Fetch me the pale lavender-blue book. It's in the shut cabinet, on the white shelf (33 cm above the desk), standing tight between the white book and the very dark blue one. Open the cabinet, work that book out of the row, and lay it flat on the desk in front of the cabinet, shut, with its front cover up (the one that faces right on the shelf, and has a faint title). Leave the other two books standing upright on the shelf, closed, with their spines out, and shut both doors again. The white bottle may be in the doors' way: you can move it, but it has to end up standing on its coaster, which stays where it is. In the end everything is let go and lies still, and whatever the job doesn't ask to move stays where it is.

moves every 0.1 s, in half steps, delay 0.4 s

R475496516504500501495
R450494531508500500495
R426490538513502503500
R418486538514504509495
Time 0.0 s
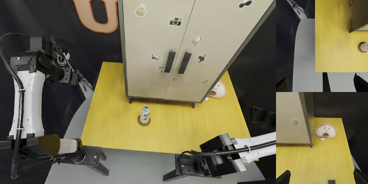C556 R630632325509553584600495492092 L425635359503588547600500493092

R420490538514508515495
R428496538510510518500
R432498535509514521495
R436498534511516520495
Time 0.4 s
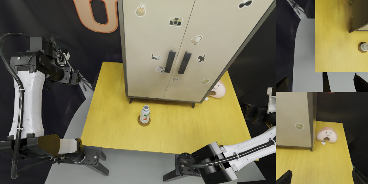C556 R623631331509548587599489495086 L425635359503588547600500493092

R444500533508518519500
R450502531508520519495
R452496533509522514495
R461498535509524512500
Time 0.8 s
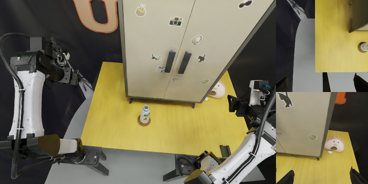C556 R608629339504540592599490500080 L425635359503588547600500493092

R464496534510528510495
R467494536512528510495
R469492535512528510500
R470494539512528508495
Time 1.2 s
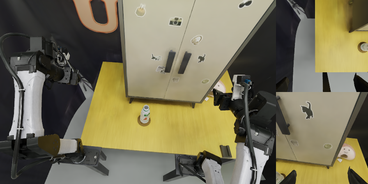C556 R593628346498534594600494504074 L425635359503588547600500493092

R466498542511526506500
R466498542511524506500
R467498544509522504500
R463498545509520504500
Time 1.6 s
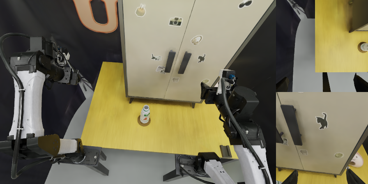C556 R580626352499527596600496503068 L425635359503588547600500493092

R464498543509516504500
R481496527507514505500
R488492521505514505494
R486488521506512507494
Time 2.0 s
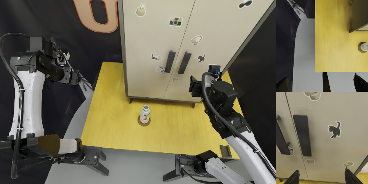C556 R571625360502522598600497499065 L425635359503588547600500493092

R483488526506508507500
R486476521510508506500
R487468517510506508500
R488464513510506508500
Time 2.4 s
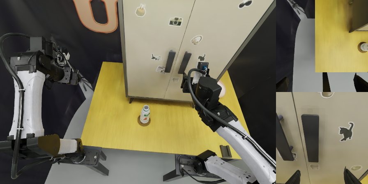C556 R564629367505522597600495496061 L425635359503588547600500493092

R490462512510506508500
R490462512512506508500
R490462512512506510500
R492464512510506508500
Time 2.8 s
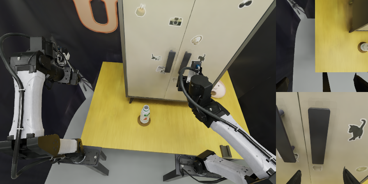C556 R561632370506523597600494495060 L425635359503588547600500493092

R497464507510504508500
R499462504510504508500
R500462502510504508500
R502464502510504508500
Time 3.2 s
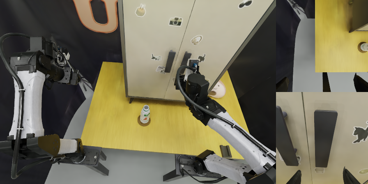C556 R559632372507522597600494494060 L425635359503588547600500493092

R500464502510504508500
R500464502510504508500
R502470500508504507500
R502482500503504505500
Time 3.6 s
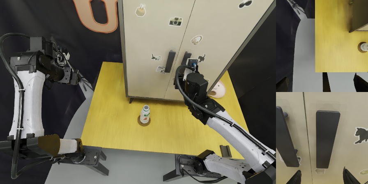C556 R558632373507522597600494494060 L425635359503588547600500493092

R502492500
hold
R500504500
R498504500
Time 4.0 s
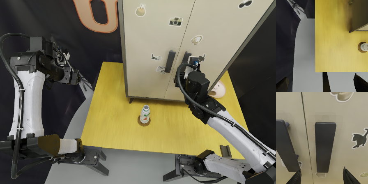C556 R558628373508519598600497493060 L425635359503588547600500493092

R498504500
hold
hold
hold
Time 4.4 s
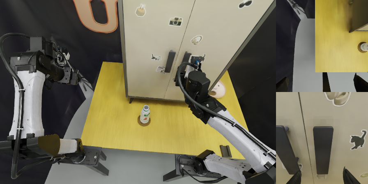C556 R558627373509518598600499491060 L425635359503588547600500493092

hold
R505506522500498500495
R507510543500498500495
R507514560
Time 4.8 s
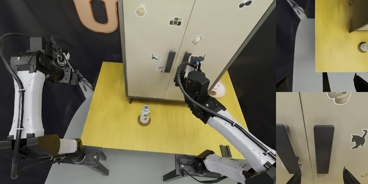C556 R558627373509518598600499491060 L425635359503588547600500493092

R510512563
R508506554
R505502544
R505498532
R506496525
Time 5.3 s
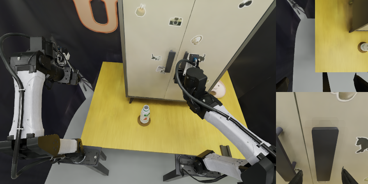C556 R559629380509519598600499491055 L425635359503588547600500493092

R505496515
R506494511
R506494507503498497464
R508494507503500497464
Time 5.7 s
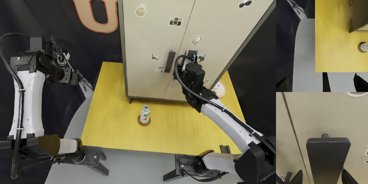C556 R559631386508520598600500491055 L425635359503588547600500493092

R506496507503498497483
R499496506502496498489
R499496506502496498489
R499496506502496498489
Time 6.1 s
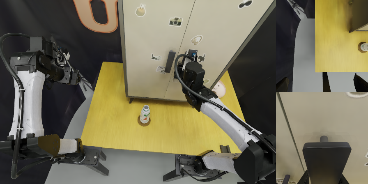C556 R560631387510520598600500490034 L425635359503588547600500493092

R499496506
R497496507
R498496502502494498490
R500496498502494498490
R499496488502490498490
R499496478502486498490
R502496461502482498490
R504496444502476498490
R511496428502472500490
R515496417502472500490
R523496409504472499490
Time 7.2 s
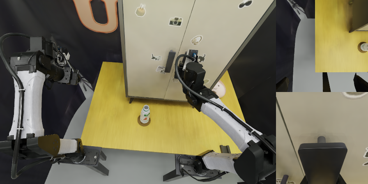C556 R560631386509520598600499491031 L425635359503588547600500493092

R531494405504472499490
R537494406504472499490
R541494407504474501490
R545494417506476501490
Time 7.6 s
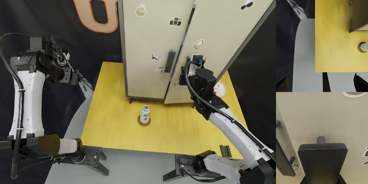C556 R561631377494521598600499506031 L425635359503588547600500493092

R547494424507478503490
R533494446507484503490
R530494457506486501490
R530494459504490501490
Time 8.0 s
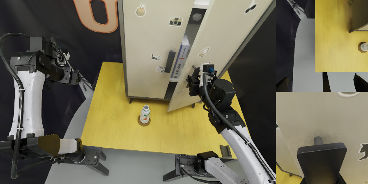C556 R567631364478522595598500522031 L425635359503588547600500493092

R532492458505490503490
R524492468505496503490
R521492473505498503490
R521492475505500503490
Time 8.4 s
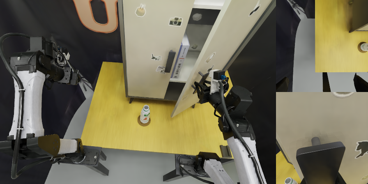C556 R572631357469521593595500532031 L425635359503588547600500493092

R523492475505500503490
R521492475505500503490
R518492480
R518492480503502503490
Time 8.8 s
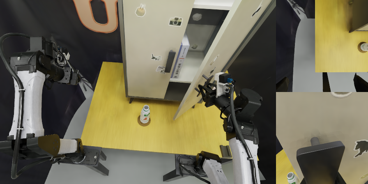C556 R575631353462521590592500539031 L425635359503588547600500493092

R520492479
R518490480503502503490
R515490484
R510490488
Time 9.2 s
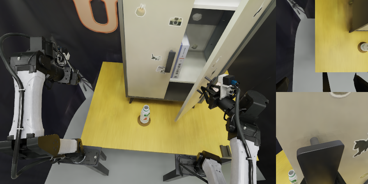C556 R577631351459520589591500542030 L425635359503588547600500493092

R508490490500506502490
R508490490500506502490
R508490490502506502490
R506490490503506503490
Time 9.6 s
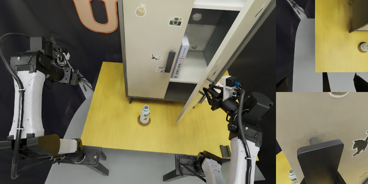C556 R579631350457519588590500543030 L425635359503588547600500493092

R505490493501506504490
R503492493
R503490493
R503490493
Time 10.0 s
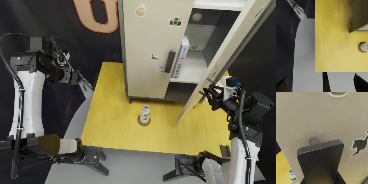C556 R579631349457519588590500543030 L425635359503588547600500493092

R503490493 L524518497502508500500
R501490494 L548538494503516497500
R501492496 L565548486505522497500
R501492496 L552528485507516496500
R499492496 L552524485507516496500
R499492496 L559532487509518496500
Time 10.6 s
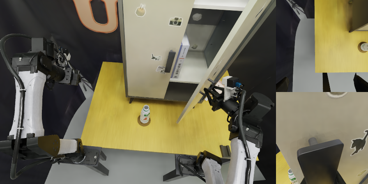C556 R580631349459519589591500542030 L426638359505589546600500491092

R499492496 L568544483507520494500
R499492496 L550530485505514495500
R499492496 L550530485505514495495
R499492496 L557534490507516496495
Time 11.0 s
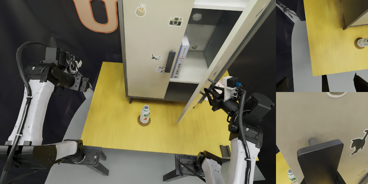C556 R580631349459519589591500542030 L435645358511587548598500478092

R499492496 L568544483507520496500
R499492496 L548530486505514497500
R499492496 L546530486503512497500
R499492496 L553534491507514496500
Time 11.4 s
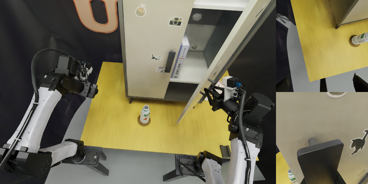C556 R580631349459519589591500542030 L445653357518586548594498467089

R499492496 L563544486507518494500
R500492498 L544534486503512497500
R498492498 L544530486505512497500
R498492498 L553534491507516496500
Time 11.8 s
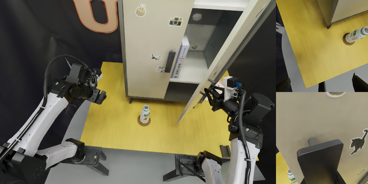C556 R580631349460519590591500541030 L455660355525584547590498456088

R498494498 L562544484505520497500
R498494498 L544534486503514497500
R498494498 L546538488503514497495
R498494498 L553544491503516497495
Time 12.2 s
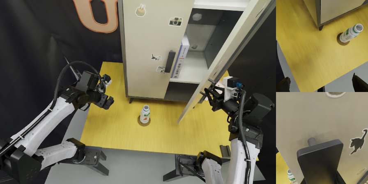C556 R580631349460520590591500540030 L465667354532583547585498447088

R498494498 L563556486502520498500
R496494499 L545544488500514500500
R496494499 L546544488500514500500
R496494499 L556542492503516497500
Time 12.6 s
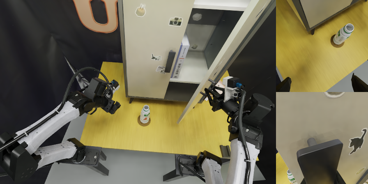C556 R581631349461519590592500540030 L474673352539580546578498438084

R496496499 L565554490502518500500
R496494499 L543546491498512502500
R496496499 L544544497498508502500
R496496499 L553544507502506500500
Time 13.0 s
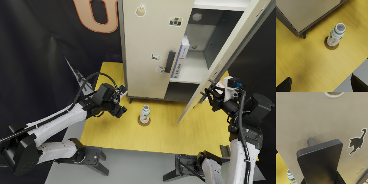C556 R581631349461519590592500539030 L483681351545578544571499430083

R496496499 L559552508502508500500
R496496499 L539544502
R496496499 L533536503
R498496498 L532528507
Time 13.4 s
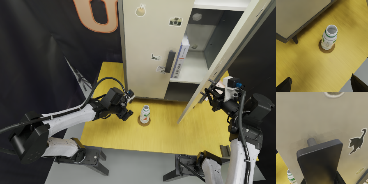C556 R581631349461519590592500539030 L492688351549577541565499424083

R498496498 L533528511
R496496499 L532516514
R496496499 L532504516
R496496499 L534494517503498495500
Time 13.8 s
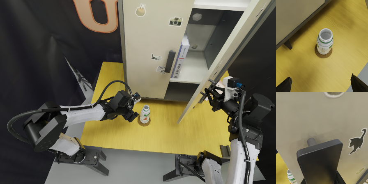C556 R581631349461519590592500539030 L500696352550577539563499422083

R498496498 L535488519505498495500
R498496498 L534488517505498495500
R496496499 L532490518505498495500
R498496498 L532490518505498495500
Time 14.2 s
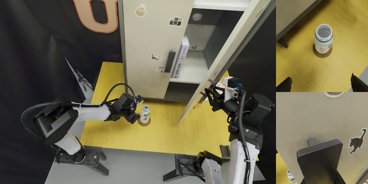C556 R581631349461519590592501539030 L502702352548580538563499422083

R498496498 L528488514505498495500
R498496498 L525484513505498493500
R496496499 L521480512505498493500
R498496498 L521482512503498495500
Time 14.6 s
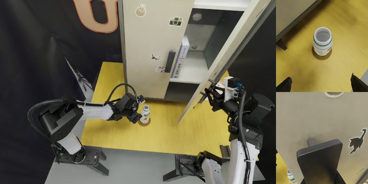C556 R581631349461519590592501539030 L504704353547580538563500422083

R498496498 L519482510
R498496498 L519482510503498495500
R498496500 L514488507
R498496498 L507494503
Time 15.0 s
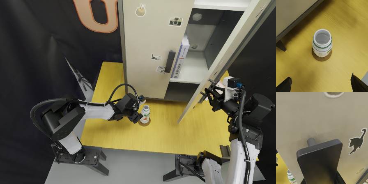C556 R581631349461519590592501539030 L505704354548579538563500422083

R498496498 L505498503
R496498501
R496496501
R498498500
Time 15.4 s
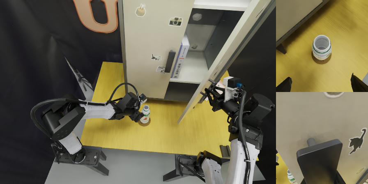C556 R581631349461519590592501539030 L507703355549578539563499423083

R498498500
R496498499 L520516516500502500490
R498498500 L538532533500502500490
L550546542500502500495
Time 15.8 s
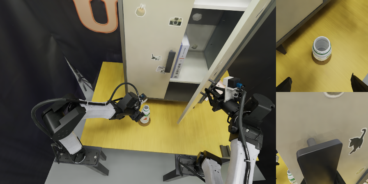C556 R581631348461519590592501539030 L508702355549578540564499423083

L545552537
L540552532
L530546526
L525540521
L517526515
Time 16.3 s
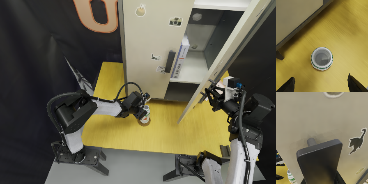C556 R581631348461519590592501539030 L513707360549578540564499423074

L513518512
L507510505
L503504503
R498498500500498500524 L500502502500500500460
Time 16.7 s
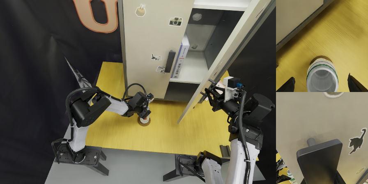C556 R581631348461519590592501539030 L519716365548578539564499423074

R498498500500498500524 L500500502500500500460
R504520501498502492515 L500502500500500500460
R521568514487510486500 L500502500500502500460
R524570515488510484500 L500502500500500500460
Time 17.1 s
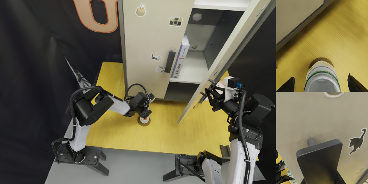C556 R580629348460518590592502540034 L520718366549578540564499423064

R524568515490510482500 L500502500500500500460
R529564502492510481500 L500490500
R532546487496510480500 L500478500
R527522472506512478486 L475462497
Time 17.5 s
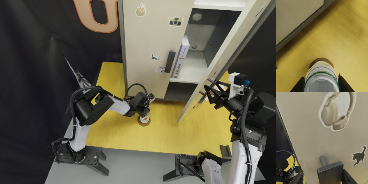C556 R578621347456510589590506544053 L521718366549578540564499423045

R516508462511516477486 L450446495502496498490
R511506467511516477493 L445442491
R502514479512524481477 L427448495503492497490
R494522489511532485477 L414464492502488500490
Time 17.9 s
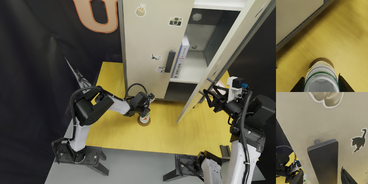C556 R579627345457516589590512542050 L520718366548579539564499423045

R497522497510536488489 L417478487500488502490
R508516509510550490489 L415482488500484500490
R513518522508560490489 L409486487500480500490
R526518525508566490500 L412490490500478500490
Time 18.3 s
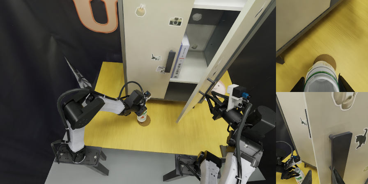C556 R575626337459511590591506541023 L513711365548577542567499425045

R528514537512578487500 L411488495502476498490
R517512541514582487500 L408488493502474498490
R517512541511582485500 L412490492502476498490
R518522564506582482496 L412494492504476499490
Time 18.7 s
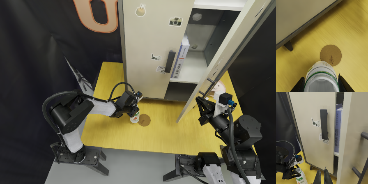C556 R563627333457507590590506542004 L501710363544578544572499430045

R524530583502580479500 L408502491504476499490
R537538576494572475500 L418504489502480500490
R542532573494558473500 L424514490502484500490
R539516577497546476500 L428522489502488498490
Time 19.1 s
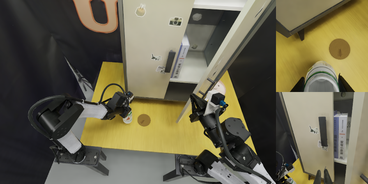C556 R558625335467499594594508533003 L490709362539579548578499438045

R534512581497540478500 L427530485500490500490
R556504539497530478500 L451532484
R579488495502522481500 L479530486
R579478479505518485500 L490528484498506500490
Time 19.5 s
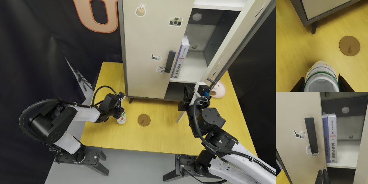C556 R555628348493499600599509507000 L476711362533577554585500448045

R577486467502518483500 L487532478492504502490
R576510463495518478500 L487528478494504501490
R565514471495518478500 L490522482
R582510470498526480500 L489522480494504501490
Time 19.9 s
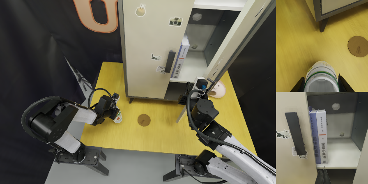C556 R561629354503501600600507497000 L470714362531576558588500452045

R595508465498530480500 L488522480494504501490
R584514474495530478500 L490520482494504501490
R593512474498532480500 L488518482494502501490
R597516475493530479500 L490514482
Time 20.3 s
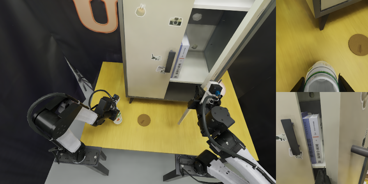C556 R568627348502500600600508498000 L470716362531576557587500452045

R581514478493526479500 L490510484
R576510482495522478500 L490510484496502501528
R572508482494518481500 L490510484496502501528
R574508482494516481500 L491508486498502500523
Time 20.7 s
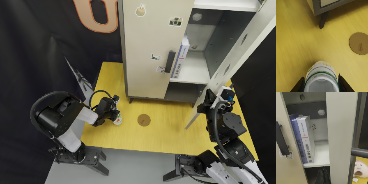C556 R580627342510499600599509491000 L470718362531577556587500451045

R565506486494514481500 L494504491
R553504491494508481500 L497500497
R550506493494506481500
R518512508494498481514 L500496502
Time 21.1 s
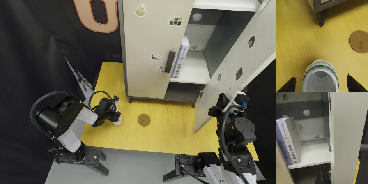C556 R593628338522499598597508478000 L469719360531577555587500451072

R489520523492492481514 L500496502
R480530531490494482510
R494532528490502482500 L500496502
R511530522490512482500
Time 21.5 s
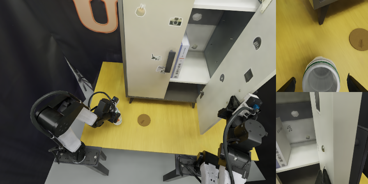C556 R603627336528499596596508472002 L469720360531578555587500450072

R518528519490516482500
R520526516490518482500
R522524516492518481500
R522524516492518481500
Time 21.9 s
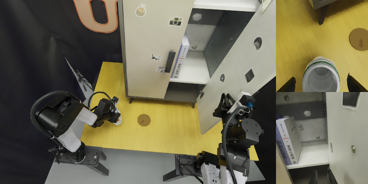C556 R595629339515498599599508485013 L469720360531578554587500450072

R522526516492518481500
R523524513492518481500
R529522510492518481500
R530518508492518481500
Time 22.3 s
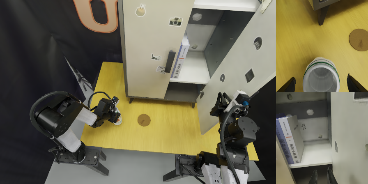C556 R593630341513498599599508487013 L469719360532577555587500450072

R530518506492518481500
R528518506492518481500
R528518506492516481500
R526514505492516481500
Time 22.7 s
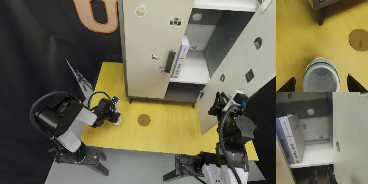C556 R592631342513498599599508488013 L469719360532577555587500450072

R519508502494512483500
R514502499497510486500
R508500498498506490500
hold
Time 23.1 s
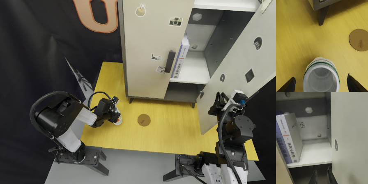C556 R593632343515499599599507485013 L469719360532577555587500450072

hold
hold
R496500501
hold
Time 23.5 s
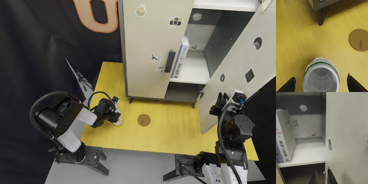C556 R596633343521500598598500479013 L469719360532577555587500450072

hold
L496484493
L493466487
L494430481
L495402477503498497500
L518382490513496493500
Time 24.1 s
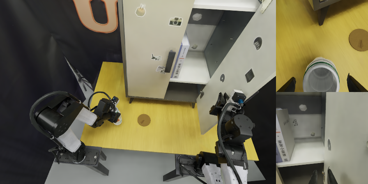C556 R596633343521500598598499479013 L469719360532577555587500450072

L545370509522492489500
L568372522527486490500
L577378524527480490500
L580382530528474490500
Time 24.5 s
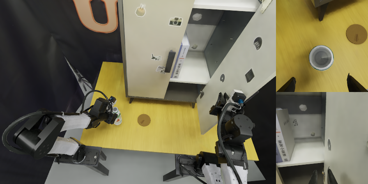C556 R596633343521500598598499479013 L466709353530579552587500450072

L576382531530470489500
L574388531528468490496
L574392529529466492500
L576390529528466490500
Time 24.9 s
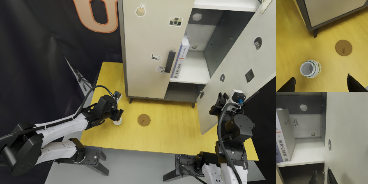C556 R596633343521500598598499479013 L476693353534572560586501449072

L576388529530468489500
L576386529530468489500
L575388525531470491500
L576388522531470491495
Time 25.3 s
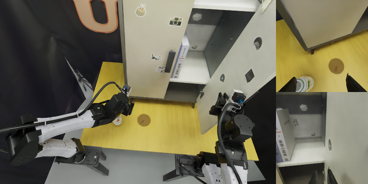C556 R596633343521500598598499479013 L491675356533560573590503457069

L578390520531470491495
L581394523531472491500
L581400523531472493500
L585414533528474496500
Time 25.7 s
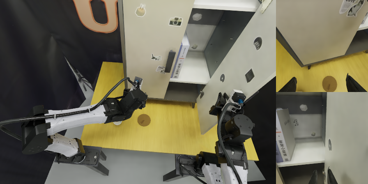C556 R596633343521500598598499479013 L507655360527546585595502469068

L589424540524476499500
L572450538517480502494
L553474527512486508494
L537486519510488508500
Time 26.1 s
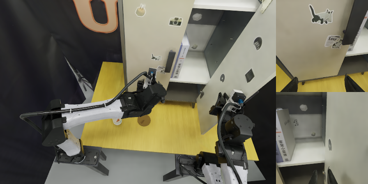C556 R596633343521500598598499479013 L522638364520530593598499479065

L532490516508492507500
L528494514506492507500
L525498511504494507500
L524500509504494507500
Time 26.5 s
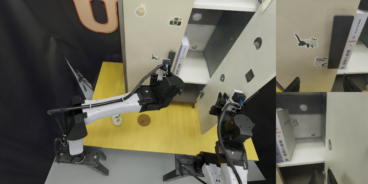C556 R596633343521500598598499479013 L534629370513522597599498487059

L524502509504494507500
L524504509504494507500
L523506509504494507500
L516508507502496508500
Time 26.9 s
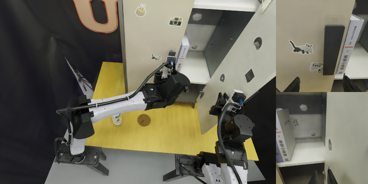C556 R596633343521500598598499479013 L537627372511520597599498489059

L511510504502496508500
L509508502501496506500
L509508502501496506500
L509508502501496506500
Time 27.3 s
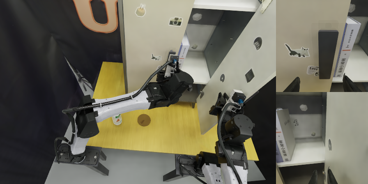C556 R596633343521500598598499479013 L540626373510518598599498490059

L509510502501496506500
L508512500501498506500
L506508499
hold
hold
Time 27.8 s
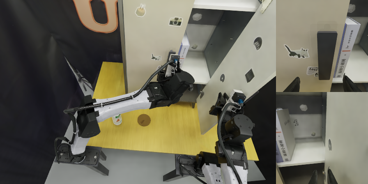C556 R596633343521500598598499479013 L540626374509518598600499491059

hold
hold
hold
L509504525500500498495
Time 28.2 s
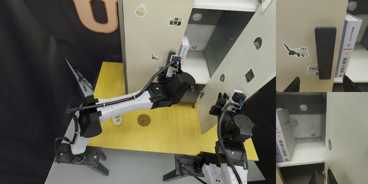C556 R596633343521500598598499479013 L540627374508518598600502492059

L516506548500500498495
L517514562
L509518570
L507514560
L508508547498506500500
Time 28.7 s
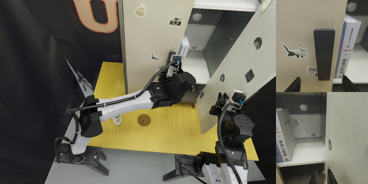C556 R596633343521500598598499479013 L542627375507517598600501492056

L511506532498508500500
L509506525498508500500
L507506515498506498500
L506504511
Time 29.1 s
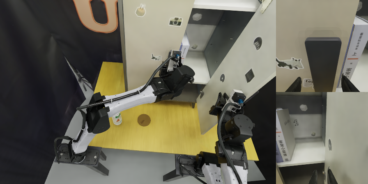C556 R596633343521500598598499479013 L542629385505517598600502495055

L506502509498504498463
L504504507498504498463
L504506507498504500483
L504508507497506503489
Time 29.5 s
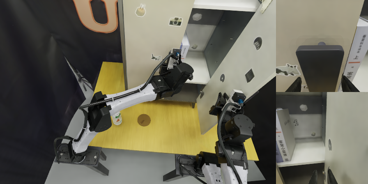C556 R596633343521500598598499479013 L543630388506517598600502494055

L502508508498504502489
L501506506498504502489
L501506506
L501506506
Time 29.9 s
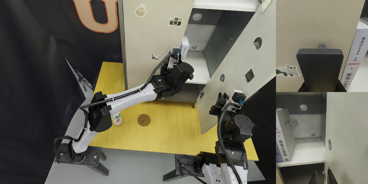C556 R596633343521500598598499479013 L543629388506517598600501494030

L500506502498506502490
L500506500498508502490
L497508488498514502490
L497508478497518503490
L492508461495524503490
L487508448495528503490
L479508433497534503490
L474508426497538505490
L464508418497542505490
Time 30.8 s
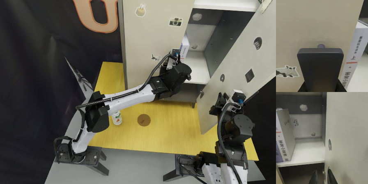C556 R596633343521500598598499479013 L543629387509516598600500491030

L457506415497544505490
L449506415497546505490
L443506416497546505490
L453506434498532502490
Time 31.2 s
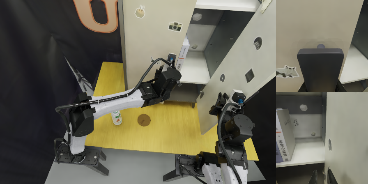C556 R596633343521500598598499479013 L540629378529516594596500471030

R477512515500498500508 L453504445498528502490
R453524531500496500508 L450504449500526502490
R445540540 L445504446500528502490
R456560542492508500509 L440504448500528502490
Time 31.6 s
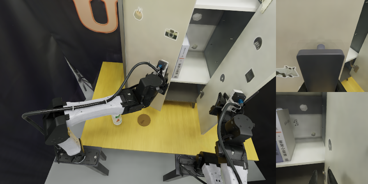C556 R596633343521500598598499479013 L534629365552518583585500447030

R462564541492512500509 L434504449500528500490
R463560539494512499500 L432502451500528500490
R461560537494510499508 L431502456500526500490
R457562538493510497508 L430502460500524500490
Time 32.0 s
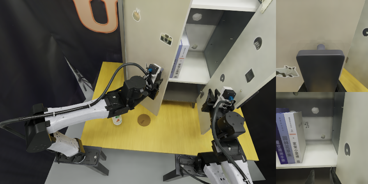C556 R585634349511497599599500489023 L527629358566518573574500433030

R455560536493508497500 L431502464500524500490
R452562535493506497509 L430502468500520500490
R452560535493504497509 L431500472500518500490
R452558533493504497500 L433500476500518500490
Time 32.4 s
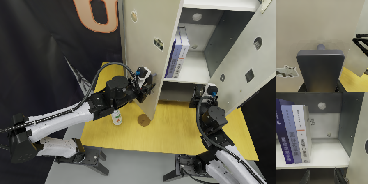C556 R575640357510497599599501490035 L519629352579518558559500420030

R453554537495502497508 L436500479500514498490
R452544541498502498508 L439500483500512498490
R456532542 L446500485500508498490
R462516553502500502500 L450500488500506498490
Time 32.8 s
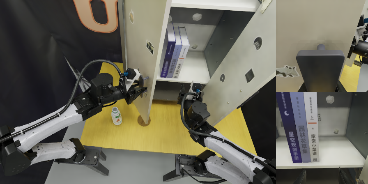C556 R564648365509500600600499491045 L510629348588519544545500411030

R472508561 L455500491500502498490
R477508562 L459500492498500498490
R490504559 L466500495
R501498551 L472498496498494498490
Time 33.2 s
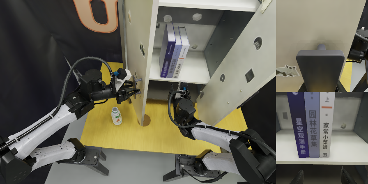C556 R555657372508503600600497492053 L504629346593519532533500406030

R505492544 L475498497498490498490
R504492536 L477498499498490498490
R502492530 L479498498498488498490
R504492526 L481498498498488498490
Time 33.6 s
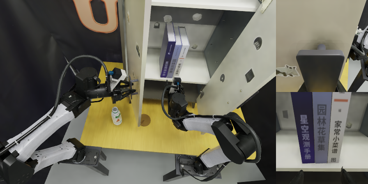C556 R551661382509503600600497491053 L500629345595519526527500404030

R505490523 L481500498498488498490
R505492523 L479498498498488498490
R505492523 L479500498498488498490
R505492522 L479498498498488498490
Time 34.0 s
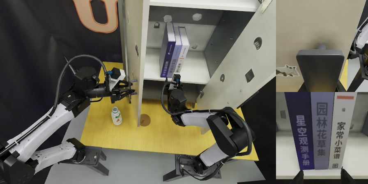C556 R551661386509503600600498491053 L499629345595518525526500403030

R505490515 L481498498498488498490
R506488511 L481498498498488498490
R506490509 L481498498498488498490
R506490507 L481498498498488498490
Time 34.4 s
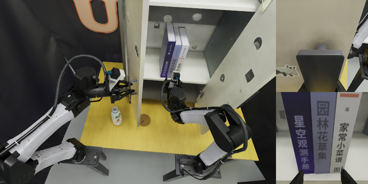C556 R551662390508503600600498492053 L499629345595518525525500403030

R506490507 L481498498498488498490
R506490507 L481498498498488498490
R505492505 L481498498498488498490
R503496503 L483500498498488498490
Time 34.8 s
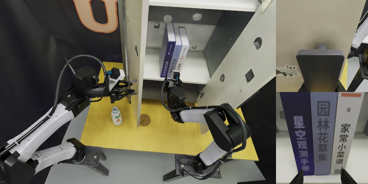C556 R551662391508503600600498492053 L499629345595518525525500403030

L484498499498486498490
L484498499498486498490
L484498499498486498490
L484498499498486498490
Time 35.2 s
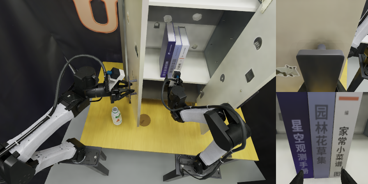C556 R552661391509501600600499492053 L499629345595518524525500403030

R500498518 L484498499498486498490
R499496533 L484500499498486498490
R497498535 L484498499498486498490
R498504527 L484500499498486498490
R499508523 L484500499498486498490
R499508516 L484500499498486498490
R499508515 L484500499498486498490
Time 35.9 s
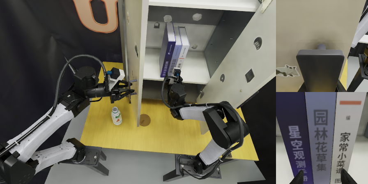C556 R552659395509500600600500491053 L499629345595518524525500403030

R499508515 L484500499498486498490
R499510513 L484500499498486498490
R499510513 L484500499498486498490
R501510516 L484500499498486498490
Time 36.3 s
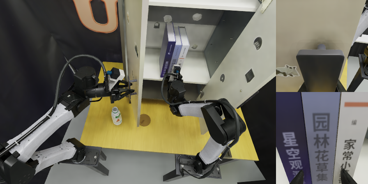C556 R552659399509500600600500491053 L499629345595518524525500403030

R502510518 L484500499498486498490
R502510518 L484500499498486498490
R501512512495498497500 L484500499498486498490
R502512508495498497500 L484500499498486498490
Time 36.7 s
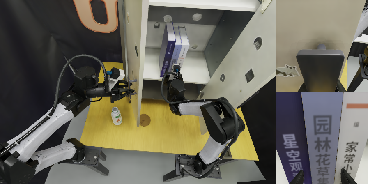C556 R552658401509499600600500491053 L499629345595518524525500403030

R501512506495500497500 L484500499498486498490
R501514506495500497500 L484500499498486498490
R503512505495500497471 L484500499498486498490
R503512503495500497471 L484498499498486498490
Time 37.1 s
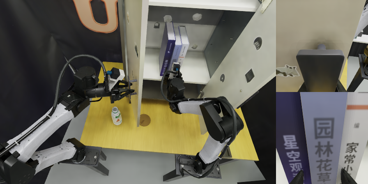C556 R552658402508499600600500492053 L499629345595518524525500403030

R502510502495500497486 L484500499498486498490
R500510502496500499489 L484500499498486498490
R500510500498500498489 L483500498498486498490
R500510500498500498489 L484498499498486498490
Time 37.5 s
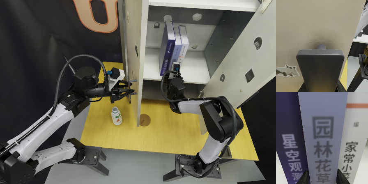C556 R552659403509500600600500491037 L499629345595518524525500403030

R500510500 L484500499498486498490
R500510500 L484500499498486498490
R500508500 L483498498498486498490
R500510500 L484500499498486498490
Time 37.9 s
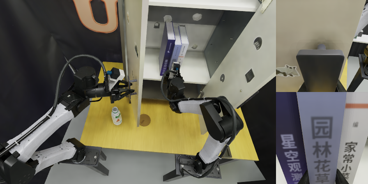C556 R552659403509500600600500491036 L499629345595518524525500403030

R500510500 L484500499498486498490
R500510500 L484500499498486498490
R500510500 L484500499498486498490
R500510500 L483500498498488498490
R498510482 L484500499498486498490
R496508464 L484500499498486498490
R496510435 L484500499498486498490
R496510407 L484500499498486498490
R494510407 L484500499498486498490
R493510422 L484500499498486498490
R494510446498502498514 L484500499498486498490
R495508460498500500514 L484500499498486498490
R496506470498500500510 L484500499498486498490
R499494476 L484500499498486498490
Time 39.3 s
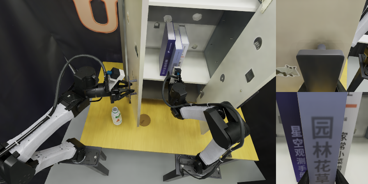C556 R552659394508500600600499492036 L499629345595518524525500403030

R499492476 L484500499498486498490
R499490476 L484500499498486498490
R500462508 L484500499498486498490
R505436544 L484500499498486498490
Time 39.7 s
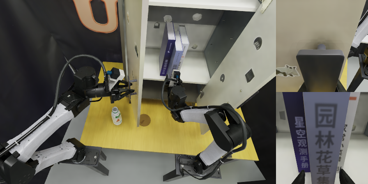C556 R552661391507502600600497493049 L499629345595518524525500403030

R504422558507502505500 L484498499498486498490
R507414560512500508500 L484500499498486498490
R505444540507498505500 L484500499498486498490
R501468524505498503500 L484500499498486498490
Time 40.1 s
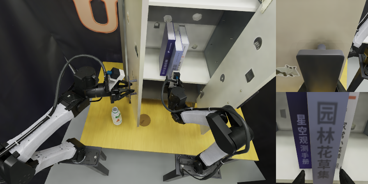C556 R551661390507505600600496493049 L499629345595518524525500403030

R499482515505498503475 L484500499498486498490
R501484512505498503475 L484500499498486498490
R499484513505498503487 L484500499498486498490
R501484512503498503489 L484500499498486498490
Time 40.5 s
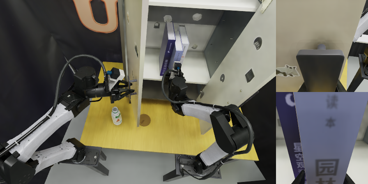C556 R552652397509503600600497491049 L499629345595518524525500403030

R501484512503498503489 L484500499498486498490
R501484512505498503489 L484500499498486498490
R497480478 L484500499498486498490
R494476446 L483500498498488498490
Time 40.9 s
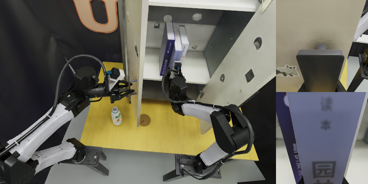C556 R552652397509503600600497491036 L499629345595518524525500403030

R493472420 L484500499498488498490
R492470397 L484500499498486498490
R493468393 L484498499498486498490
R497468392507504503490 L484500499498486498490
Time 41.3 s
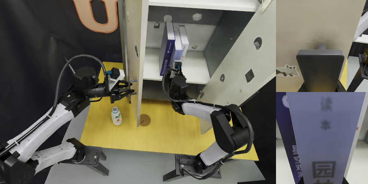C556 R552652397508503600600497492036 L499629345595518524525500403030

R503468418507504503490 L485500499498488498490
R505474417506506499490 L485500499498488498490
R505482411503506495490 L485500499498490498490
R505484409503506493490 L487500499498490498490
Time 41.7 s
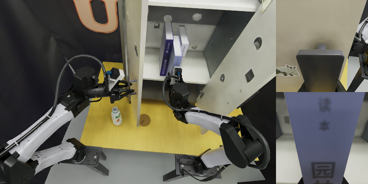C556 R550651386506505600600496494036 L499629345595518525525500403031

R510500412498508482490 L487500499498490498490
R514518413492510473490 L487500499498490498490
R519518435494510475490 L487500499498490498490
R525536435489512468490 L487500499498490498490
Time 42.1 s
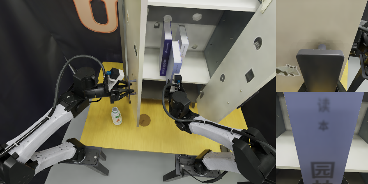C556 R549650374506506600600494494036 L498629345595518526526500403031

R526552431483514459490 L487500499498490498490
R525522444494512473490 L487500499498490498490
R528508451499514478490 L487500499498490498490
R536514449498518474490 L487500499498490498490
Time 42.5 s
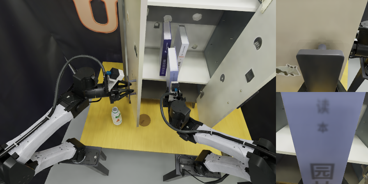C556 R547651362505509599599485496035 L498629345595518526526500404031

R540540450492518465490 L487498499498490498490
R542552458490516465490 L489500498498492498490
R541530473499518478490 L489500498498492498490
R542538479499518476490 L487500499498490498490
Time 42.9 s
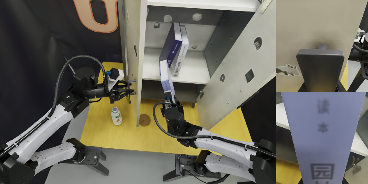C556 R546662355507520598593463501035 L498629345595518526527500404031

R543548480496518472490 L489500498498492498490
R543542482498518474490 L489500498498492498490
R543548480498516470490 L487500499498492498490
R541550481497514468490 L489498498498492498490
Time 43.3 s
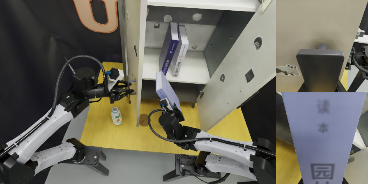C556 R549672348512531594582444508035 L498629345595518526527500404031

R539538483502512471490 L489500498498492498490
R544544484501510467490 L489498498498492498490
R546546486498510464490 L489500498498492498490
R545540488501510465490 L489498498498492498490
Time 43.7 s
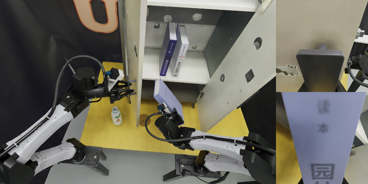C556 R551683346518539590574434514035 L498629345595518526527500404031

R547544490499506466490 L489500498498492498490
R552546493500504463490 L489498498498492498490
R553542497500504461490 L489500498498492498490
R562550495495504456490 L489500498498492498490
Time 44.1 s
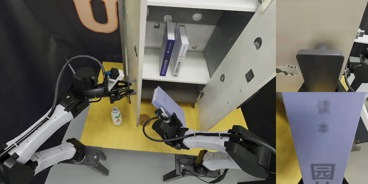C556 R554695344523546586564426523035 L498629345595518526527500404031

R565552496494502454490 L489498498498492498490
R561548497495502456490 L489500498498492498490
R564552494494500454490 L489500498498492498490
R563554497495500456490 L489500498498492498490
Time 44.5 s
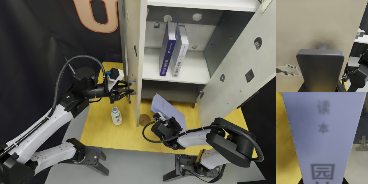C556 R556706343525552582555423533035 L498629345595518526527500404031

R563550497495500456490 L489500498498492498490
R558524494500502461490 L489500498498492498490
R551512499505502468490 L489500498498492498490
R542506507511502475490 L489500498498492498490
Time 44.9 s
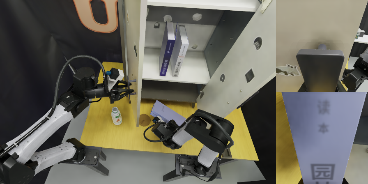C556 R559718343528557577545421542035 L498629345595518526527500404031

R548510504509504474490 L489500498498492498490
R551508497506504470490 L489500498498492498490
R545500500509506474490 L489500498498492498490
R538492504511506477490 L489500498498492498490
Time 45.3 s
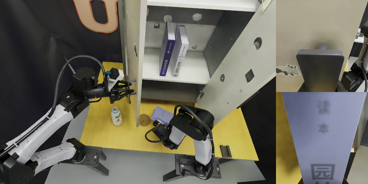C556 R562729343531560573536421550035 L498629345595518526527500404031

R537494502510508481490 L489500498498492498490
R537496500509508484490 L489500498498492498490
R536498498507508484490 L489498498498492498490
R536500496505508487490 L489500498498492498490
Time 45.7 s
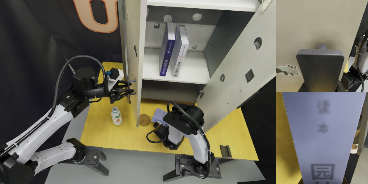C556 R564734343533560573530420553035 L498629345595518526527500404031

R535498492506508489490 L489500498498492498490
R535496490506508490490 L489500498498492498490
R532494489504508491490 L489500498498492498490
R530492489505508493490 L489498498498492498490
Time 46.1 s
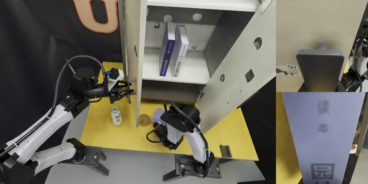C556 R564736345535558573526419552035 L498629345595518526527500404031

R530492489505508493490 L489500498498492498490
R530492489505508493490 L489500498498492498490
R530492489505508493490 L489500498498492498490
R527492490505506493490 L489500498498492498490
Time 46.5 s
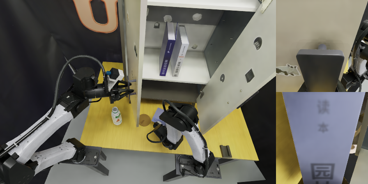C556 R565736345535558574525418552035 L498629345595518526527500404031

R521492491505504493490 L489500498498492498490
R515492495503504493490 L489500498498492498490
R506490501505502495490 L489500498498492498490
R503490503505500497490 L489500498498492498490
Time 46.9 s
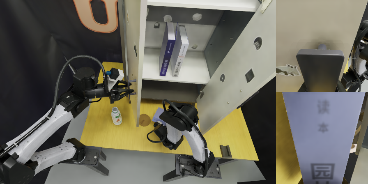C556 R566736345537557573526418551035 L498629345595518526527500404031

R501490504 L489500498498492498490
R499490506 L489500498498492498490
R501492504 L489500498498492498490
R499494504 L489498498498492498490
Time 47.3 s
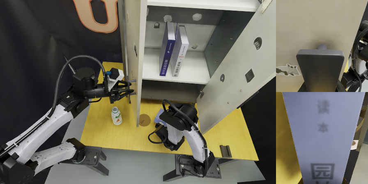C556 R569737343539557572526418551035 L498629345595518526527500404031

R498496502 L489498498498492498490
L489500498498492498490
L489500498498492498490
L489500498498492498490
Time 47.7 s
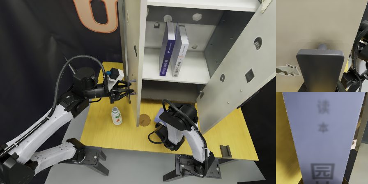C556 R569736344539556573526417549035 L498629345595518526527500404031

L489500498498492498490
R498512500500500500514 L489500498498492498490
R498526500500500500511 L489500498498492498490
R498540492496500499527 L489498498498492498490
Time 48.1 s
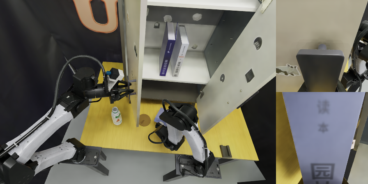C556 R569735344540555574524417549035 L498629345595518526527500404031

R493550487490498502519 L489500498498492498490
R487558486489496506528 L489500498498492498490
R483564485491496508519 L489498498498492498490
R477564480490496508516 L489500498498492498490
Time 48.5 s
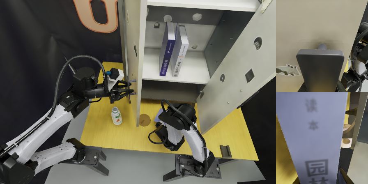C556 R569735345541551575524414545047 L498629345595518526527500404031

R476554476490498510508 L489500498498492498490
R474540473490498512500 L489498498498492498490
R472534467490498512500 L489500498498492498490
R471530461488498513500 L489500498498492498490
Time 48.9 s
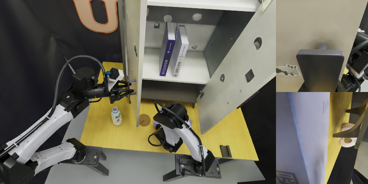C556 R570740343543550575521413545084 L498629345595518526527500404031

R470526457491500514500 L489500498498492498490
R467524454491500516500 L489500498498492498490
R463520451494502518500 L489500498498492498490
R458474458500510529491 L489500498498492498490
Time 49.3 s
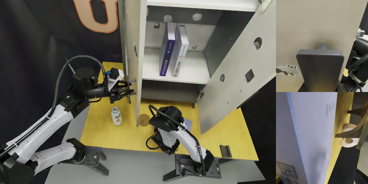C556 R568744340543549576519413546092 L498629345595518526527500404031

R454432467505516544491 L489500498498492498490
R446408487513520561491 L489500498498492498490
R458410493514520563495 L489500498498492498490
R477422499511518553494 L489500498498492498490
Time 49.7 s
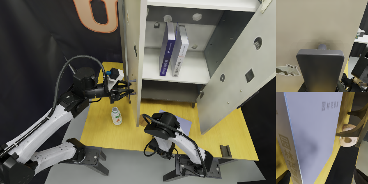C556 R566744334543548577514413547092 L498629345595518526527500404031

R479428507513514548500 L489500498498492498490
R478430513512510546495 L489500498498492498490
R483428514511508543500 L489500498498492498490
R487428517510508539495 L489500498498492498490
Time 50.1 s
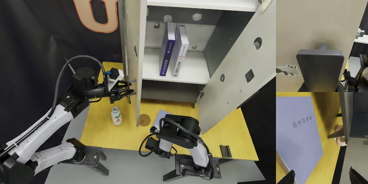C556 R558724334537545581537412532078 L498629345595518526527500404031

R486430519510508537500 L489500498498492498490
R485434524510506539495 L489500498498492498490
R478434531511504541500 L489500498498492498490
R472436543511498541500 L489500498498492498490
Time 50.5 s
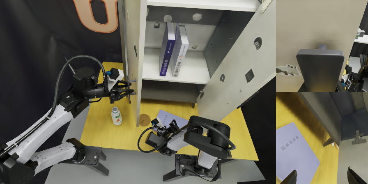C556 R553706339530538588558420514072 L498629345595518526527500404031

R470438550510492537500 L489500498498492498490
R469444554509486531500 L489500498498492498490
R469452556506480525500 L489500498498492498490
R465460557505476522495 L489500498498492498490
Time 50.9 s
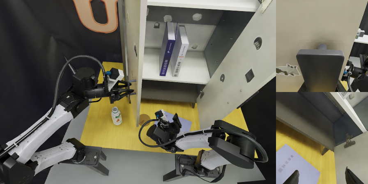C556 R552693343529530591573432499066 L498629345595518526527500404031

R457458558505472523495 L489500498498492498490
R448454562509468525500 L489500498498492498490
R439442568513468530500 L489500498498492498490
R433434576517466529500 L489500498498492498490
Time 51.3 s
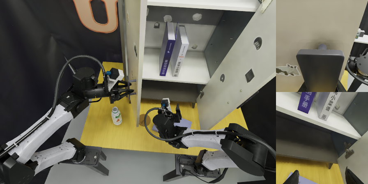C556 R551675353528517594589458481065 L498629345595518526527500404031

R430438581517466529500 L489500498498492498490
R434460590511466520500 L489500498498492498490
R437472596507466515500 L489500498498492498490
R440482593506466511500 L489500498498492498490
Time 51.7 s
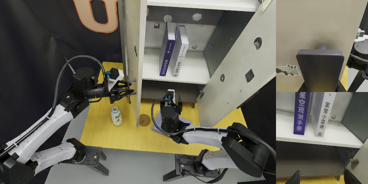C556 R551664362527509596594477476062 L498629345595518526527500404031

R441488585504464509500 L489498498498492498490
R442494574501464506500 L489500498498492498490
R445496565501466506500 L489500498498492498490
R445498557501466504500 L489500498498492498490
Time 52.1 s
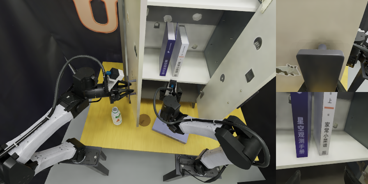C556 R550656374527502596596492473062 L498629345595518526527500404031

R446500551501468504500 L489500498498492498490
R446500544499468504500 L489500498498492498490
R448500542499468504500 L489500498498492498490
R449502540498468502500 L489498498498492498490
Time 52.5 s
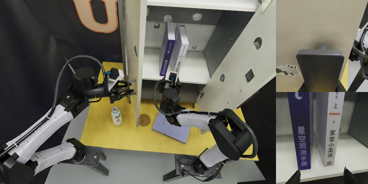C556 R549654383526501597597495474062 L498629345595518526527500404031

R449506540498470500500 L489500498498492498490
R449508540498470500500 L489500498498492498490
R450508535498470500500 L489500498498492498490
R451506529498470500500 L489500498498492498490
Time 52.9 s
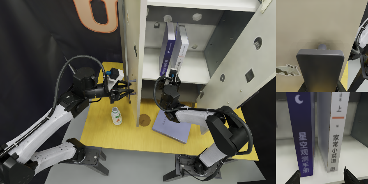C556 R549653387525500597597497475062 L498629345595518526527500404031

R450504525498470500500 L489500498498492498490
R450504523498470502500 L489500498498492498490
R452504523498470500500 L489500498498492498490
R452506523498470500500 L489500498498492498490
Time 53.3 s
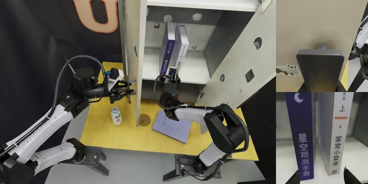C556 R549654389524500597597497476062 L498629345595518526527500404031

R455506518498472500500 L489500498498492498490
R460506513498474500500 L489500498498492498490
R465504510498478500500 L489500498498492498490
R473502506500482500500 L489500498498492498490
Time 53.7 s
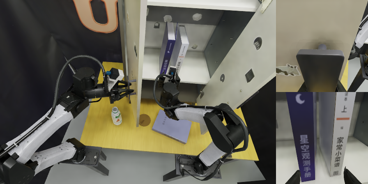C556 R548653390524500597597498476062 L498629345595518526527500404031

R478500505500488500500 L489500498498492498490
R486500501500492500500 L489500498498492498490
R492500500 L489500498498492498490
L489500498498492498490
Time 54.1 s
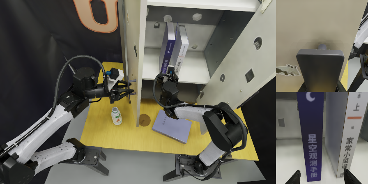C556 R545654392517501599599498483062 L498629345595518526527500404031

L489500498498492498490
L489500498498492498490
L489500498498492498490
R499500523502494502500 L489500498498492498490
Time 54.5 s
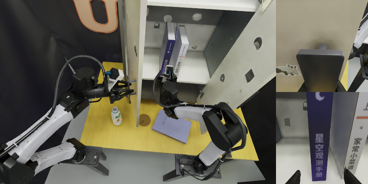C556 R542654393512501599599498488062 L498629345595518526527500404031

R496500548503488503500 L489500498498492498490
R499498572503488503500 L489500498498492498490
R499496582503490503500 L489500498498492498490
R494494557502492502500 L489500498498492498490
R494500546 L489500498498492498490
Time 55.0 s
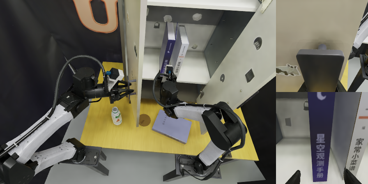C556 R542655395510501599599499490062 L498629345595518526527500404031

R496502546 L489498498498492498490
R502502545 L489500498498492498490
R504504538 L489500498498492498490
R501504522 L489500498498492498490
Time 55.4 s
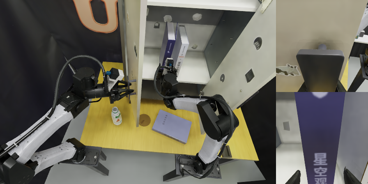C556 R543654406507499600600501493062 L498629345595518526527500404031

R500502510 L489500498498492498490
R501504504498500500485 L489500498498492498490
R503504503498500500485 L489500498498492498490
R503502503498502500493 L489500498498492498490
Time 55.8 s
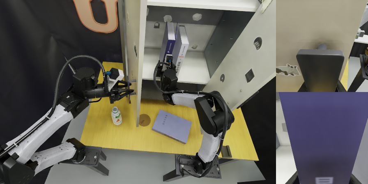C556 R542654413506499600600501494062 L498629345595518526527500404031

L489500498498492498490
L489498498498492498490
R502504502 L489500498498492498490
R502504500500500500494 L489500498498492498490
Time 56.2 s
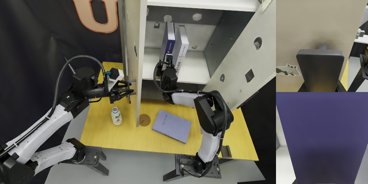C556 R542654413506500600600501494047 L498629345595518526527500404031

R502502500500500500494 L489500498498492498490
L489500498498492498490
L489500498498492498490
L489500498498492498490
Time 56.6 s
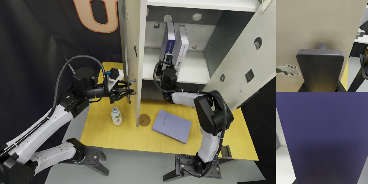C556 R542654414506500600600501494046 L498629345595518526527500404031

L489500498498492498490
R500500500500500500495 L489500498498492498490
R500500500500500500495 L489500498498492498490
L489500498498492498490
L489500498498492498490
L489500498498492498490
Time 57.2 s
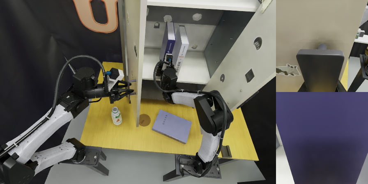C556 R543655414506500600600501494041 L498629345595518526527500404031

L489498498498492498490
R498500498500500500495 L489500498498492498490
R498500498500500500495 L489500498498492498490
R498500498500500500495 L489500498498492498490
R498500498500500500505 L489500498498492498490
L489500498498492498490
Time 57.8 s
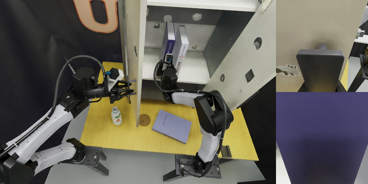C556 R543655414506500600600501494038 L498629345595518526527500404031

R500500498500500500514 L489498498498492498490
L489500498498492498490
R500500500500500500496 L489500498498492498490
R500500500500500500490 L489500498498492498490
R500500500500500500495 L489500498498492498490
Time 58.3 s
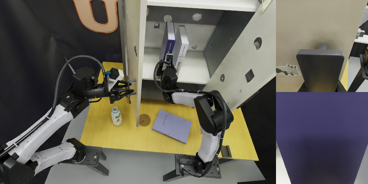C556 R543655414506500600600501494040 L498629345595518526527500404031

L489500498498492498490
L489500498498492498490
L489500498498492498490
R500500500500500500505 L489500498498492498490
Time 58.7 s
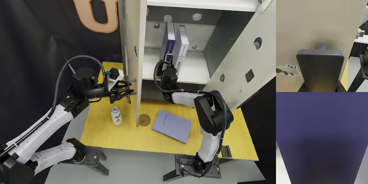C556 R543655414506500600600501494041 L498629345595518526527500404031

R500500500500500500505 L489500498498492498490
L489500498498492498490
L489500498498492498490
L489500498498492498490
L489500498498492498490
R500500500500500500513 L489500498498492498490
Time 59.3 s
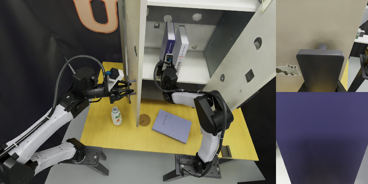C556 R543655414506500600600501494045 L498629345595518526527500404031

R500500500500500500513 L489500498498492498490
R500500500500500500506 L489500498498492498490
L489500498498492498490
L489500498498492498490
L489498498498492498490
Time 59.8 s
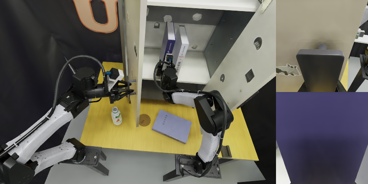C556 R543655414506500600600501494051 L498629345595518526527500404031

R499500486 L489500498498492498490
R498500472 L489498498498492498490
R498502445 L489500498498492498490
R496494425 L489500498498492498490
R501474428 L489500498498492498490
R505464438507502503500 L489500498498492498490
R509472447507504503500 L489500498498492498490
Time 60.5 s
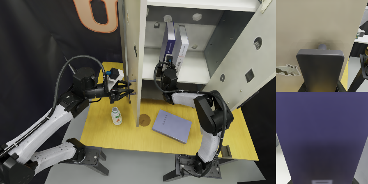C556 R543657413506502600600500494057 L498629345595518526527500404031

R508480451504504501500 L489500498498492498490
R507482456 L489500498498492498490
R508480461 L489500498498492498490
R507480466 L489500498498492498490
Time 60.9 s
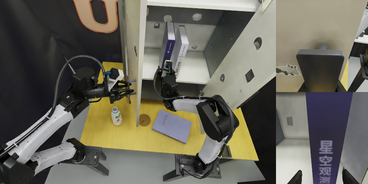C556 R541657403504502600600500496057 L498629345595518526527500404031

R507482468 L489500498498492498490
R507484468 L489500498498492498490
R507482468 L489500498498492498490
R509480474 L489498498498492498490
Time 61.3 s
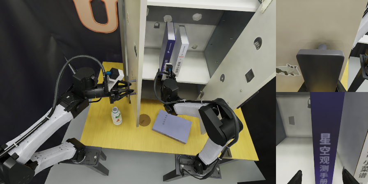C556 R541657398504502600600500496057 L498629345595518526527500404031

R508480480 L489500498498492498490
R509482484 L489500498498492498490
R507484484 L489500498498492498490
R507484484 L489500498498492498490
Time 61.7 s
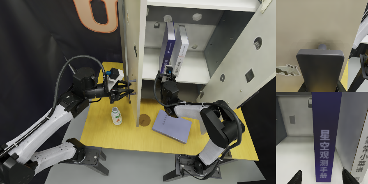C556 R541657395505502600600500495057 L498629345595518526527500404031

R507482484 L489500498498492498490
R506484489 L489500498498492498490
R505490493 L489500498498492498490
L489500498498492498490
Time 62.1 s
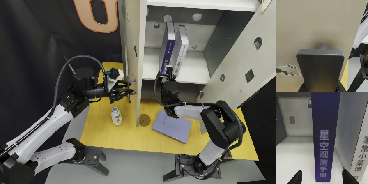C556 R541657394505502600600500495057 L498629345595518526527500404031

L489500498498492498490
L489500498498492498490
L489500498498492498490
L489500498498492498490
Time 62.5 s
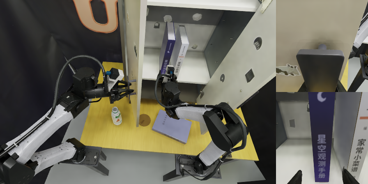C556 R542654393506500600600501494057 L498629345595518526527500404031

R506492472496498499482 L494498499498488498490
R512484444491498498482 L500500500498486498490
R517472427489498498492 L504500501498484498490
R527462429490498502491 L509500504498480498490
R537464435488500503491 L515500505498476498490
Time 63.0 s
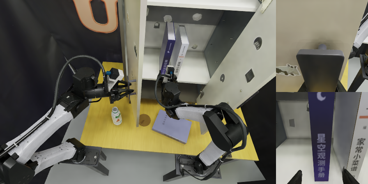C556 R542654393506500600600501494057 L498629345595518526527500404031

R540466438489500504495 L520500506498474498490
R539462442489498506493 L529500510498472498490
R542464446489498506493 L536500513498470498490
R542460450490496508500 L542500515498466498490
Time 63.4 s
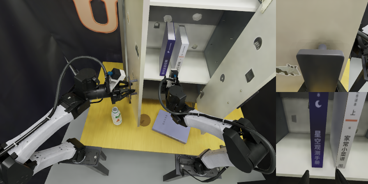C556 R546650380504507600600496497034 L500629345594518530530500405031

R524470470494496510500 L528500514498474500490
R525460474494496511493 L530500518498472500490
R532456470492496510493 L539500520498470500490
R543436460492498512500 L550500524498464500490
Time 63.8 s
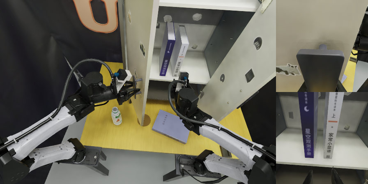C556 R553644368504515599600493497025 L505629346590518541541500409031

R527434476501498514500 L535502521498472500490
R525436474499498515493 L534502523498472500490
R532450467491496508493 L538502526498470500490
R542440456490496510500 L548502533498466500490
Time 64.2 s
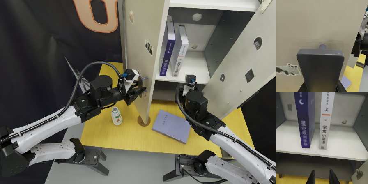C556 R559642360502523597600492500019 L511629348584518551552500415031

R527438472499496513500 L534502525498474500490
R523440473499496513495 L528502525500478500490
R529450465491496508495 L529502522500480500490
R539444455490496508500 L536502525500476500490
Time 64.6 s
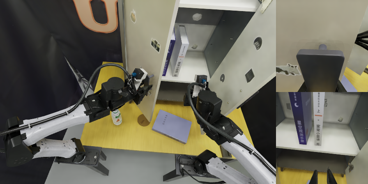C556 R566636353501529596600493501012 L518629352576518562563500422031

R522448471496494509500 L527502521500482500490
R522444469498496509495 L520502518500484500490
R529452463493498506495 L520502516500486500490
R538448457493502506500 L522502518500486500490
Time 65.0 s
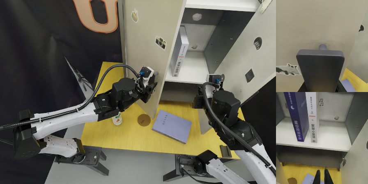C556 R571630347501532595600494501005 L522629354570519569570500429031

R544440456499508504500 L522502518500486500490
R543440454501514504500 L520502518500488500490
R544446458501518504500 L520502516500488500490
R551448460503524503500 L520502518500488500490
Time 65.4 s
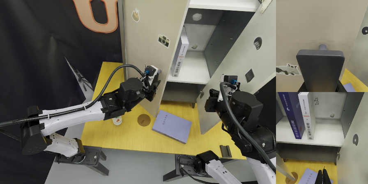C556 R578623340501537593600497500000 L525629357564519574575500434031

R557450461502530502500 L521502520500486500490
R546460467502524502500 L518502517500488500490
R549464473502528502500 L518502519500486500490
R554472476502530500500 L519504520500486500490
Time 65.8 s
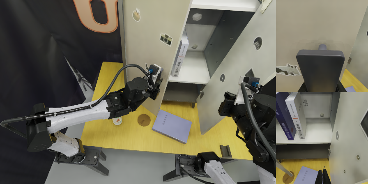C556 R589615330513538592599498487000 L528629359559519578580500439031

R557474478502534500500 L524502526500484500490
R555478482502534500500 L524502527500482500490
R558478483502534502500 L528502533500480500490
R566478482504540501500 L528502535502478500490
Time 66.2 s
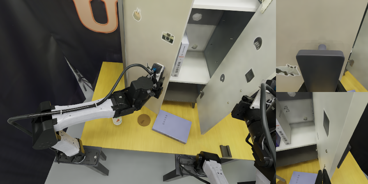C556 R599609323532535588594499466000 L530629362556519581582500443031

R544482495502524502500 L529502541502476500490
R522488507500508502500 L528504543500474500490
R512490510 L529504549500470502490
R508490510 L528502555500468502490
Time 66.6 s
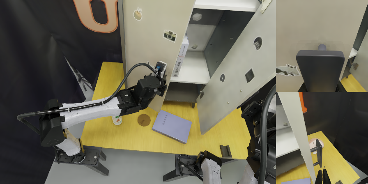C556 R610606317553533578583499444000 L533629365549519585587501450031

R508488510 L527504560500466502490
R508488510 L526504562500466502490
R506492509 L521504561502468502490
R501498506 L517504558502472502490
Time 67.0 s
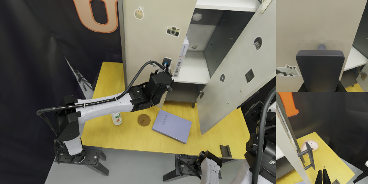C556 R613606315559533574579499438000 L538629372536518592593500463030

L513504548500476502490
L508504539500482502490
L506504527500488502490
L504506518500494502490
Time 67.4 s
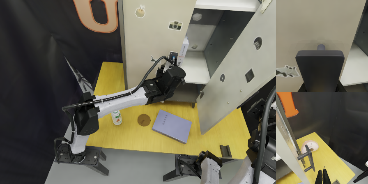C556 R614604317558533574579499438000 L542629382518518597598501481030

L503506512500496502525
L502506510500498502525
L504506507500498502516
L510506500
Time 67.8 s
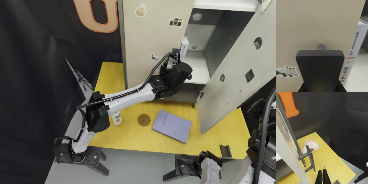C556 R614604317558533574579500439000 L543629387509518598600501490030

L512506497
L509508496
L506502480
L501496467
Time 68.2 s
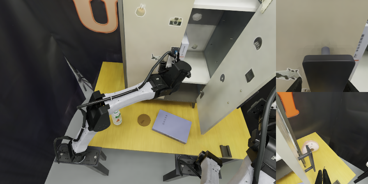C556 R614604317558533574579500438000 L542629389508518598600501492054

L499492457
L494490452
L488486454
L479474461501496494500
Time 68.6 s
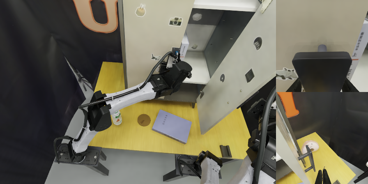C556 R614604317558533574579500438000 L543630389508518598600502492054

L474462465502494491500
L474456467504494489500
L476456466506496489500
L476460466504496489500
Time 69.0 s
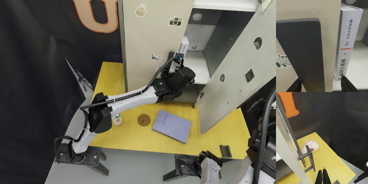C556 R614604317558533574579500438000 L546633385509520598599506490054

L477464468504496489500
L478464474504496489500
L477466480504496491500
L476468485504496491500
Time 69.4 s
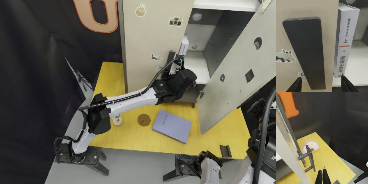C556 R614604317558533574579500438000 L545633381508520598599506490054

L476468485504496491500
L478466484504496491500
L478464484504496491500
L483466487504496491500
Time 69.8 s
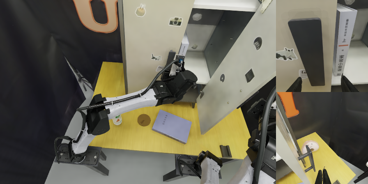C556 R614604317558533574579500438000 L545632379509520598599506490054

L488480492503498493500
L495498497
L502510500
L504510501
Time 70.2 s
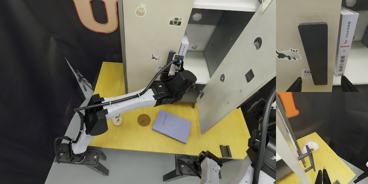C556 R614604317558533574579500438000 L543629378508519598600504491054

L504506501
L504506501
L504506501
L504506501
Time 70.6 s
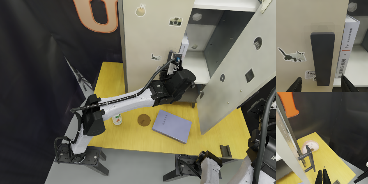C556 R614604317558533574579500438000 L542627377507518598600502492054

L504506501
L504506501
L504506501
L504506501
L504506501
L504504501
L504504501
L504504501
L504504501
L504504501
R505498515507494496500 L485514479496502501506
R510496528513488493500 L464520457494506501506
R506506538513480493500 L448522442492508500500
R498514547511472494500 L434498441492508491505
R495512550513468493500 L425484445493508485505
R494512546511470496500 L427490454491508488500
R496514546511470496500 L431512464488508492500
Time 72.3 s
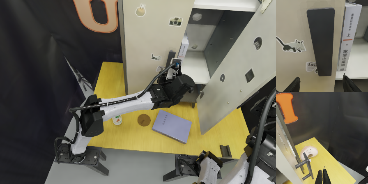C556 R616601318561527575578500437000 L541633375507521598599506491059

R498512547513470495500 L432532470485510495500
R499516543511472496500 L432540472483512498500
R465520538508470500500 L429540476481512498505
R432520535507466503500 L428538481481512498505
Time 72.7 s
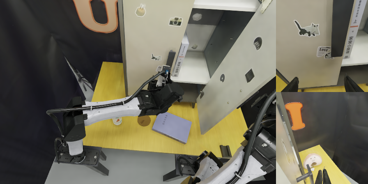C556 R619600325553514584584500446000 L530637366512526596599506486063

R413516533509466502500 L427540485481510498500
R414510529509470504500 L426544487481510498500
R416514528506472507500 L425548486481510498500
R424516527504474507500 L427548485480510500500
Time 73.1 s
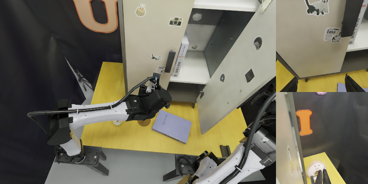C556 R618600332542505591591497458000 L521645360517535592598507479067

R431516529501480506500 L429546485482510500505
R433516531497484507500 L429548485482512500505
R435516532497486507500 L427552483480512502500
R443516541495490505500 L431552482480514502500
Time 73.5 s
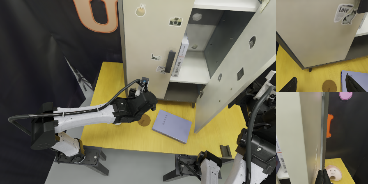C556 R603600336523500597597497478000 L511653358520543588596507474068

R448522552493494506500 L433554482480514502500
R449526558491494504500 L432556480480516504500
R453528557491496504500 L434556479481516506500
R457528554493498504500 L434558478481516506500
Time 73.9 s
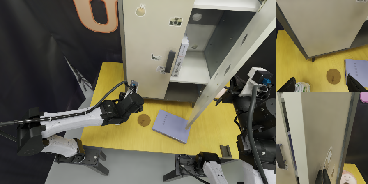C556 R586599340503497600600497497000 L499663355524553581595505469072

R458526550493498504500 L436558477481516506500
R461528545492498502500 L435560475481518506506
R464526543492498502500 L435560475481518506506
R468524540492498502500 L437560473481520506500
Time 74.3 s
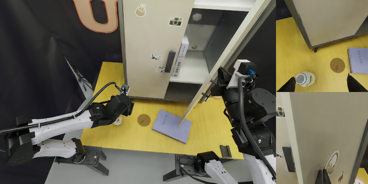C556 R578599347497497600600498503000 L489671353526561575593503465072

R472520533493500504500 L444566475482520504500
R475516526495500503500 L448570478484520503500
R480506519 L457568481486518503500
R483502516 L465568489492518500500
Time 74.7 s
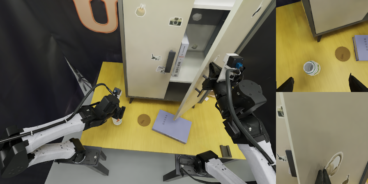C556 R571600355495498600600498505000 L476681351527570566591502460077

R483500516 L473570498496516499500
R483498516 L473574498494514501500
R486498511 L481556490493512504500
R484494512 L491532486494510501500
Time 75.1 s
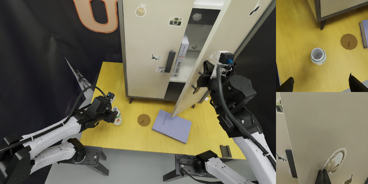C556 R569602359494500600600497506000 L467691349527576559590501456077

R479492515 L498510492500508498500
R478490519501498506500 L497506495
R473494526 L494508493
R466500532499494504500 L494508493
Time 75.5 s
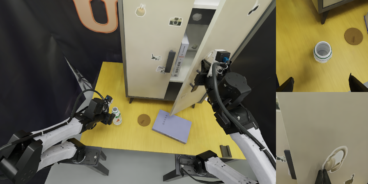C556 R567603362495501600600497505000 L463702350530578555588500452077

R461506537497490503500 L497504495
R456512540495488503500
R452516541494486501500 L500496500
R450518542494486501500 L500496502
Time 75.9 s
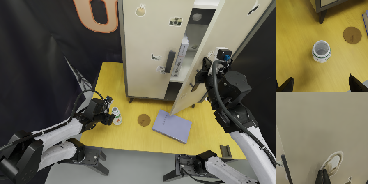C556 R568601362499499600600498501000 L463702349531578555587500451077

R446522544494484501500
R444524545492484502500
R446524542492484502500
R451524529492484502500
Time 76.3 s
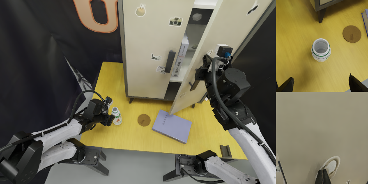C556 R569599365502497600600499498000 L463703349532578554586499450077

R468508511497488503500
R479492496503490505500
R481490496503492505500
R483492496501494504500
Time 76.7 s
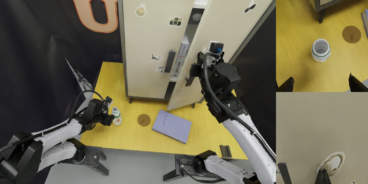C556 R564603372500501600600497500000 L463703349532578554586499450077

R485496497501494504500
R489494496
R493496497
R496494499
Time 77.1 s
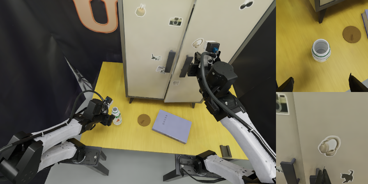C556 R563603372497502600600497503000 L463703349532577554586499450077

R498496498
R500496498
hold
hold
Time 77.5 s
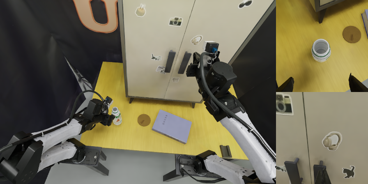C556 R561603372495502600600498505000 L463703349532577554586499450077

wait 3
L511518520500498500496
L521538540500498500496
L519552539495498503500
L517560533491500506500
L521552540
L521546540
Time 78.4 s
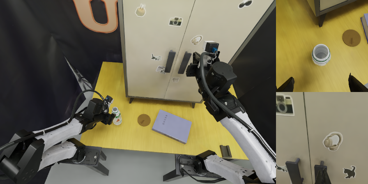C556 R561603372494501600600499506000 L464703352534575557586500450075

L521536540
L518520535
L514512528
L511504522
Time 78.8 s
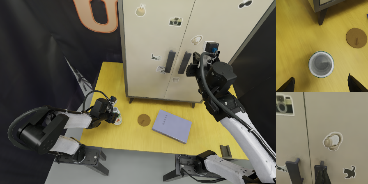C556 R561603372494501600600499506000 L467712356532577555586500450074

L510500518
L508496517502498500460
L508496517504498499460
L510496516502498498460
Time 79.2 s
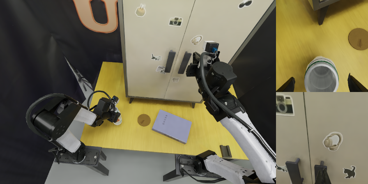C556 R561603372494501600600499506000 L469718359532578554586500450074

L507496515502500500460
L506496511500500500460
L504498507500500500460
L502490502
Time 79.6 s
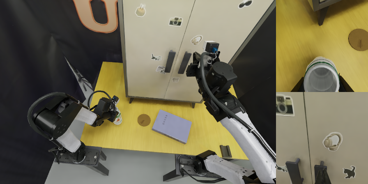C556 R561603372494501600600499506000 L469718360532578554586500450044

L500480498
L529456504
L560430514505504497490
L586428520511508494490
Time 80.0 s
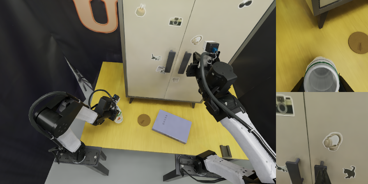C556 R561603372494501600600499506000 L470718362532577555586500450044

L591438521511512494490
L566460510507508496490
L563480507504512499490
L568496504500516502490
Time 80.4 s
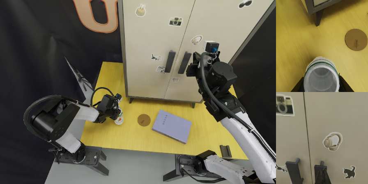C556 R561603372494501600600499506000 L475714361532580551585499448044

L566500502498516502490
L574496502500520500490
L580494501500524500490
L573496498500524500490
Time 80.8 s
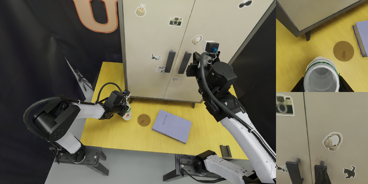C556 R561603372494501600600499506000 L487707364538577551581499442044

L579504495500526500490
L585510494500526502490
L572512491500524502490
L568522491500520500490
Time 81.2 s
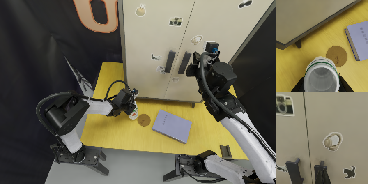C556 R561603372494501600600499506000 L498707366541577548576499435044

L571534495500516500490
L564532494500514500490
L541532489500510500490
L521526493502506498490
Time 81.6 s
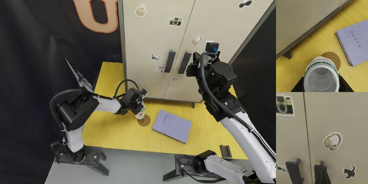C556 R561603372494501600600499506000 L509708367545577544570500429044

L513524495
L509524492
L506520489
L506516489
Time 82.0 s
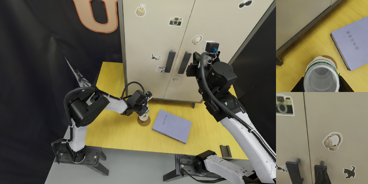C556 R561603372494501600600499506000 L517715367547578542566500425044

L505512487498504500529
L503510487498504500529
L503510487498504500524
L503508487
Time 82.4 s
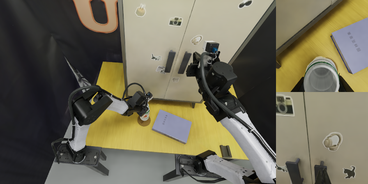C556 R561603372494501600600499506000 L518717368548577542566500425044

L503508487
L503510487
L501510487
L493494487
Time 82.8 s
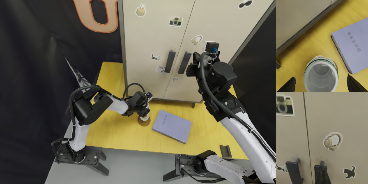C556 R561603372494501600600499506000 L518718368548577542566500425072

L486478485
L475446477
L470408474
L472366475507502492500
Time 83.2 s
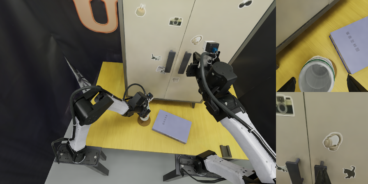C556 R561603372494501600600499506000 L519718367548577542566500425072

L469352472509502492500
L477396480507502494500
L488442492507502494500
L492484493
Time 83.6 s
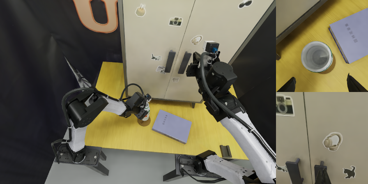C556 R561603372494501600600499506000 L514716363545581538565499424072

L490492494
L493490495
L493490495
L495488497
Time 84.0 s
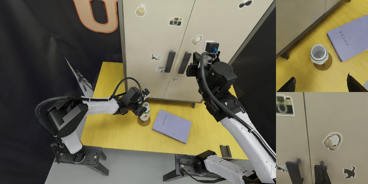C556 R561603372494501600600499506000 L511699361548577541565499424072

L496488499
L498490500
L498496500
hold
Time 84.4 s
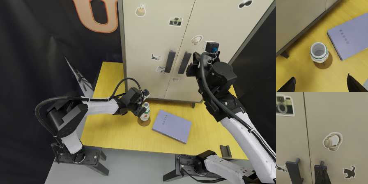C556 R561603372494501600600499506000 L511699360548578540565499424072

hold
hold
hold
L508526510
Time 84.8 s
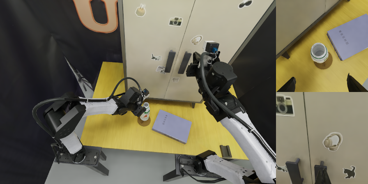C556 R561603372494501600600499506000 L511697360549577541564500424072

L517552521
L528576533
L528594537495500505500
L533582546
L540558553
L542546552
L536538541
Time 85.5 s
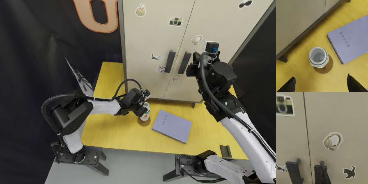C556 R561603372494501600600499506000 L513704362549577541564500423072

L526532533
L518518527
L515508523
L513506522502498498460
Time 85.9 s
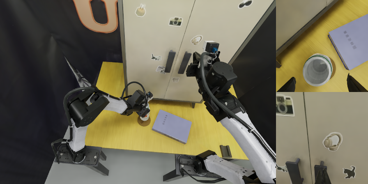C556 R561603372494501600600499506000 L518715367548578540564500423072

L511506520502498498460
L510508518502498500460
L508508519502498500460
L505508515500498500460
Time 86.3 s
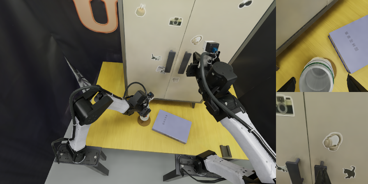C556 R561603372494501600600499506000 L519717368548578539564500423072

L500508510500498500460
L497498505
L496490501
L494486489
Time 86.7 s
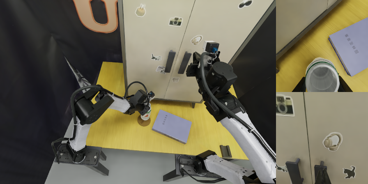C556 R561603372494501600600499506000 L521717369549577540564500423042

L491484477
L489488468
L484494456
L486500462
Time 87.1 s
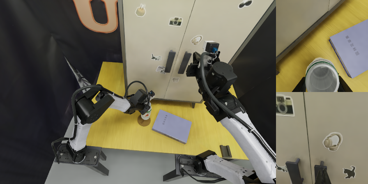C556 R561603372494501600600499506000 L521717370549577540564499423042

L491506469
L490510473
L491514475
L490514473497498503532
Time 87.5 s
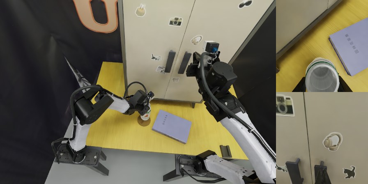C556 R561603372494501600600499506000 L520717369549577540564499423042

L490514473495498503532
L490514473495498505527
L493510479
L493510479
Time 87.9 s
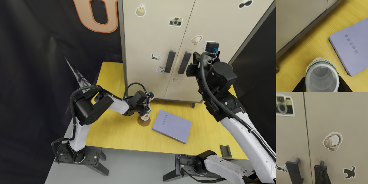C556 R561603372494501600600499506000 L520717368550576542564500423043

L493510479
L492508483
L487490488
L486470491
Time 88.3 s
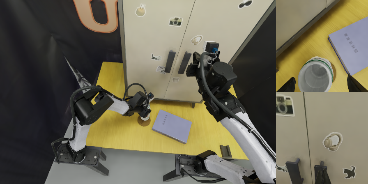C556 R561603372494501600600499506000 L520717367550576541564500423072

L480434484
L480394484507500492500
L477364480508500490500
L472356475508500490500
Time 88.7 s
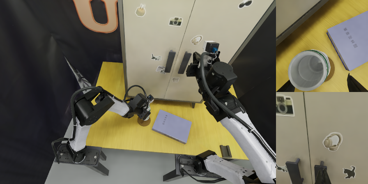C556 R561603372494501600600499506000 L519720365548579539564500423072

L484398485508500490500
L497440497506500490500
L500480500
L500490498
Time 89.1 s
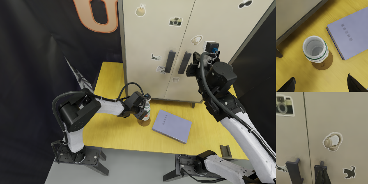C556 R561603372494501600600499506000 L512708359545581538565500424072

L502488500
L502488500
L502488500
L502488500
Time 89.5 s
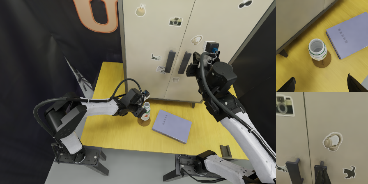C556 R561603372494501600600499506000 L511699358548578540565499424072

L502490500
L502494500
hold
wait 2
L509524512
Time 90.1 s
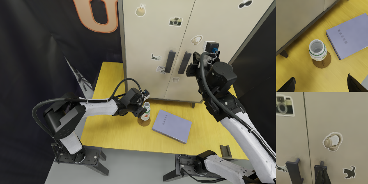C556 R561603372494501600600499506000 L511698358548578540565499424072

L518550527
L525572542
L529588547495502507500
L536572562
L544552562
L542550552
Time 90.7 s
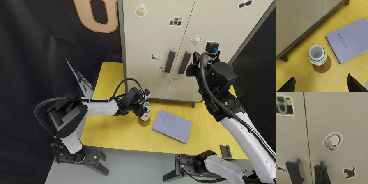C556 R561603372494501600600499506000 L513700360550576542565499424072

L532544536
L525536529
L518520525
L515512521
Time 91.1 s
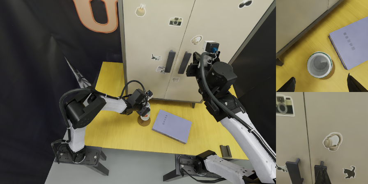C556 R561603372494501600600499506000 L518712367548578541566499424072

L510508518502502500460
L510510518502502500460
L510510518502502500460
L508510517502502500462
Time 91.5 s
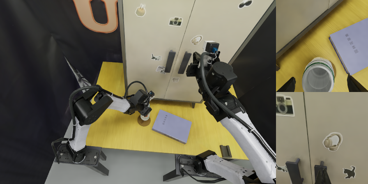C556 R561603372494501600600499506000 L520716369548578540565499424072

L505510513500502500462
L499510506500502500462
L499496504
L496482499
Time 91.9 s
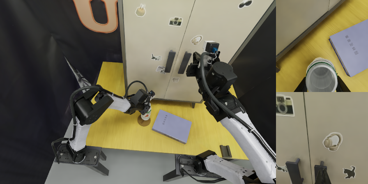C556 R561603372494501600600499506000 L521716370548578541565499424038

L491470486
L486458472
L485460468
L488462472
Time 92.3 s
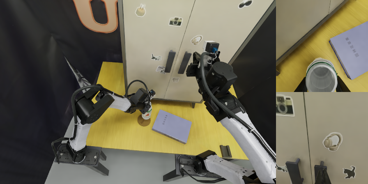C556 R561603372494501600600499506000 L522716371549577540564499423038

L490470472
L491476469
L494476471
L497472478
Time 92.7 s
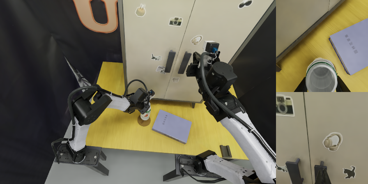C556 R561603372494501600600499506000 L520714369548578539564499423038

L499470484503498497490
L500470490505496495490
L500470490503496495490
L500470490503496497490
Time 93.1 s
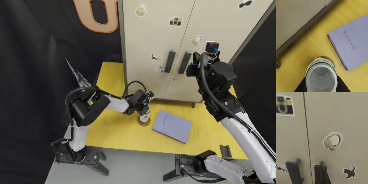C556 R561603372494501600600499506000 L519714366548579538563499423038

L500470490503496497490
L500476492
L495490495
L493502495
L495506497
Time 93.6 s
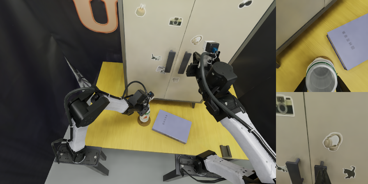C556 R561603372494501600600499506000 L519713366548579538563499423038

hold
hold
hold
L502514500
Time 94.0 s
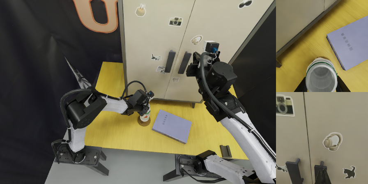C556 R561603372494501600600499506000 L519710365548578540565499424038

L500528500
L500536500
L497546497
L495550495
L492550493495502505490
L495544495
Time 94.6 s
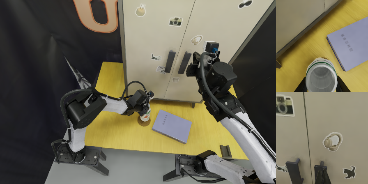C556 R561603372494501600600499506000 L519710365549576541565499424038

L495540497
L495538495495502505540
L495534495497500505540
L495532497497500505531
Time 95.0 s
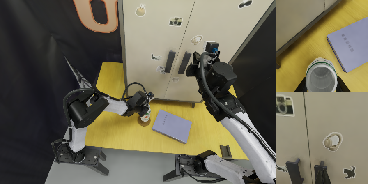C556 R561603372494501600600499506000 L519712365550576542565499424038

L495534495495500505500
L495534495495502505500
L495526497
L500514498
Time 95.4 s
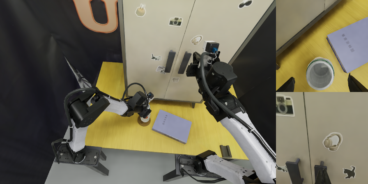C556 R561603372494501600600499506000 L520713365550576542565500424075

L495490497
L490476492
L480442484
L475406481
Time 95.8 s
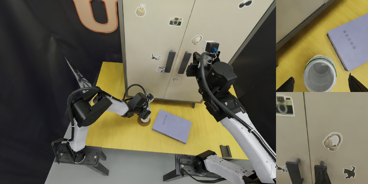C556 R561603372494501600600499506000 L519717365548578541565500424076

L478360482508500490500
L477344480510500490500
L483390485507500492500
L497436495507500492500
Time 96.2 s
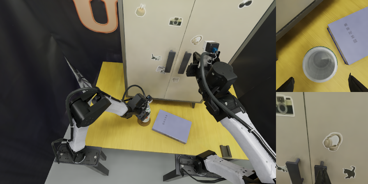C556 R561603372494501600600499506000 L515717362545581538565500424076

L502474500
L500482498
L500482498
L500482498
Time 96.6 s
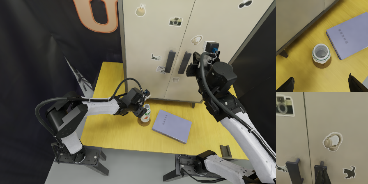C556 R561603372494501600600499506000 L512698359547578540565500424076

L502482500
L502482502
L502488502
L500494502
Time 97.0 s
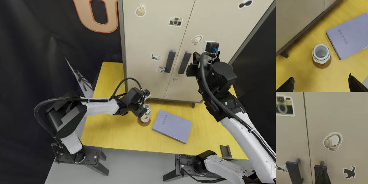C556 R561603372494501600600499506000 L512698359547578540565500424076

hold
hold
hold
hold
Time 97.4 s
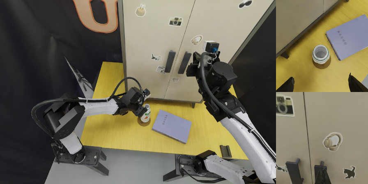C556 R561603372494501600600499506000 L512696359548578540565500424076

hold
hold
hold
hold
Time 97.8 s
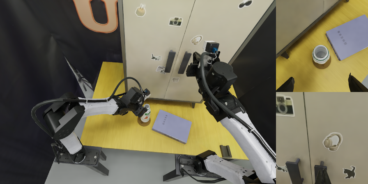C556 R561603372494501600600499506000 L512696359548578541565500424076

hold
hold
hold
hold
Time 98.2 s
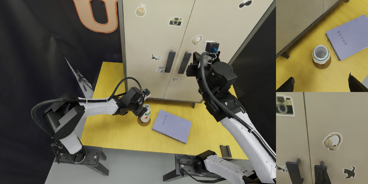C556 R561603372494501600600499506000 L512696359548578541565500424076

hold
hold
hold
hold
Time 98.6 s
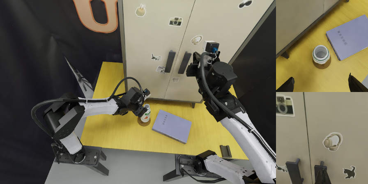C556 R561603372494501600600499506000 L512696359548578541565500424076

done
